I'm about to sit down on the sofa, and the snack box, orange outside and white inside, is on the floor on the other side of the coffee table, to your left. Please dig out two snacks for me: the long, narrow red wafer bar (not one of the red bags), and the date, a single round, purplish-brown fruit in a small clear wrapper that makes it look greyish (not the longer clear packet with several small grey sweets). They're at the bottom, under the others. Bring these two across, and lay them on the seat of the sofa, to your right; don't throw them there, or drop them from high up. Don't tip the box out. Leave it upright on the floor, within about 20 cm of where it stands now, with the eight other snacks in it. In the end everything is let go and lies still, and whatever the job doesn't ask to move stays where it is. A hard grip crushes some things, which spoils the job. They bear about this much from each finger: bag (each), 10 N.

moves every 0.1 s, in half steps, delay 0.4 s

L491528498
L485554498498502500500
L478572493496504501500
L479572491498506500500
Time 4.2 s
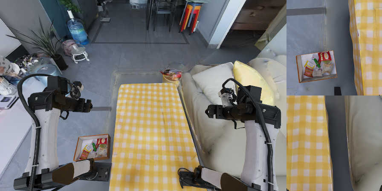C552 R596635329502586552600500495092 L418637338504588548600499494092

L481568490500508500500
L484566492500510500500
L484568492500510500500
L486566493500510500500
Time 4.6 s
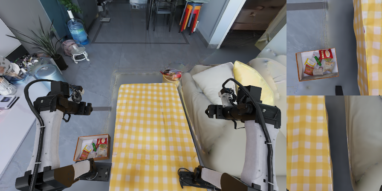C552 R596635329502586552600500495092 L414650338502589545600499496092

L484568492500510498500
L484568494502510500500
L484566494502510500500
L485566491500510500500
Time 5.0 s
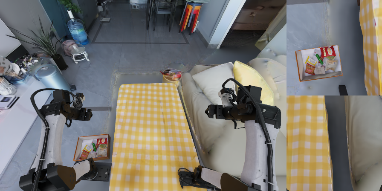C552 R596635329502586552600500495092 L411661337503590543600500494092

L484568492500510498500
L484570492500510498500
L483576490498510499492
L483578490497510497492
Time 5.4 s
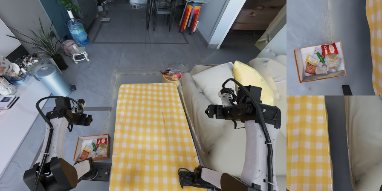C552 R596635329502586552600500495092 L407676335503591541600500491092

L485576489497510497500
L484576487497510497493
L484578485497510497493
L484576485497508497500
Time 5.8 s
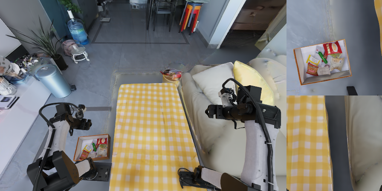C552 R596635329502586552600500495092 L403687334504592540599501490087

L485576483497510497490
L485576483498510499490
L485576481498510499495
L486576479497510497489
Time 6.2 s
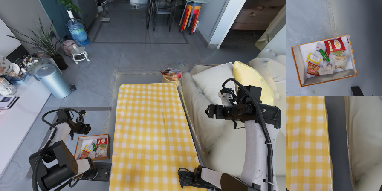C552 R596635329502586552600500495092 L399701331504593537599500488079

L486576477497510497489
L486574479497508497495
L486576479497510497489
L486576479497510497489
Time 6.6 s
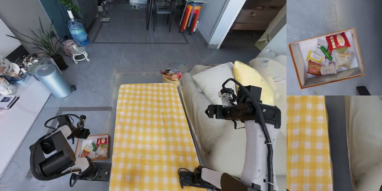C552 R596635329502586552600500495092 L395714328504594535599501486067

L488574476497510497494
L488574476499508496488
L487568481499508496489
L491560482499508494495
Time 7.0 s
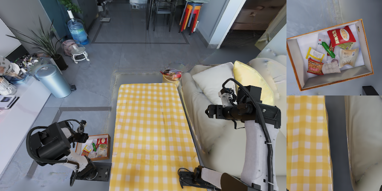C552 R596635329502586552600500495092 L390729324505595532599501483049

L493548487499508496500
L494528500504508499500
L491520504504506499492
L487518507506504500492
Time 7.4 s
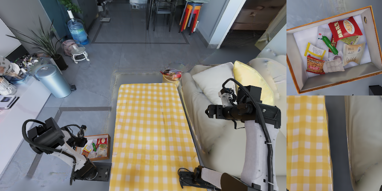C552 R596635329502586552600500495092 L388740320506595529598500482039

L487520505504504499500
L485518508506504499500
L484514512506504500500
L483514513506502500500
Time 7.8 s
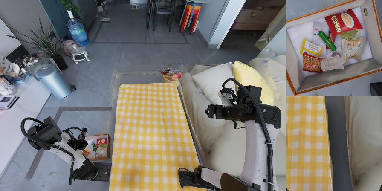C552 R596635329502586552600500495092 L387746317507596527598498479031

L484514512506502500500
L484514512506502500500
L487508514506502500500
L487502516506502500500
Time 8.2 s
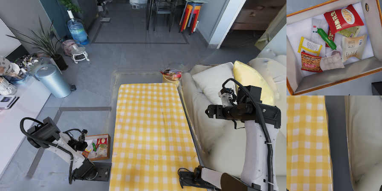C552 R596635329502586552600500495092 L387750316508596526598498479031

L487498516506502500500
L487498516506502500500
L487498516506502500500
L489498515506502500500
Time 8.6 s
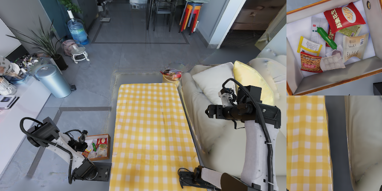C552 R596635329502586552600500495092 L386751316508596526598497478031

L493500512
L498500507
L499500504
hold
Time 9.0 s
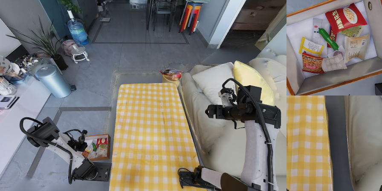C552 R596635329502586552600500495092 L385751316508596527597498478031

hold
hold
hold
L500514500500490500500
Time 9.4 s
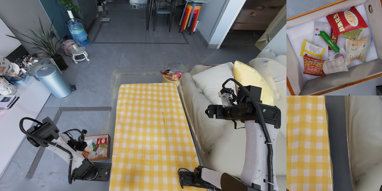C552 R596635329502586552600500495092 L385751317508595529597498477031

L502528501500480500500
L510546498499466496500
L518558491497454495500
L527566483494446491500
L534570479491442488500
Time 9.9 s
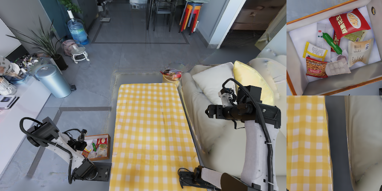C552 R596635329502586552600500495092 L383753319505595532598502479031

L530570478491440490500
L524570480492440492500
L518576483492438492500
L511582487492438494500
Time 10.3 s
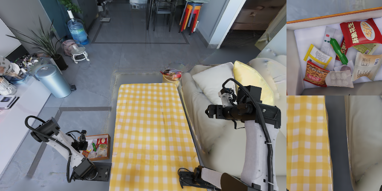C552 R596635329502586552600500495092 L383763321497593536600502501031

L504584493495446497500
L502586491493456498500
L500580492494464500500
L497576495494476501500
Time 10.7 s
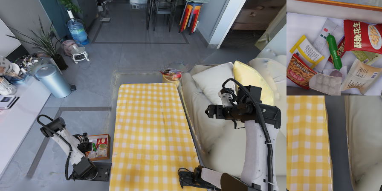C552 R596635329502586552600500495092 L386776321491594534596499528031

L497570497494484501500
L497564497494490501500
L501538496495494503500
L502532493495496503500
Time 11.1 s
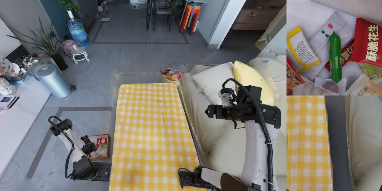C552 R596635329502586552600500495092 L386790321487594532590498544031

L502530493495496503500
L501532496495496503500
L502522493494498501500
L502518493
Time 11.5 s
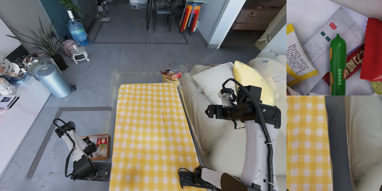C552 R596635329502586552600500495092 L385799322487594532589497546031

L504518493494498501500
L505520488494498501500
L507520488492498502500
L507522488492498502500
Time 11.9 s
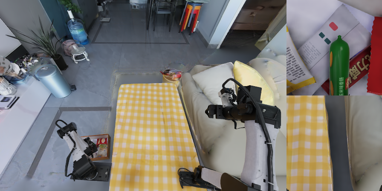C552 R596635329502586552600500495092 L385803323486594532589497546031

L507522488492498502500
L507514486492496500500
L507508488492496500500
L506502490494498501500
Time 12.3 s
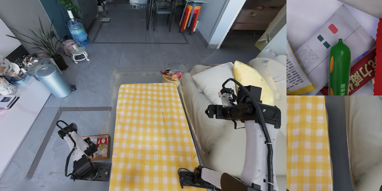C552 R596635329502586552600500495092 L384806323486593533589497546031

L506502490494498501500
L505502488494498501500
L505502488494498501500
L505502488494498501500
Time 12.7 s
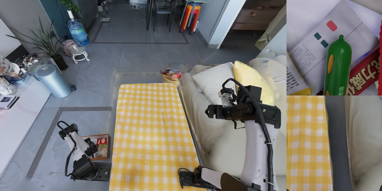C552 R596635329502586552600500495092 L385807323486594532589497546031

L504502491
L502502493
L503502495
L503500497
hold
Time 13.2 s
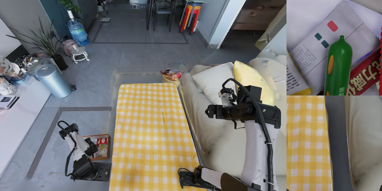C552 R596635329502586552600500495092 L385807323485594531589498546031

hold
hold
L502500500500500500495
L502500500500500500495
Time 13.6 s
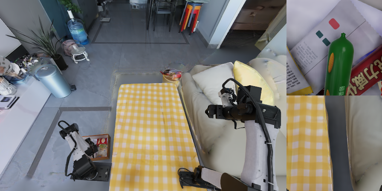C552 R596635329502586552600500495092 L385808322485594530588499547031

L502500500500500500495
L501500498500500500495
L500500498500500500495
L500500500500500500495
L500500500500500500495
L500500500500500500495
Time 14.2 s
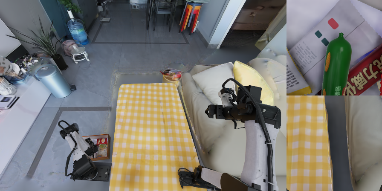C552 R596635329502586552600500495092 L385808322485594530588499547025

L500500500500500500495
L500500500500500500495
L500500500500500500495
L500500500500500500495
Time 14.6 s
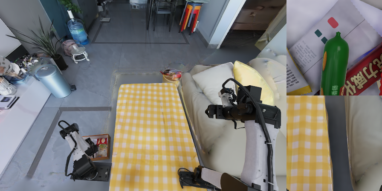C552 R596635329502586552600500495092 L385808322485594530588499547018

L500500500500500500495
L500500500500500500508
L494482508505494503500
L487466516512488505500
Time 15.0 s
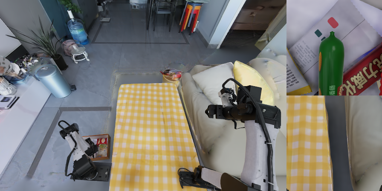C552 R596635329502586552600500495092 L385808322485594530588499547015

L470466528518476508500
L451468543523464511500
L435472555526456512500
L435478553526454512500
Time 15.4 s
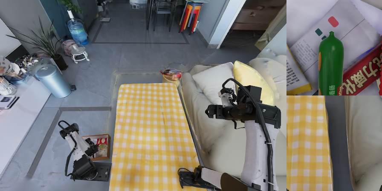C552 R596635329502586552600500495092 L386806321484594531587499549015

L447482544519464510500
L451488541516468508500
L457494533514472507500
L455496536514474507500
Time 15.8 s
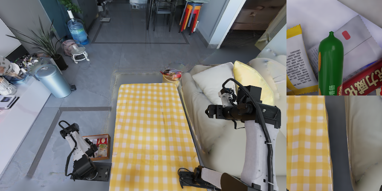C552 R596635329502586552600500495092 L381804325474590535577497563015

L466498527512478505500
L474504519509482504500
L481508515505486503500
L479510516505488503500
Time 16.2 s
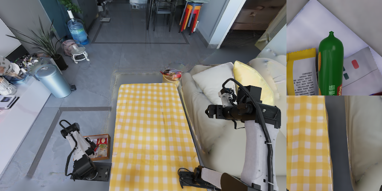C552 R596635329502586552600500495092 L376803329467587537569495573015

L480510517505490503500
L478510518504490501500
L484506512502492501500
L486500512503494503500
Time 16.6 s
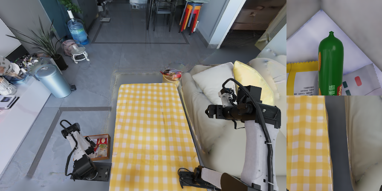C552 R596635329502586552600500495092 L373804331463585537562493578015

L488498509
L488500509
L488498511
L488498511
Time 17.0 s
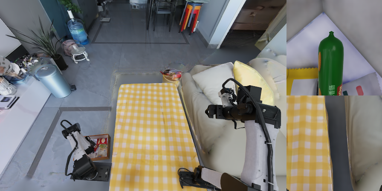C552 R596635329502586552600500495092 L371806332462585536559492581015

L490498509
L493498506
L497498503
hold
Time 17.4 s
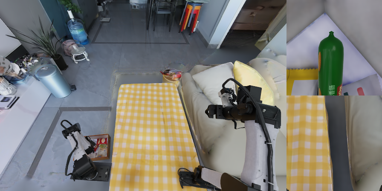C552 R596635329502586552600500495092 L371806332461585536558492581015

hold
L500500502500500500515
L500500502500500500515
L500500502500500500508
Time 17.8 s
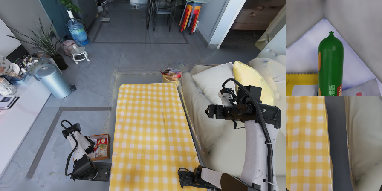C552 R596635329502586552600500495092 L370806333460584536558492581015

hold
hold
hold
L502476500
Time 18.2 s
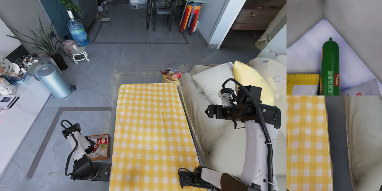C552 R596635329502586552600500495092 L370806333460584536558492581029

L504452499
L508416490495488497500
L504388493491476498500
L500382494489464497500
L501390487489456497500
L510410475490452492500
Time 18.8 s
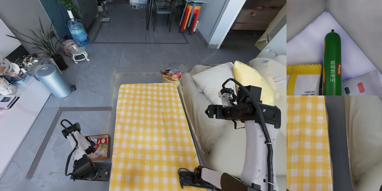C552 R596635329502586552600500495092 L373802329463587532557494582029

L517426469489450490500
L523440469491448488495
L525446475493448487495
L526450479495448487495
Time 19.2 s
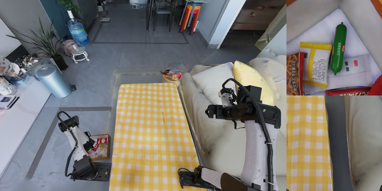C552 R596635329502586552600500495092 L376788327464591518545500589029

L524454482495450489495
L515466492500462494500
L516470496500468494495
L518472491500472492500
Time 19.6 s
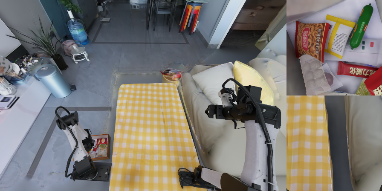C552 R596635329502586552600500495092 L383780319472596498523509597025

L518472498500474492500
L513474503502476491500
L510478506502482493500
L507480511505484495500
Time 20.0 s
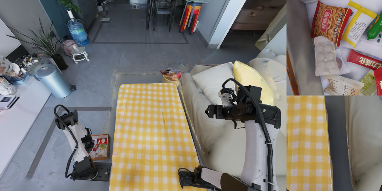C552 R596635329502586552600500495092 L387776314479597486503515599018

L505480513505486495500
L507478513505484495500
L507478513505484495500
L502482516507488496500
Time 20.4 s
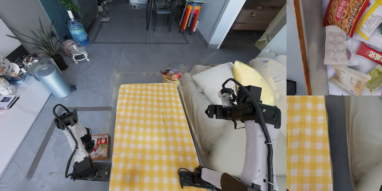C552 R596635329502586552600500495092 L390775311485597481495518598018

L499484519508492498500
L496486517506496499500
L496486517506496499500
L494486518508498500500
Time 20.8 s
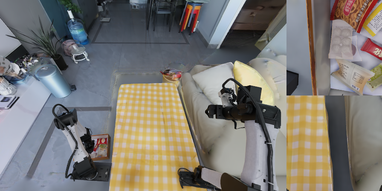C552 R596635329502586552600500495092 L392773310489597479489520597018

L494486518508498500500
L495490514
L499496502
L501500496
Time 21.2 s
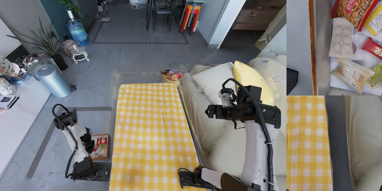C552 R596635329502586552600500495092 L392773310489597479488520597018

L501500496
L501500496
L501498496
hold
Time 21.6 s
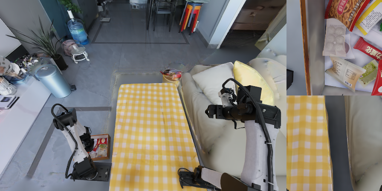C552 R596635329502586552600500495092 L391772313489598482488517598018

hold
hold
hold
hold
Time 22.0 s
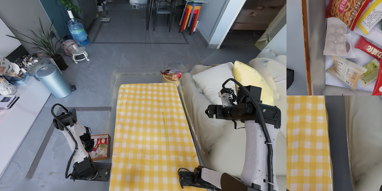C552 R596635329502586552600500495092 L392771312490598482488517598018

L505506495492498500495
L510514491483498498495
L516526488471494499495
L521540486463494501500
L530554472457494500495
L529562466455492501495
L519576470466494504495
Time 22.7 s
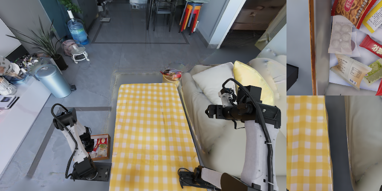C552 R596635329502586552600500495092 L392771312492597476487523596013

L512590474479496505500
L507580471483498504500
L506574468486498503500
L505570470490500502500
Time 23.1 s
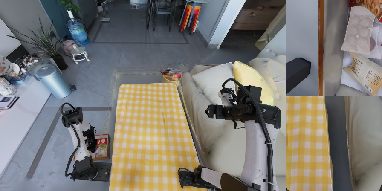C552 R596635329502586552600500495092 L397780309496589454485545588000

L503564472493502504500
L503558472492502502500
L502550475492502502500
L500544477495502503500
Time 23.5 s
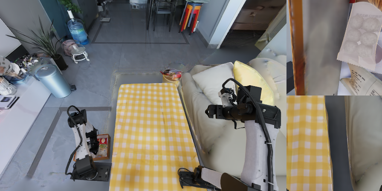C552 R596635329502586552600500495092 L398791308497587450483548586000

L502534475495502503500
L503530472492502502500
L503532472492502502500
L501532473492502502500
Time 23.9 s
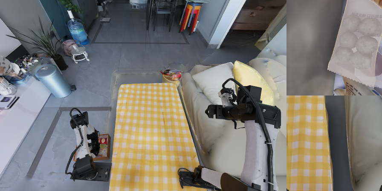C552 R596635329502586552600500495092 L398798307496587450483548586000

L503532470492502502500
L503532470492502502500
L503530472492502502500
L504524474492502502500
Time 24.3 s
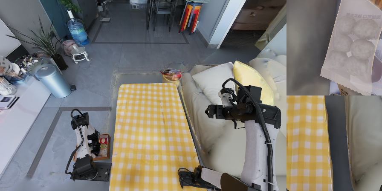C552 R596635329502586552600500495092 L398800307496587451483548586000

L504520476494502501500
L504516476494502501500
L504516474494502501500
L504516474494502501500
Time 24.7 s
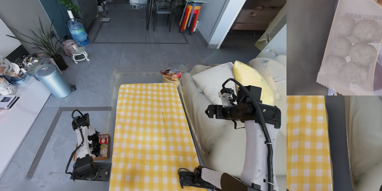C552 R596635329502586552600500495092 L398803307496587450483549586000

L504514474492502500500
L505512478494502500500
L501506487
L499502494
hold
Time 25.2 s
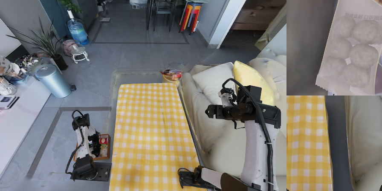C552 R596635329502586552600500495092 L398804306495586450483549586000

hold
hold
hold
L487500499
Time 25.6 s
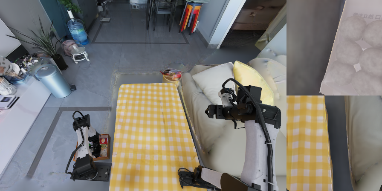C552 R596635329502586552600500495092 L398805304495585448483551585000

L473502499
L462502497
L456502497
L456502497
L456504497
L457502494
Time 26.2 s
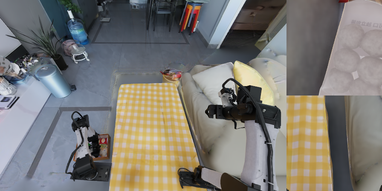C552 R596635329502586552600500495092 L396805304496585448483551585000

L456502497
L470500497
L483500498
L491474513
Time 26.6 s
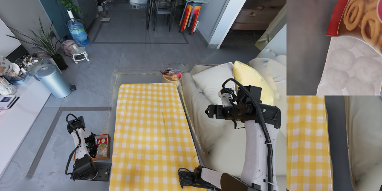C552 R596635329502586552600500495092 L388806303496586448482550585000

L488448528
L489420540507514502500
L483400558518526506500
L483404564524538506500
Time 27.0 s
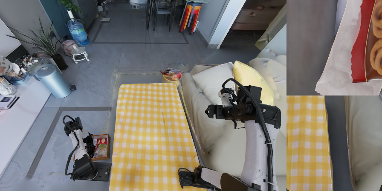C552 R596635329502586552600500495092 L385806303496585448483551584000

L489418556524546504500
L498432540519550501505
L500436531516552500505
L499444529516554496507
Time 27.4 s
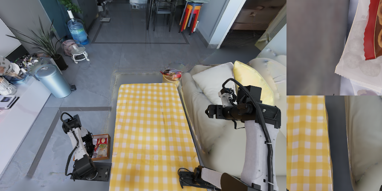C552 R596635329502586552600500495092 L385796304493586450489549586000

L498450532513556495507
L497458536513558495507
L499462535513560493505
L500466533512560491505
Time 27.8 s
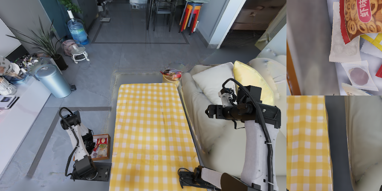C552 R596635329502586552600500495092 L385786308481591464512538592002

L500468535512560489500
L503470536511558487505
L502472534511558487500
L502474534513558486505
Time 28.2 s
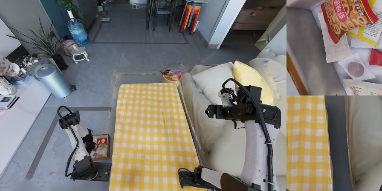C552 R596635329502586552600500495092 L385783310475593475533533588007

L502474534513558486500
L502474533513558486506
L502474534513558486505
L500474535513558486506
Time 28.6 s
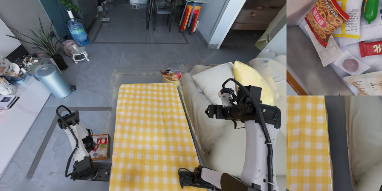C552 R596635329502586552600500495092 L385781313474595486559527576013

L501476537515558486500
L501476539516560488506
L503474538517560487500
L503474538517560487506
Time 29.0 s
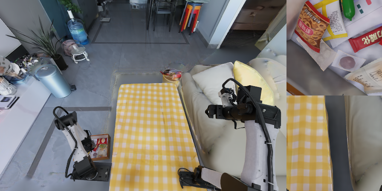C552 R596635329502586552600500495092 L385779314477597496578521559020

L502472541517560487500
L502472543519560487506
L502472543519560487500
L505472538519560487506
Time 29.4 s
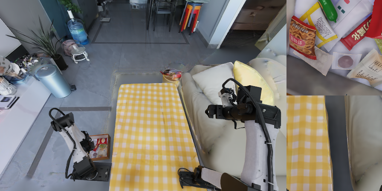C552 R596635329502586552600500495092 L386778315484599504593514534028

L505472538519560487500
L502470543522560488506
L496470550524560490500
L493470553525554492500
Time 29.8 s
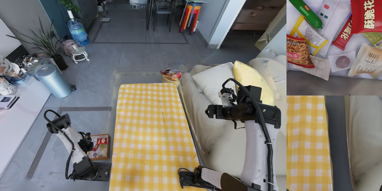C552 R596635329502586552600500495092 L386777317492599510599507511034

L492470551523548494500
L491470546522534497500
L490472542520520497500
L489474538516510500500
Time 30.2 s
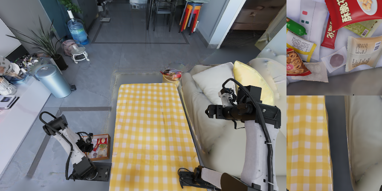C552 R596635329502586552600500495092 L388776317504599513598498482040

L489474538516506500500
L488476536515504500500
L490476535515504500500
L491480529512502499500
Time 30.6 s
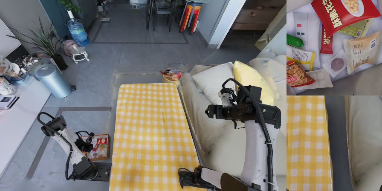C552 R596635329502586552600500495092 L388776318508598515595497469040

L496488517508502498500
L500496508
hold
hold
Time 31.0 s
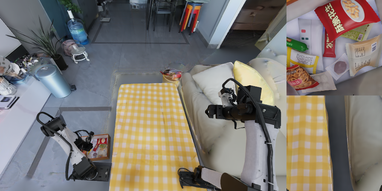C552 R596635329502586552600500495092 L387773322508598520595498468040

hold
hold
L500528502508502498500
L503556503516506496500
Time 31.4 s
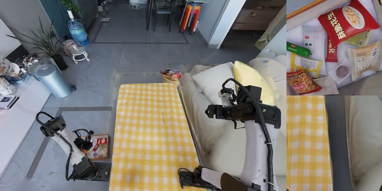C552 R596635329502586552600500495092 L387772323509597522594498467040

L512586499513506493500
L534602481501506487500
L535600485499504488500
L527598491498504492500
L525594492499502494500
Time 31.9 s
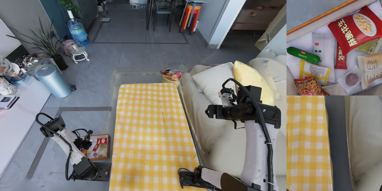C552 R596635329502586552600500495092 L383778326507595530594503466040

L526586487497502495500
L529562483497500495500
L529552483497500495500
L527550485497500495500
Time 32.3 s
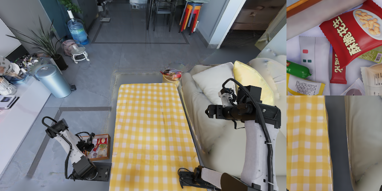C552 R596635329502586552600500495092 L384791327510595531594501465040

L529552484495500495500
L533544482494500493500
L533538482494500493500
L531536482495500495500
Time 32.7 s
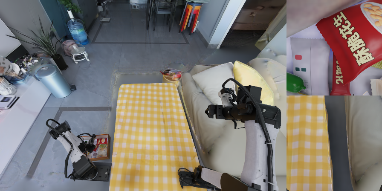C552 R596635329502586551600500495092 L384800327510594531594502465040

L533538482494500493500
L536538479494500493500
L536538479494500493500
L538538478494500493500
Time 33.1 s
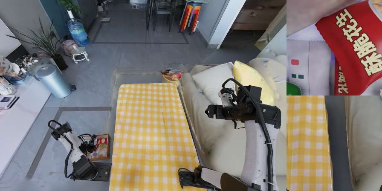C552 R596635329502586552600500495092 L384803328510594532594502465040

L536532479494500493500
L536526479494500493500
L534522481494500493500
L533520482494500493500
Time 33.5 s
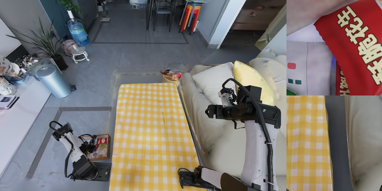C552 R596635329502586552600500495092 L384807328510594532594502465040

L534520479494500493500
L532518478494500493500
L532516478494500493500
L530516478492502494500
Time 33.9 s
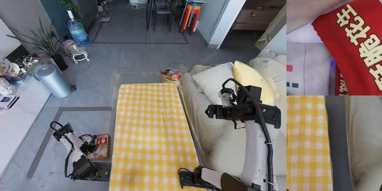C552 R596635329502586551600500495092 L384807328510594532594502465040

L528514479492502494500
L526512479495502495500
L522512480495500495500
L524512480495500495500
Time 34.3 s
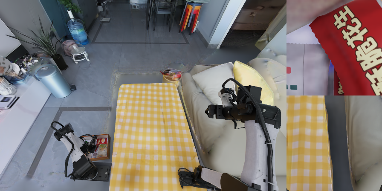C552 R596635329502586551600500495092 L385808328510594532594502465040

L524512480495500495500
L523512478495500495500
L523512478495500495500
L523512478493500496500
L523512478493500496500
L524512480493500496500
L523512478493500496500
L520492481493502496500
L517470485495502495500
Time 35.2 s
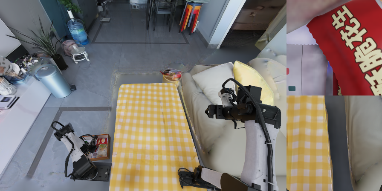C552 R596635329502586551600500495092 L385808328510594532594502465040

L515468486
L509466487
L484474512503500505500
L473482525506500507500
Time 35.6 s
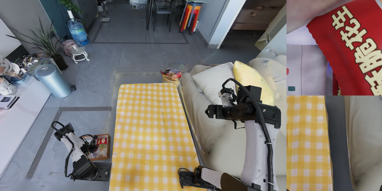C552 R596635329502586551600500495092 L386808328510594531594501465040

L468490531508500508500
L471496526506500507500
L473500525506500507500
L478504520505500505500
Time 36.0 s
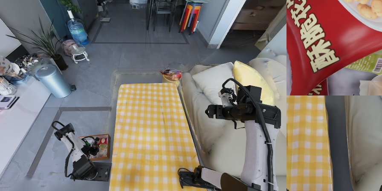C552 R596635329502586551600500495092 L392808322515595526593495465040

L486510512
L488510509
L488504509
L486498510
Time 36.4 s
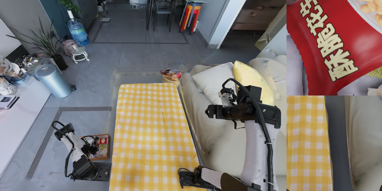C552 R596635329502586551600500495092 L390808324514595528593497465040

L488494509
L486494510
L488494509
L488494509
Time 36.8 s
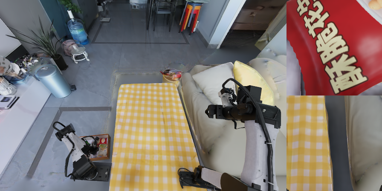C552 R596635329502586551600500495092 L390810324514595528593497465040

L488494509
L488494509
L488494509
L488494509
L488494509
L488494509
L490494509
L490494509
L492494508
L492494508
L492494508
L492496508
L493496506
L497498503
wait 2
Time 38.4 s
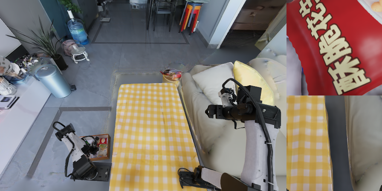C552 R596635329502586551600500495092 L389810325513595529593497465040

hold
L500502500500500500495
L502502500500500500495
L502502500500500500495
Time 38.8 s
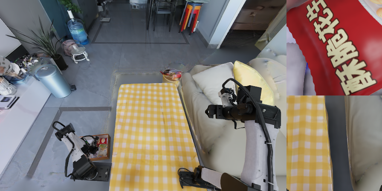C552 R596635329502586551600500495092 L389810325513595529593498464040

L503502497498500500495
L503502495498500500495
L503502495498500499495
L503502495498498500495
L503502495498500500495
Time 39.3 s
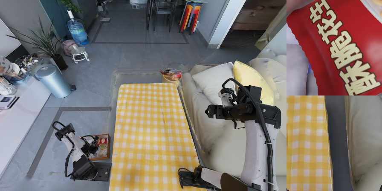C552 R596635329502586551600500495092 L388810326513595530593499464034

L503502495498500499495
L502502493498500499495
L503502495498500499495
L490486500490500502508
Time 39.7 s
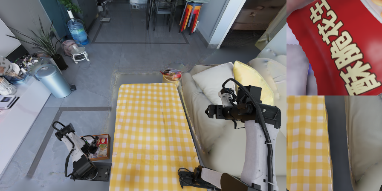C552 R596635329502586551600500495092 L388810326513595530593499464029

L477470506481500507500
L460452496476500512500
L455442484475500516500
L455432468475500515500
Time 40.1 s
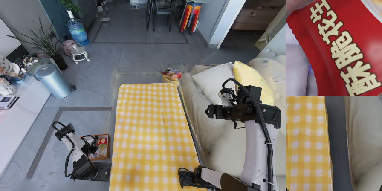C552 R596635329502586551600500495092 L388809326513595528593497464028

L456428455476500512500
L463412460484502510500
L465400467491502506500
L479382483501502504500
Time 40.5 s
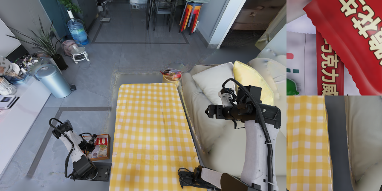C552 R596635329502586551600500495092 L382800325508598516594498465028

L492372492508502500500
L508368498519502495500
L518370506530502488500
L523386509531502484500
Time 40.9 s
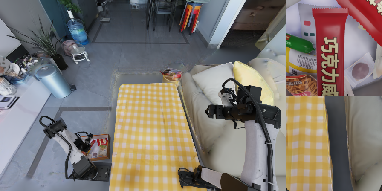C552 R596635329502586551600500495092 L378786320506599509594498465028

L526402512531504484500
L523444511524504488500
L522476505514504490500
L522498499506502490500
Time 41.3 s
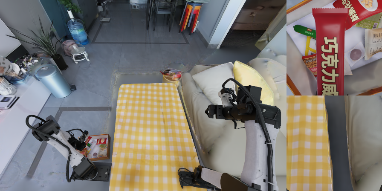C552 R596635329502586551600500495092 L377761320507598520594501466028

L519502495504502491500
L517502496502500493500
L515502494502500493500
L513502495500500494500
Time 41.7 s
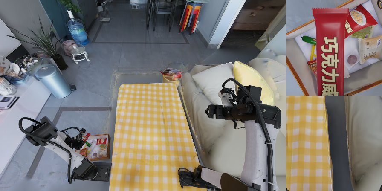C552 R596635329502586551600500495092 L378754321509596528593501465028

L506500499
L504502499
hold
hold
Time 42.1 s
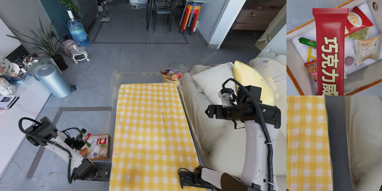C552 R596635329502586551600500495092 L379754321512595529593500464028

hold
L516480504500500500505
L528456514
L535434524
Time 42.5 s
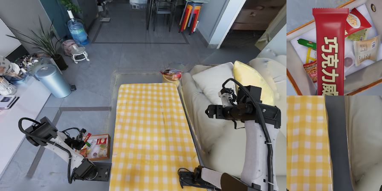C552 R596635329502586551600500495092 L380753321512595530593499464028

L532422539
L532426537
L537430532
L538430530499494502500
L536434528499494502500
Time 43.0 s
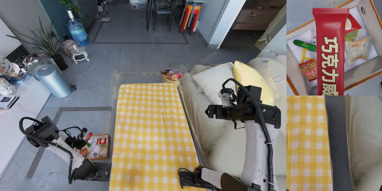C552 R596635329502586551600500495092 L385747322514595529593498463028

L532432529499494504500
L534432531499494504500
L531432532500494506500
L526428539502492508500
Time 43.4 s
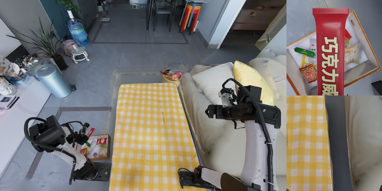C552 R596635329502586551600500495092 L393733327515594529592497462028

L523422544502492508500
L518420549504492509500
L521420550507492511500
L526420547506492509500
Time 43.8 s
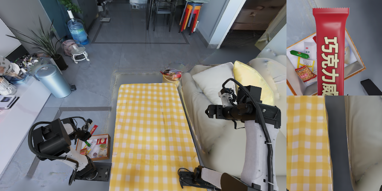C552 R596635329502586551600500495092 L401724328517595526592494462028

L528422545506492509500
L533424543506492509500
L541424541506492509500
L542428537506492509500
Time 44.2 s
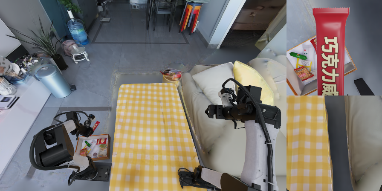C552 R596635329502586551600500495092 L407714332517595526592494462028

L549432533508492508500
L557438529508490508500
L558442527508490506500
L561448522508488506500
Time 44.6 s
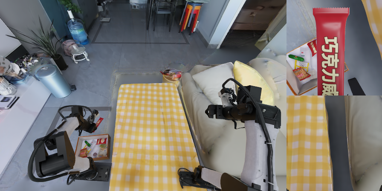C552 R596635329502586551600500495092 L416703335516595525592495461028

L565454519508488506500
L565458515508488506500
L567464512508488506500
L570470507508488506500
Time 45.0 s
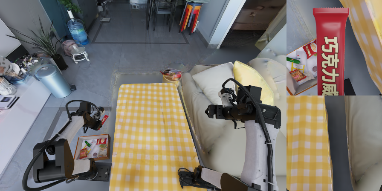C552 R596635329502586551600500495092 L426697336516595525592495460028

L569472505509488504500
L569474505509486504500
L573476504509486504500
L571478505511486503500
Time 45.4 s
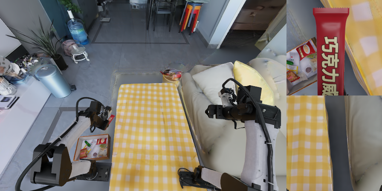C552 R596635329502586551600500495092 L439695335515596524591496459028

L574480506511486503500
L576484508511486503500
L577484510511486503500
L579486509511486503500
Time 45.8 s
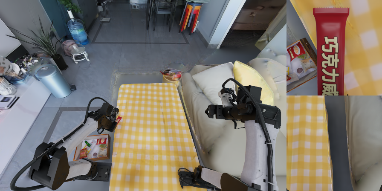C552 R596635329502586551600500495092 L454694331515596523591495459028

L581486509511486503500
L581486509511486501500
L581494509511486501500
L584500508513486501500
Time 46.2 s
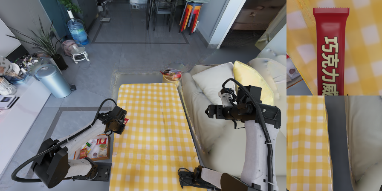C552 R596635329502586551600500495092 L466694328514596523591497459028

L581504509513488501500
L563526511511488501500
L546546517512488499500
L531550517511490501500
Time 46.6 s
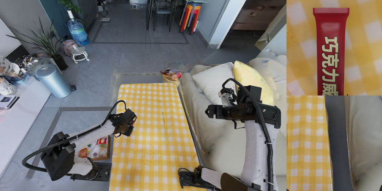C552 R596635329502586551600500495092 L479695325513596523592497460028

L510552506506492507500
L500550500504494509500
R475510500498502500500 L499546502506496507500
R451520500496504501500 L499542502506496507500
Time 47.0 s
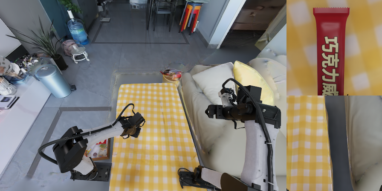C552 R596635329502586551600500495092 L489701326516595526592495462028

R432532499496508501495 L496530501506496507524
R429532495496514501495 L496520501506496507524
R440530492496518501500 L497510503506498507514
R443530496496522501500 L499508504506498507500
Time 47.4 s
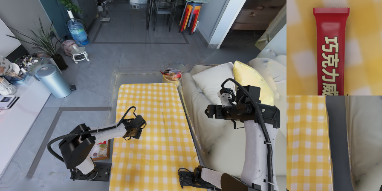C552 R594635330501586551600500496092 L489707326515595526593496463028

R439532497496522499500 L499508504506498507500
R442530498498522499500 L499508504506498507500
R442532500498524499495 L499506504505498505500
R441536502498524499495 L499502504505498503500
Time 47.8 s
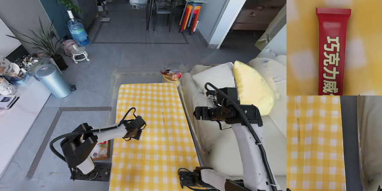C552 R579641330500588548600501497088 L489709326514595526593496464051

R443538504496522499495
R441538504496522499494 L500484500
R437538505496522499495 L500466500
R437536505498520499500 L502452501
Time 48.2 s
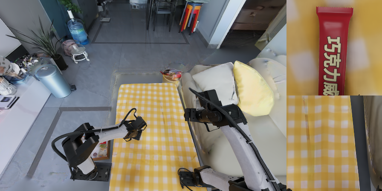C552 R567645329502589546600501494084 L489710326512595528593499464051

R437538505498520499500 L513422511504500493500
R434536506500520498500 L516396516507500488500
R437534505500518500500 L515390519509498485500
R434530506500518500495 L492406525509488485500
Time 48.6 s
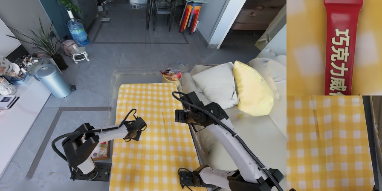C552 R555651328504591542599501489077 L486710325507596526593503464051

R430526507500518502495 L464428530505478488500
R430522509502516501500 L450442529504472491500
R428520510502518501495 L440454533504468491500
R424518511505516503495 L435464531504464491500
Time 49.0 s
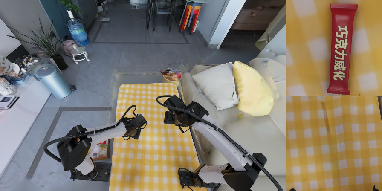C552 R543658328507592538599500484075 L486699325507596526594503465051

R428518510505516503500 L433472527502466493500
R428522508502516501500 L425482521500464494500
R422522511502516501500 L418488516499464496500
R426522508502514501500 L421490514497464497500
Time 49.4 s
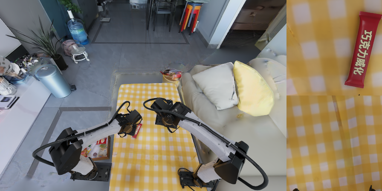C552 R530664328508593535598499479068 L476694329504596527598501480051

R427524506502514500495 L421490514497466497500
R425524504502514500495 L419490516497464497500
R425524504502512501495 L423490513499466496500
R425528504500512502494 L425490513499466496500
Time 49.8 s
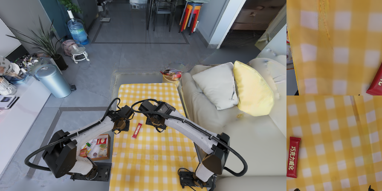C552 R519668329509594533597500475068 L466693332500596526600501497051

R424528502500512500495 L420492512499464496500
R426526502500512502500 L424492511497466495500
R430528499499510502500 L423496507497464495500
R435526498499510502500 L421498507497462495500
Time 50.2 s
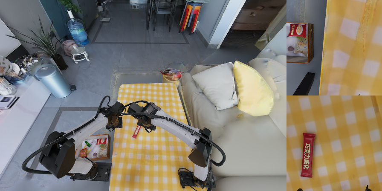C552 R507673329510595531596499471061 L453693335495597524599501516051

R446520499499508502500 L435500506499468494500
R466514496500506502500 L435508504497466495500
R483508496 L430518501495464495500
R491502498 L442520500495468495500
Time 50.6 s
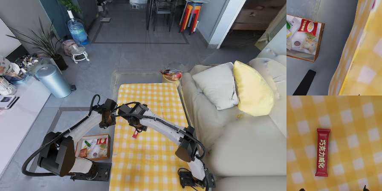C552 R496678330511595529594499467058 L440694338490597521594502535051

R491500498 L443530496495466495500
R491500498 L441538494495462495500
R491500498 L448534490495468497500
R493504498 L453542485495466497500
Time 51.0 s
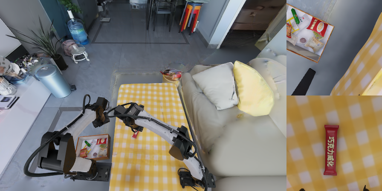C552 R491680330511595528594499465058 L429695340486597518585502553051

R498506499 L451550483497462497500
R500504500 L452546481495466497500
L456554474493464498500
L459558475496464499500
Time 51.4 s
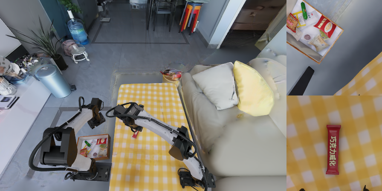C552 R490679330510595528593501464058 L420701340484598513575503567051

L460562471494464500500
L462566464494464500500
L463568466496464499500
L466570463493464498500
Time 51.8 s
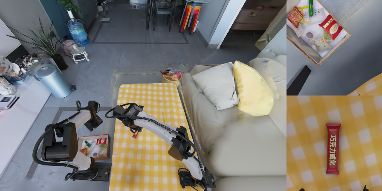C552 R490680329511595528593500464058 L413709338483598509562503578051

L466572461493462498500
L468574461494462500500
L468570461494462500500
L469572458494462500505
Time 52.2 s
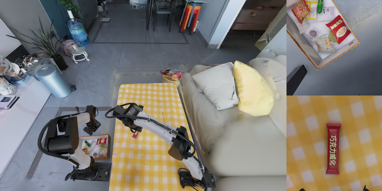C552 R490680329511595528593500464058 L407722334482598503545506589051

L468572461494462500505
L467570459493464498500
L469572458493464498500
L469572460494462500500
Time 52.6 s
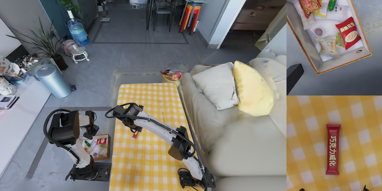C552 R490680329511595528593500464058 L402735329482598498528507596054

L471570460494464500500
L470568462496464499500
L468562471498466499500
L472554478498470499500
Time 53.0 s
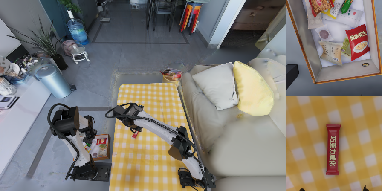C552 R490680329511595528593500464058 L397748324483598492511510599056

L473544490500474500500
L478526501502482501500
L480522501502484501500
L482520500502486501500
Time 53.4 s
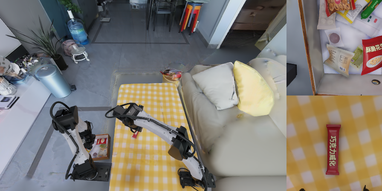C552 R490680329511595528593500464058 L394759317486598485494514599056

L481520499500486502500
L481518499500486500500
L482516500502488501500
L482516500502488501500
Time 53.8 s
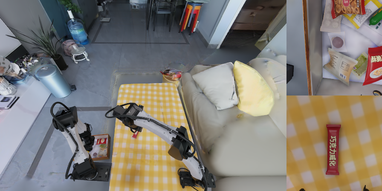C552 R490680329511595528593500464058 L392764316486598484486514598056

L484516500500490500500
L484514500500490500500
L484508504502492501500
L488504503502494501500
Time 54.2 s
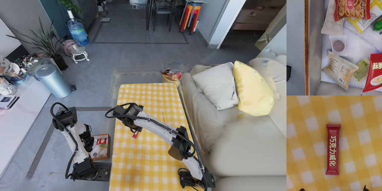C552 R490680329511595528593500464058 L391767315487598483482515597056

L488502503
L490502500
L490502500
L492502500
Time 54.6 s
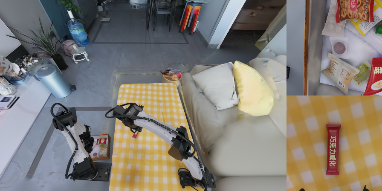C552 R490680329511595528593500464058 L390768315487598482479515597056

L492500502
L495500505
L497500505
hold
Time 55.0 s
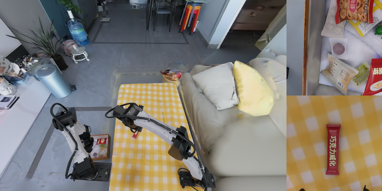C552 R490680329511595528593500464058 L390769314487598482478515596056

hold
hold
R501516504498500500500 L499530494499498496500
R501532506 L496560493500496494500
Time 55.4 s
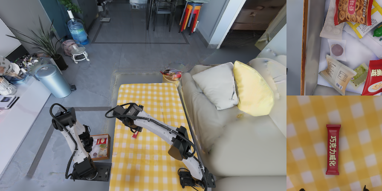C552 R490680329511595528593500464058 L389769315487598483478514596056

R505532505 L500552490499498494500
R513538503493502498500 L505554488500500492500
R512538507494502500500 L502562500502500493500
R512542507492502500500 L502572500502500491500
R513552509490502500500 L508576492500502490500
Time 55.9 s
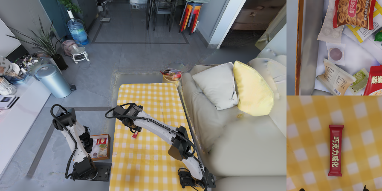C552 R490683330511595529593500464058 L388776313488598481475515595056

R516562515488502501500 L507578496502502491500
R519556512489502499500 L506560500504502493500
R521562509489502497500 L508554500502504493500
R516570506489502499500 L505552505503504495500
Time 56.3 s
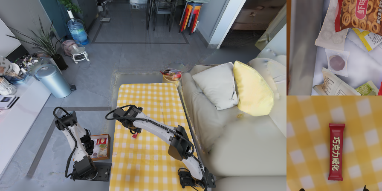C552 R489687330510595528593501464058 L387786313490598481473516595056

R518580506489502497500 L504550507503504495500
R521580503488502495500 L508538500501504496500
R521564501488500495500 L508522500501504496500
R518552500491500496500 L507518502503504495500
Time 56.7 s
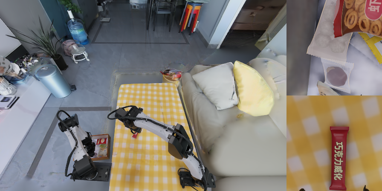C552 R488695333508596527593503463058 L387798312492598482472515595056

R516546500491500498500 L505518505503504497500
R518540500493502498500 L507514502501504496500
R520540499493502496500 L508516500501504496500
R519540501493502496500 L507516502501504496500
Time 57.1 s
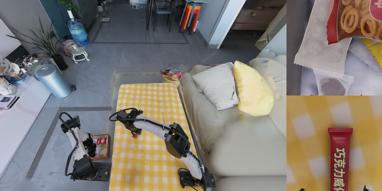C552 R489703333509596525593501463058 L387803312492598481472516595056

R519540501493502496500 L508518500501504496500
R520542499493502496500 L508516500501504496500
R520542499493502496500 L508516500501504496500
R520542499493502498500 L508518500501504496500
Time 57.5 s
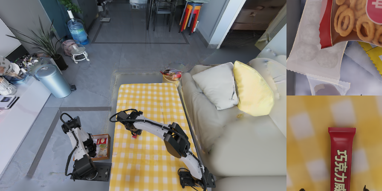C552 R489705333508596525593501464058 L387806313491598482472515595056

R520538499493502498500 L508512500501504496500
R520532499493502496500 L510506498501504496500
R519524501493502496500 L508502500501504496500
R519522501493502498500 L508502500501504496500
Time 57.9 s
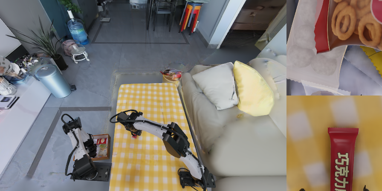C552 R489708333508596525593502464058 L387809313491598482472515595056

R517520502493502498500 L508500500501504496500
R517518502493502498500 L508500500501504496500
R515518500495502497500 L506500500
R510514498 L506500500
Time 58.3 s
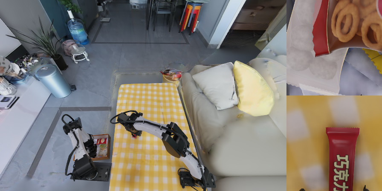C552 R489710333509597525593501463058 L387809312492598482472515595056

R503510497 L504500499
L503500497
hold
hold
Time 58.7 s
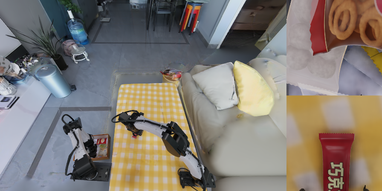C552 R491711333510597523593499462058 L388809313493598483474515595056

R500500500500500500495 L501500498500500500495
R500500500500500500495 L501500498500500500495
R502500500500500500490 L500500500500500500490
R502500500500500500490 L500500500500500500490
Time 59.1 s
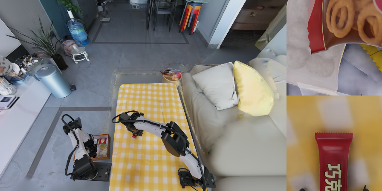C552 R491712333510597522593499462058 L388809313493598483474515596056

R502500500500500500490 L500500500500500500490
R503500497498500499490 L502500500500500500490
R503500497498500499490 L500500500500500500490
R502500500500500500490 L500500500500500500490
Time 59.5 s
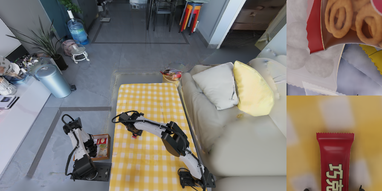C552 R491712333510597522593499463045 L388809313493598483474515596044

R502498500500500500490 L500500500500500500490
R502500500500500500490 L500500500500500500495
R502500500500500500490 L500500500500500500495
R502500500500500500490 L500500500500500500495
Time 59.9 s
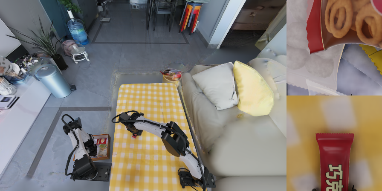C552 R491712333509597522593500463030 L388809313493598483474515596035

R502500500500500500495 L500500500500500500505
R502500500500500500495
R502474500500500500495 L488478519
R502448500500500500505 L477456541
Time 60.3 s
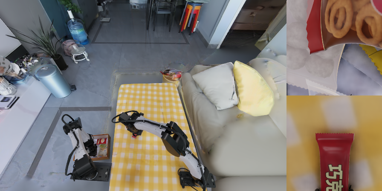C552 R491712333509597522593500463028 L388809313493598483474515596035

R511414501 L475422548
R505382511506500509500 L469394559508500506500
R501364520510500516500 L472372554510500508500
R500354523516500521500 L484366537508500506500
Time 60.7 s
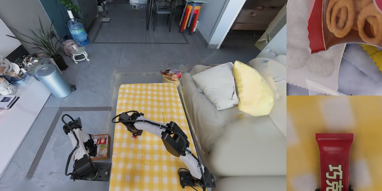C552 R493712332513597520593495463028 L389808311495598480475519595035

R491384521516498521500 L495378522507504504500
R484418516513498517500 L497390521510508506500
R479446514512498514500 L497398519510512506500
R479454514509500512500 L493428522507512504500
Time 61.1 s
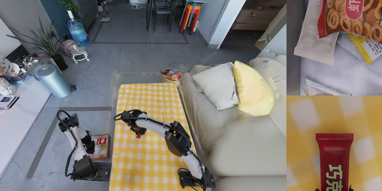C552 R499701331517597516592490462028 L386791316494598481474517595035

R479454514509500512500 L491426529512524505500
R479454514509500512500 L492422527514534507500
R484464510509500510500 L492428527514532507500
R491474504506500507500 L488434534516532508500
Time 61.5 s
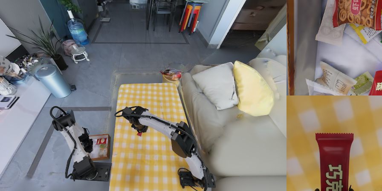C552 R500696331515597518592493463028 L387776315493598483477514596035

R493480504505500505500 L489440532514532507500
R495486503 L494442526512530505500
R498494500 L491448529512528507500
L492458525512520505500
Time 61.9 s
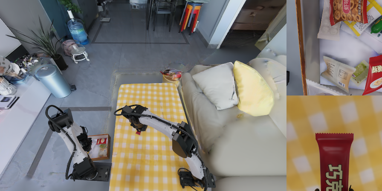C552 R498693333512597520593497463028 L387768315490599488488511599035

L494464524510518506500
L493466522509516504500
L492464525510514506500
L492464525512514505500
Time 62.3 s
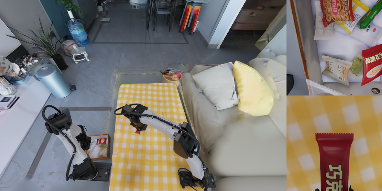C552 R497691333510597521593499463028 L387761316488599493500507600035

L491464523510514506500
L493466520510512506500
L491472521509510504500
L492478518507506504500
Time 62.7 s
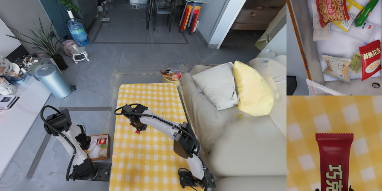C552 R497691333510597521593499463028 L387758317487599496507505600035

L492482518507504504500
L492482518507502504500
L492482518507502504500
L490482519507502504500
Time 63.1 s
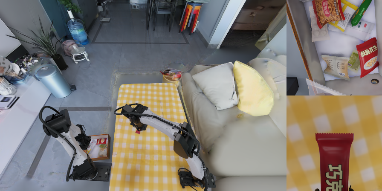C552 R497691333510597522593499462028 L387756317486599499512503599035

L492484516505502503500
L496492509
L499496504
hold
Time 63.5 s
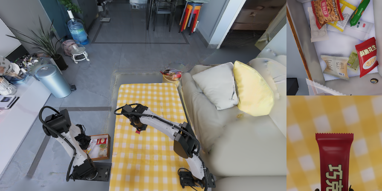C552 R497691333510597522593499462028 L387755318485599500513502599035

hold
R529502499 L514474513500508500500
R558500500 L524448523499516502500
R577496503 L529428534501520504500
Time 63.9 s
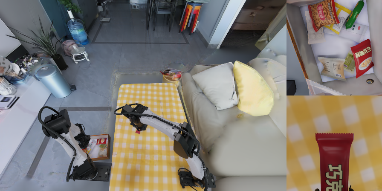C552 R497691333510597522593499462028 L386754319484599502513500599035

R585494510 L529426534501522504500
R584498508 L530432528499520504500
R581504504498494499500 L526432531499522504500
R581506502496492499500 L524428537500522506500
R579506503496492499500 L519426545502520508500
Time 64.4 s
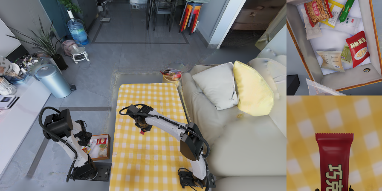C552 R508690333510597522592500460028 L392743323485599502524501597035

R579506501496492499500 L518424547504520507500
R576506500496492501500 L517424545502520508500
R576508500494492501500 L519424545502522508500
R576508500494492501500 L522424546502522510500
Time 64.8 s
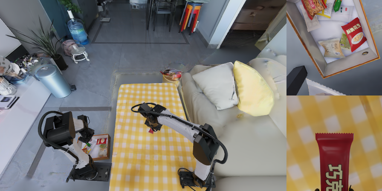C552 R521689334511597523591500459028 L398734325487599501535504594035

R574508500494490501500 L522422546504522507500
R572510499494490501500 L521424544504522507500
R572510501494490501500 L525424543504522507500
R575510502494490501500 L533426541502524508500
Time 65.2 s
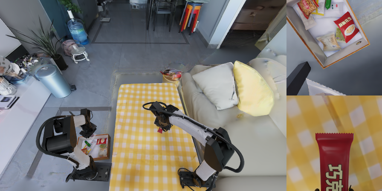C552 R538688334511597523591500458028 L405720330486599501548506588035

R573510502494488501500 L537428542502522508500
R572512501494488501500 L545434538504522507500
R570512501495488503500 L550438535504522507500
R571512503495488503500 L555442532504520507500
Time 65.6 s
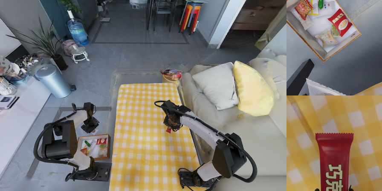C552 R552688335511597523591499458028 L411708334486599501559507580035

R571512505495486503500 L561450530504520507500
R571514505495486503500 L566458525504516507500
R569514503495486503500 L567466520503514505500
R567514506495486503500 L570476516503512505500
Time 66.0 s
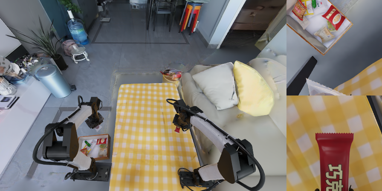C552 R565688335512597523590499457028 L420699337486599501570509571035

R568514508495486505500 L573486513501510506500
R568514508495486505500 L576494508500510506500
R568516508495486505500 L576502508500508506500
R567518512497486505500 L576506506500506506500
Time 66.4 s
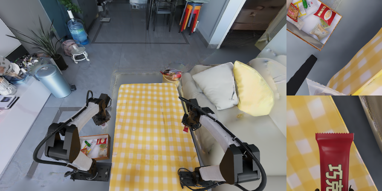C552 R581688336512597522590499457028 L434692339485599505580509559035

R566520517497486505500 L576506506500504506500
R568522518496486507500 L578508505500504506500
R569522522496486507500 L580508505500506506500
R571514530500486506500 L579510503500506506500
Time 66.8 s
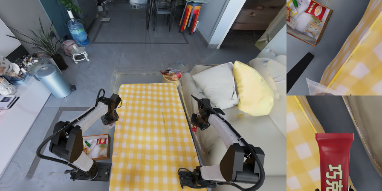C552 R593688337513597522590498457028 L447690338485599505585510551035

R572510533501486506500 L581510504499506504500
R574510533501486506500 L581510504499506504500
R574512533501486506500 L583512504499506504500
R576514533501486506500 L585516501499508504500
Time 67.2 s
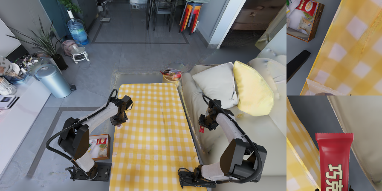C552 R608691336512597520590497457028 L463690336485599506590511543035

R576516533502488508500 L586520499499508504500
R576516533502488508500 L582524500497506505500
R576520531502488508500 L565548502
R577526528502488508500 L549572504499498502500
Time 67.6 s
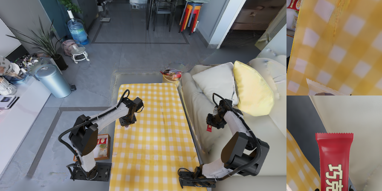C552 R622691338512597520591497458028 L477690335485599506593512535034

R572528525502490508500 L534582504
R559552520502490508500 L518576498497496505500
R544572520502490508500 L502572491494496508500
R532578519502490508500 L496564493494496508500
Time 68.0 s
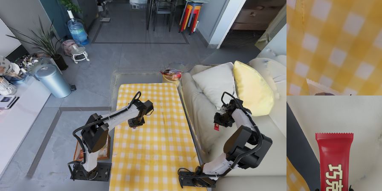C552 R634692341512597520591497458028 L487693335484599507595513530034

R516576513499490511500 L494562493494496508500
R506572507499492511500 L494564493494496508500
R497570505499492511500 L494554491494496510532
R492572500499494513500 L491544490494496510532
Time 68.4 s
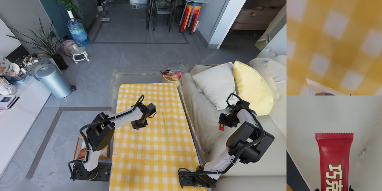C552 R645697342513597521591497459028 L492701336486599508595511530034

R487562499497494513528 L492534492496496507517
R487550497497494513528 L492532494496496507500
R487540499497494511515 L492530494496496507500
R488538501499496511500 L493530496496496507500
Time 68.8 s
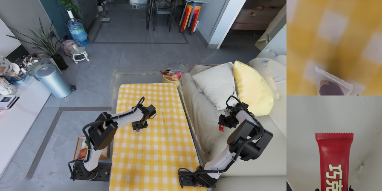C552 R648703344514597522592496460028 L492705336485599508595512529057

R490538500499496511500 L493526496497496505500
R488538501499496511500 L495516497
R489532499499496511500 L496506499
R494520500498498509500
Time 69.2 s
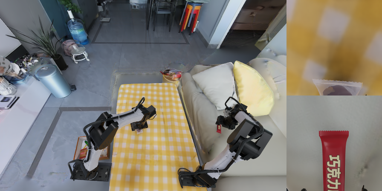C552 R648706344513597522592497461055 L492707335484599507595513530065

R499508502 L500478502
L500452502
R501470504 L500418506
R501446504 L506388515507500494500
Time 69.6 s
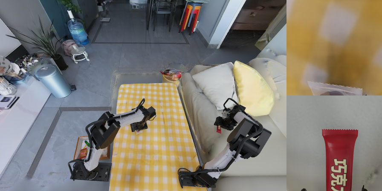C552 R647710343508597521593500462055 L491709334483598505594515531065

R504418509 L484392518512502489500
R511394518508500492500 L460402520517506485500
R511390518512500489500 L446418516517508487500
R492390516514500488500 L423442513515508492500
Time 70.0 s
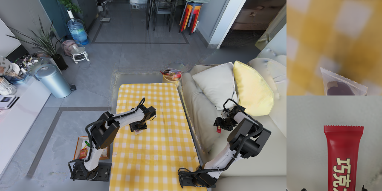C552 R645711342505598519593502462055 L489705332478597501593521530065

R469396510512500489500 L414464511513510495500
R458404504510500489500 L409470508513510495500
R437422505510502491500 L409468508513512495500
R423444497506502492500 L409466506516512496500
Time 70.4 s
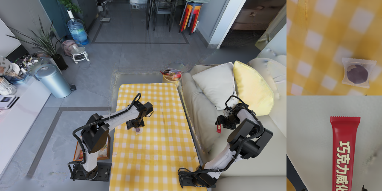C552 R645700341504598517593503462055 L482693332483598506594515530065

R414462486503504495500 L411470506514514497500
R415470482501506496500 L409472506514514497500
R417470480502508493500 L409472506514514497500
R419470479502508493500 L410474504514514497500
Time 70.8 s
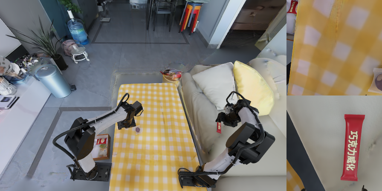C552 R636690341505598521593503465055 L468692332485598511595511529065

R420470479502508493500 L412474503514516499500
R421470481502510493500 L412476501512516499500
R422474478502510493500 L414478501512516497500
R420474479502510493500 L416478500512518497500
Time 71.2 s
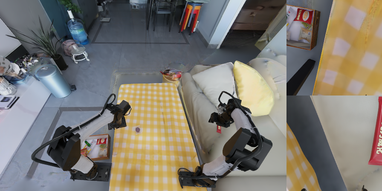C552 R623688339504598521594504466055 L456691332488598515596508527065

R420476477500508494500 L417480498511520495500
R422478478500508494500 L423480497511520495500
R424480478502508493500 L423482497511520495500
R424480478504506493500 L423482497511522495500
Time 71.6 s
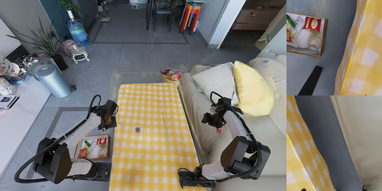C552 R609686337504598521594503467055 L441689332489597520597506525065

R427480479504506493500 L427482496511522495500
R425480482504504493500 L437482497512522497500
R425484482505504495500 L448482499514522497500
R427484481505504495500 L452484500512522497500
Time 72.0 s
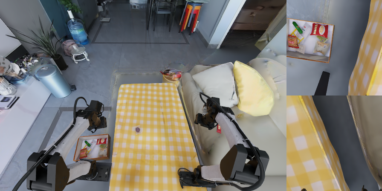C552 R593684334504598521595503469055 L424688332491596525597503523065

R428484483505502495500 L473484500510518498500
R426484485505500495500 L493484504510516498500
R429482487507500494500 L501486506510512498500
R428482491507500494505 L501486504508508498500
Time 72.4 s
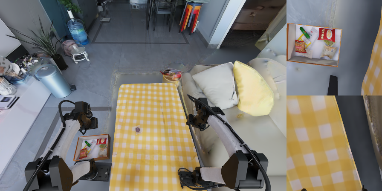C552 R578682332503598521596503474055 L413687331493596528598501519065

R425480496509498494505 L500486502508506498500
R426480502509496496500 L499486502508504498500
R424478509511496495500 L499488502506502499500
R422480509511494495500 L500492502
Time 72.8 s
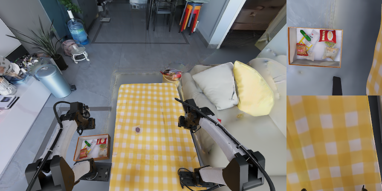C552 R564682329502598520598502480057 L412687331495595529599501514065

R422480509511492495500 L500496500
R422480509512490497500 L500496500
R420480510512490497500
R420480510512490497500
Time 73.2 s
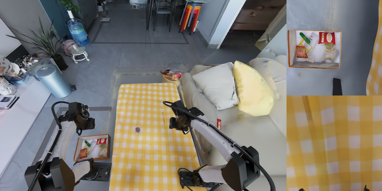C552 R552682328501598521599502487059 L412686331496595532599500512065

R418480510512488499505
R416480511512488499505
R416480511512488499500
R414480511514486499500
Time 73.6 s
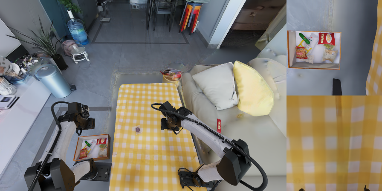C552 R538682328499598522600501497059 L412685331497595532599499512065

R414482509512486499500
R416480509512486499500
R416480509512486499500
R423482507512488499500
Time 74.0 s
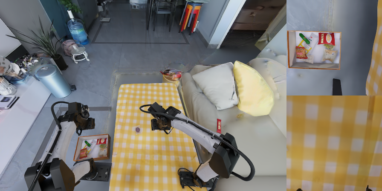C552 R523682328497597523600501509064 L412685331497595532599499512065

R432482507512488499500
R444482506510490498500
R462482505510494498500
R468482506510494498505
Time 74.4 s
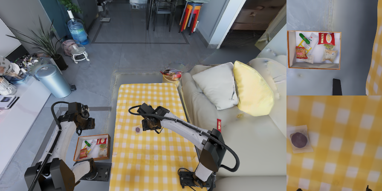C552 R510682328494597524598502518064 L412685331497595532599499512065

R470482505512494497505
R468482506512494499500
R472484503510494498500
R474484504510494498500
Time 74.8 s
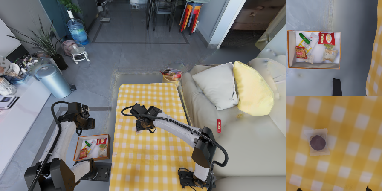C552 R502682328493597524597502523066 L412685331497595532599499512065

R474484504510494498500
R474484504510494498500
R476484502510494498500
R482484502510496498500
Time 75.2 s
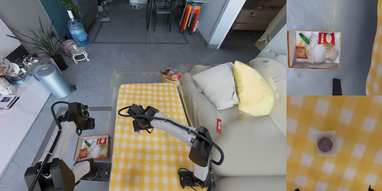C552 R498682329492597525597502526068 L412685331497595532599499512065

R488484503510498498500
R493484504510498498500
R493484504510498498500
R493484504510498498500
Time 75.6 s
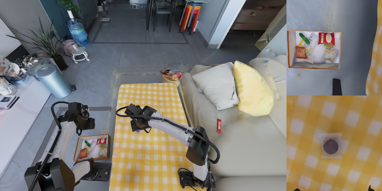C552 R495682329491597524596502528068 L412685331497595532599499512065

R493484504510498498500
R495486503508500498500
R499492502
R501496504
hold
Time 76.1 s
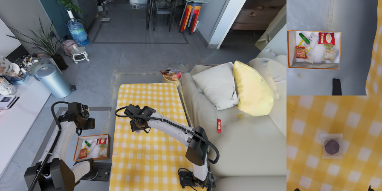C552 R495681329491596526596501529068 L412685331497595532599499512065

hold
hold
hold
R495526505496500501500
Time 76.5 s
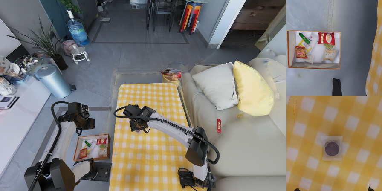C552 R494680329492595529596499529068 L412685331497595532599499512065

R491550513494498500500
R490576517491498498495
R496594517487498497495
R501592512484496496500
R508590508486498495500
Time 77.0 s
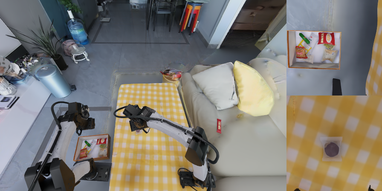C552 R493681330492595529596499529068 L412685331497595532599499512065

R512584505489498497500
R513576503489498497500
R516560500489498497500
R518554500491500498500
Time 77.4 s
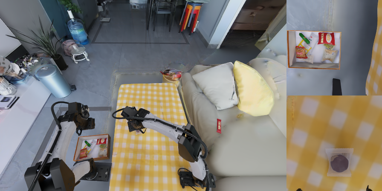C552 R489694333492596526595499530064 L412685331497595532599499512065

R518548498494500500500
R517546496493500498500
R519540495491500496500
R517536496491500498500
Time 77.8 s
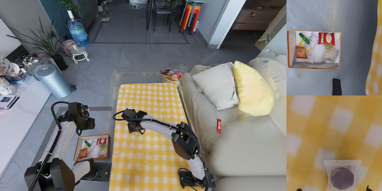C552 R489702334492597525595499531064 L412685331497595532599499512065

R516536498493500498500
R518536498493500498500
R519540495493500498500
R519538495493500498500
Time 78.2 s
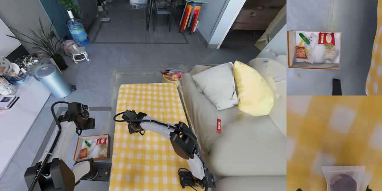C552 R489706334493597525595499531064 L412685331497595532599499512065

R519532495493502498500
R518526498493502498500
R518524498493502498500
R518522498493502498500
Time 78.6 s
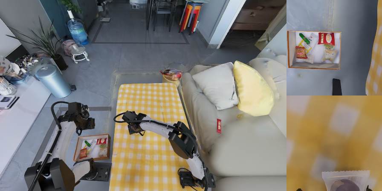C552 R489709334492597525595500532064 L412685331497595532599499512065

R518520498494502500500
R518520498494502500500
R514516497494500500500
R508506498
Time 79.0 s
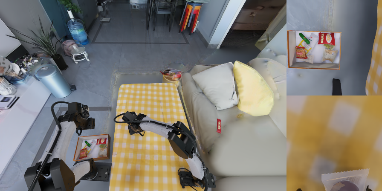C552 R489710334493597524595499532064 L412685331497595532599499512065

hold
hold
hold
hold
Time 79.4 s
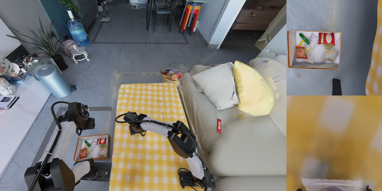C552 R491712334493597522595500531064 L412685331497595532599499512065

R500500500500500500495
R500500500500500500495
R502500500500500500490
R502500500502500500490
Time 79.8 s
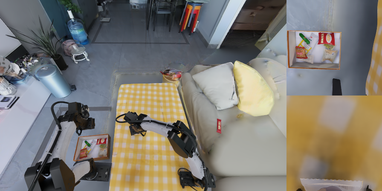C552 R491712333493597521595500531064 L412685331497595532599499512065

R502500501501500498490
R502500500500500498490
R502500500500500498490
R502498500500500498490
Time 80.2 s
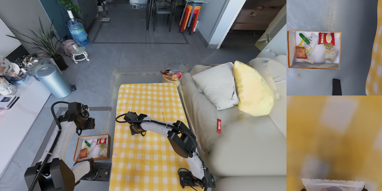C552 R491712333492597521595500531051 L412685331497595532599499512065

R502498500502500500490
R500498502502500500490
R502500500500500498495
R502498500500500500495
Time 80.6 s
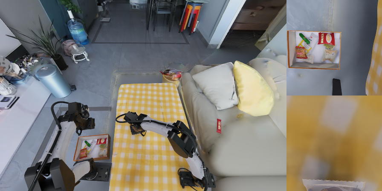C552 R491712333492597521595500531041 L412685331497595532599499512065

R500474502502500500495
R500448502502500500505
R509414504
R505382513506500509500
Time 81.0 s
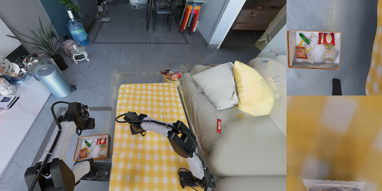C552 R491712333492597521595500531041 L412685331497595532599499512065

R505362521512502516500
R506356525515502519500
R499390521513500517500
R490428517512500516500
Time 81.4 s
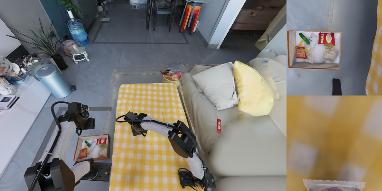C552 R496709330501599515595494532041 L412685331497595532599499512065

R485454514509498512500
R486460512507500511500
R486460512507500511500
R486460512507500511500
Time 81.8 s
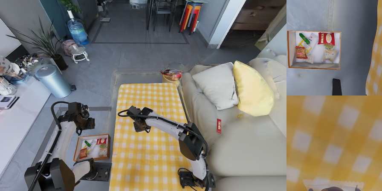C552 R499696332498598519595496531041 L412685331497595532599499512065

R488464509507500511500
R491470506506500509500
R493480504503500505500
R495494503
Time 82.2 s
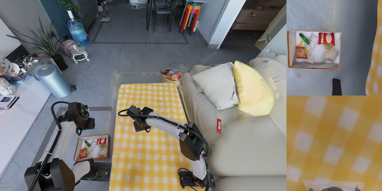C552 R498695332497598519595497531041 L412685331497595532599499512065

R496502501
R500506498
R500506498
R500506498
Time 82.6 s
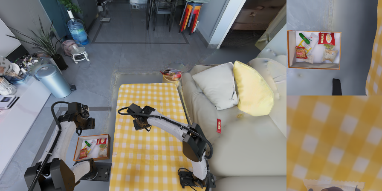C552 R497690333493597522595500531041 L412685331497595532599499512065

R500506498
R500506498
R500506500
R500506498
R500506498
R500506500
R527504500498504499500
R554504501500506498500
R582504500500510498500
R596494497500510500500
R588486497500508502500
R587490495500506500500
R587496493500506500500
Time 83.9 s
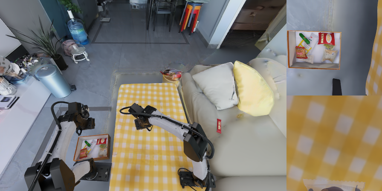C552 R503692334495598521596499528041 L412685331497595532599499512065

R584502491500506498500
R586500491500506498500
R586500491500506498500
R584500491500506500500
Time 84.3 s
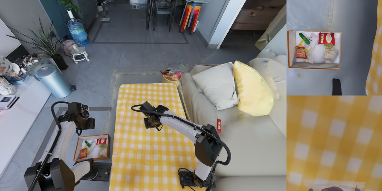C552 R516690335495597523598500522041 L412685331497595532599499512065

R584500491500506500500
R586502489498506499500
R581504488498504499500
R583506487498504499500
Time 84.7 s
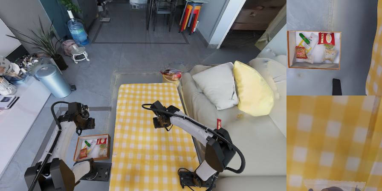C552 R530689335497597523599500516041 L412685331497595532599499512065

R585506485498504499500
R581506484498504500500
R580506482498504500500
R580508480498502500500
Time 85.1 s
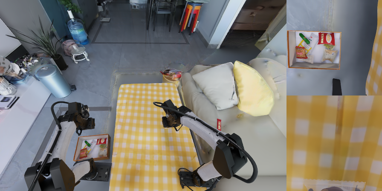C552 R544689336498597523600500510041 L412685331497595532599499512065

R575510479498502499500
R577510477498502499500
R579510476498502500500
R575510477498502500500
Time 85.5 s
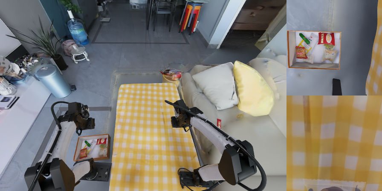C552 R559688335499597524600500503041 L412685331497595532599499512065

R574510475498502500500
R574512473498502500500
R571514472496502501500
R569514470496500501500
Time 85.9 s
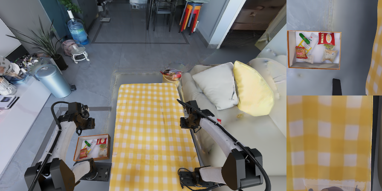C552 R573688333501597524600500497041 L412685331497595532599499512065

R571514470496500501500
R566514469498500500500
R566514467498500500500
R567514465499500502500
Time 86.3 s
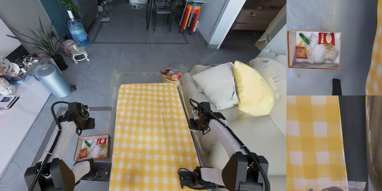C552 R588689331502597524600500490041 L412685331497595532599499512065

R564514468499500502500
R564516468499500502500
R564518466497500503500
R562520468497500503500
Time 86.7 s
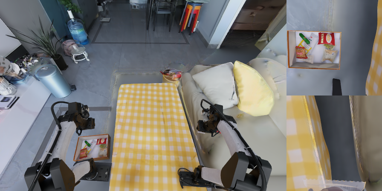C552 R602689327504597523599500484041 L412685331497595532599499512065

R563522470497500505500
R565520473497500505500
R565514478499500504500
R568508483500500502500
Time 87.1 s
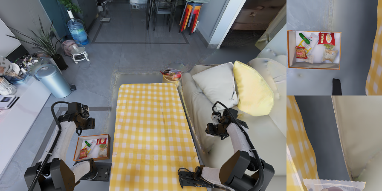C552 R614689323506597524598499479041 L412685331497595532599499512065

R572506484502500501500
R570506484502502501500
R570514484502502501500
R572518484502502501500
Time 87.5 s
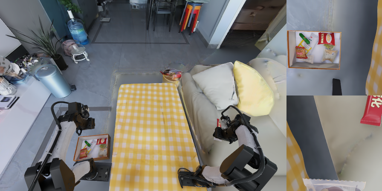C552 R626692317505598521597500474041 L412685331497595532599499512065

R568520485502502501500
R553542491
R541562498
R522566499500496506500
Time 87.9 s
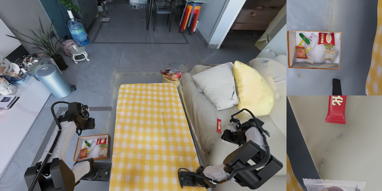C552 R640694313507597522595500469041 L412685331497595532599499512065

R501564496498496509500
R490560494498496509500
R484558492498496509500
R479560491497498511500
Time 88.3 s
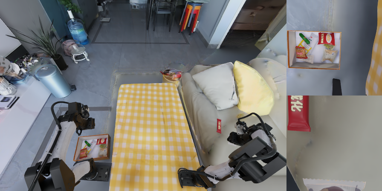C552 R650699312510597523595498468041 L412685331497595532599499512065

R477548489497498511522
R477534491497498511522
R479526491498498509513
R480524493498500509500
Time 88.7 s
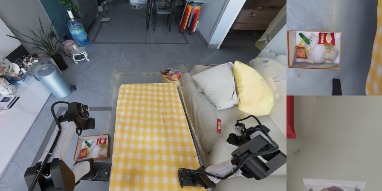C552 R653706312510597524595497469041 L412685331497595532599499512065

R480524493498500509500
R480524493498500509500
R484500494498500509500
R491472496
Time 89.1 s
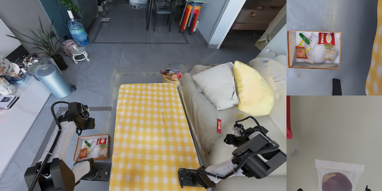C552 R652707312510597523595498469062 L412685331497595532599499512065

R493440498
R504410507505500495500
R505380511507500488500
R500364510509500485500
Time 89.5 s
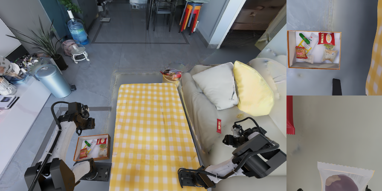C552 R649709311505597522595502469062 L412685331497595532599499512065

R494362510509500485500
R492366508509500487500
R492384510507502488500
R493398512507502488500
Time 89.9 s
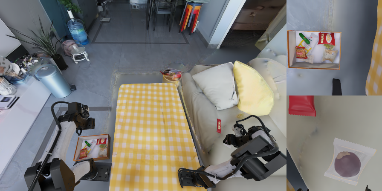C552 R645697308500598519595505469062 L412685331497595532599499512065

R495430514508502490500
R499452513506502490500
R500466510504500493500
R500470510504500493500
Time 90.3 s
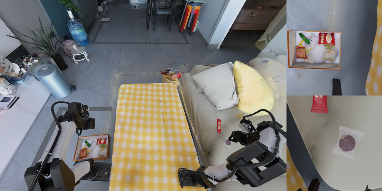C552 R643681307502598520595504469062 L412685331497595532599499512065

R501470512504500493500
R500472510504500493500
R500474508504500493500
R499482504503502495500
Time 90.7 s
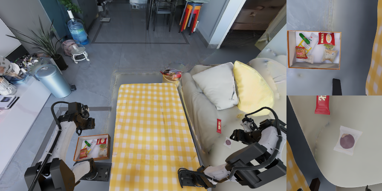C552 R643679308503598521595504469062 L412685331497595532599499512065

R500490502
hold
hold
hold
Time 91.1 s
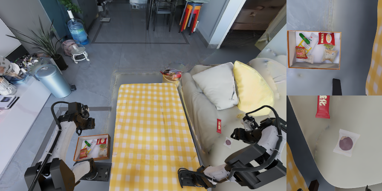C552 R643675309506597523595501469062 L412685331497595532599499512065

hold
hold
hold
hold
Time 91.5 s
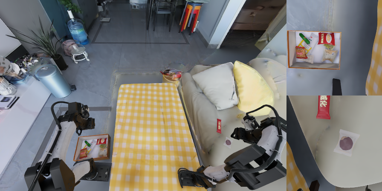C552 R643675309506597523595502468062 L412685331497595532599499512065

hold
hold
hold
hold
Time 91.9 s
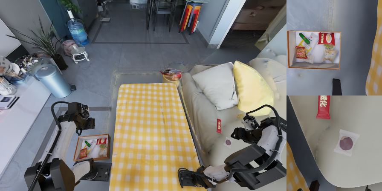C552 R643675309506597523595502468062 L412685331497595532599499512065

hold
hold
hold
hold
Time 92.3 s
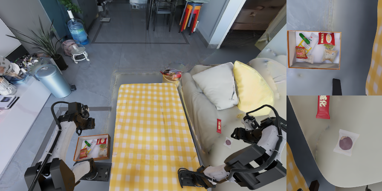C552 R643675309506597522595501468062 L412685331497595532599499512065

done
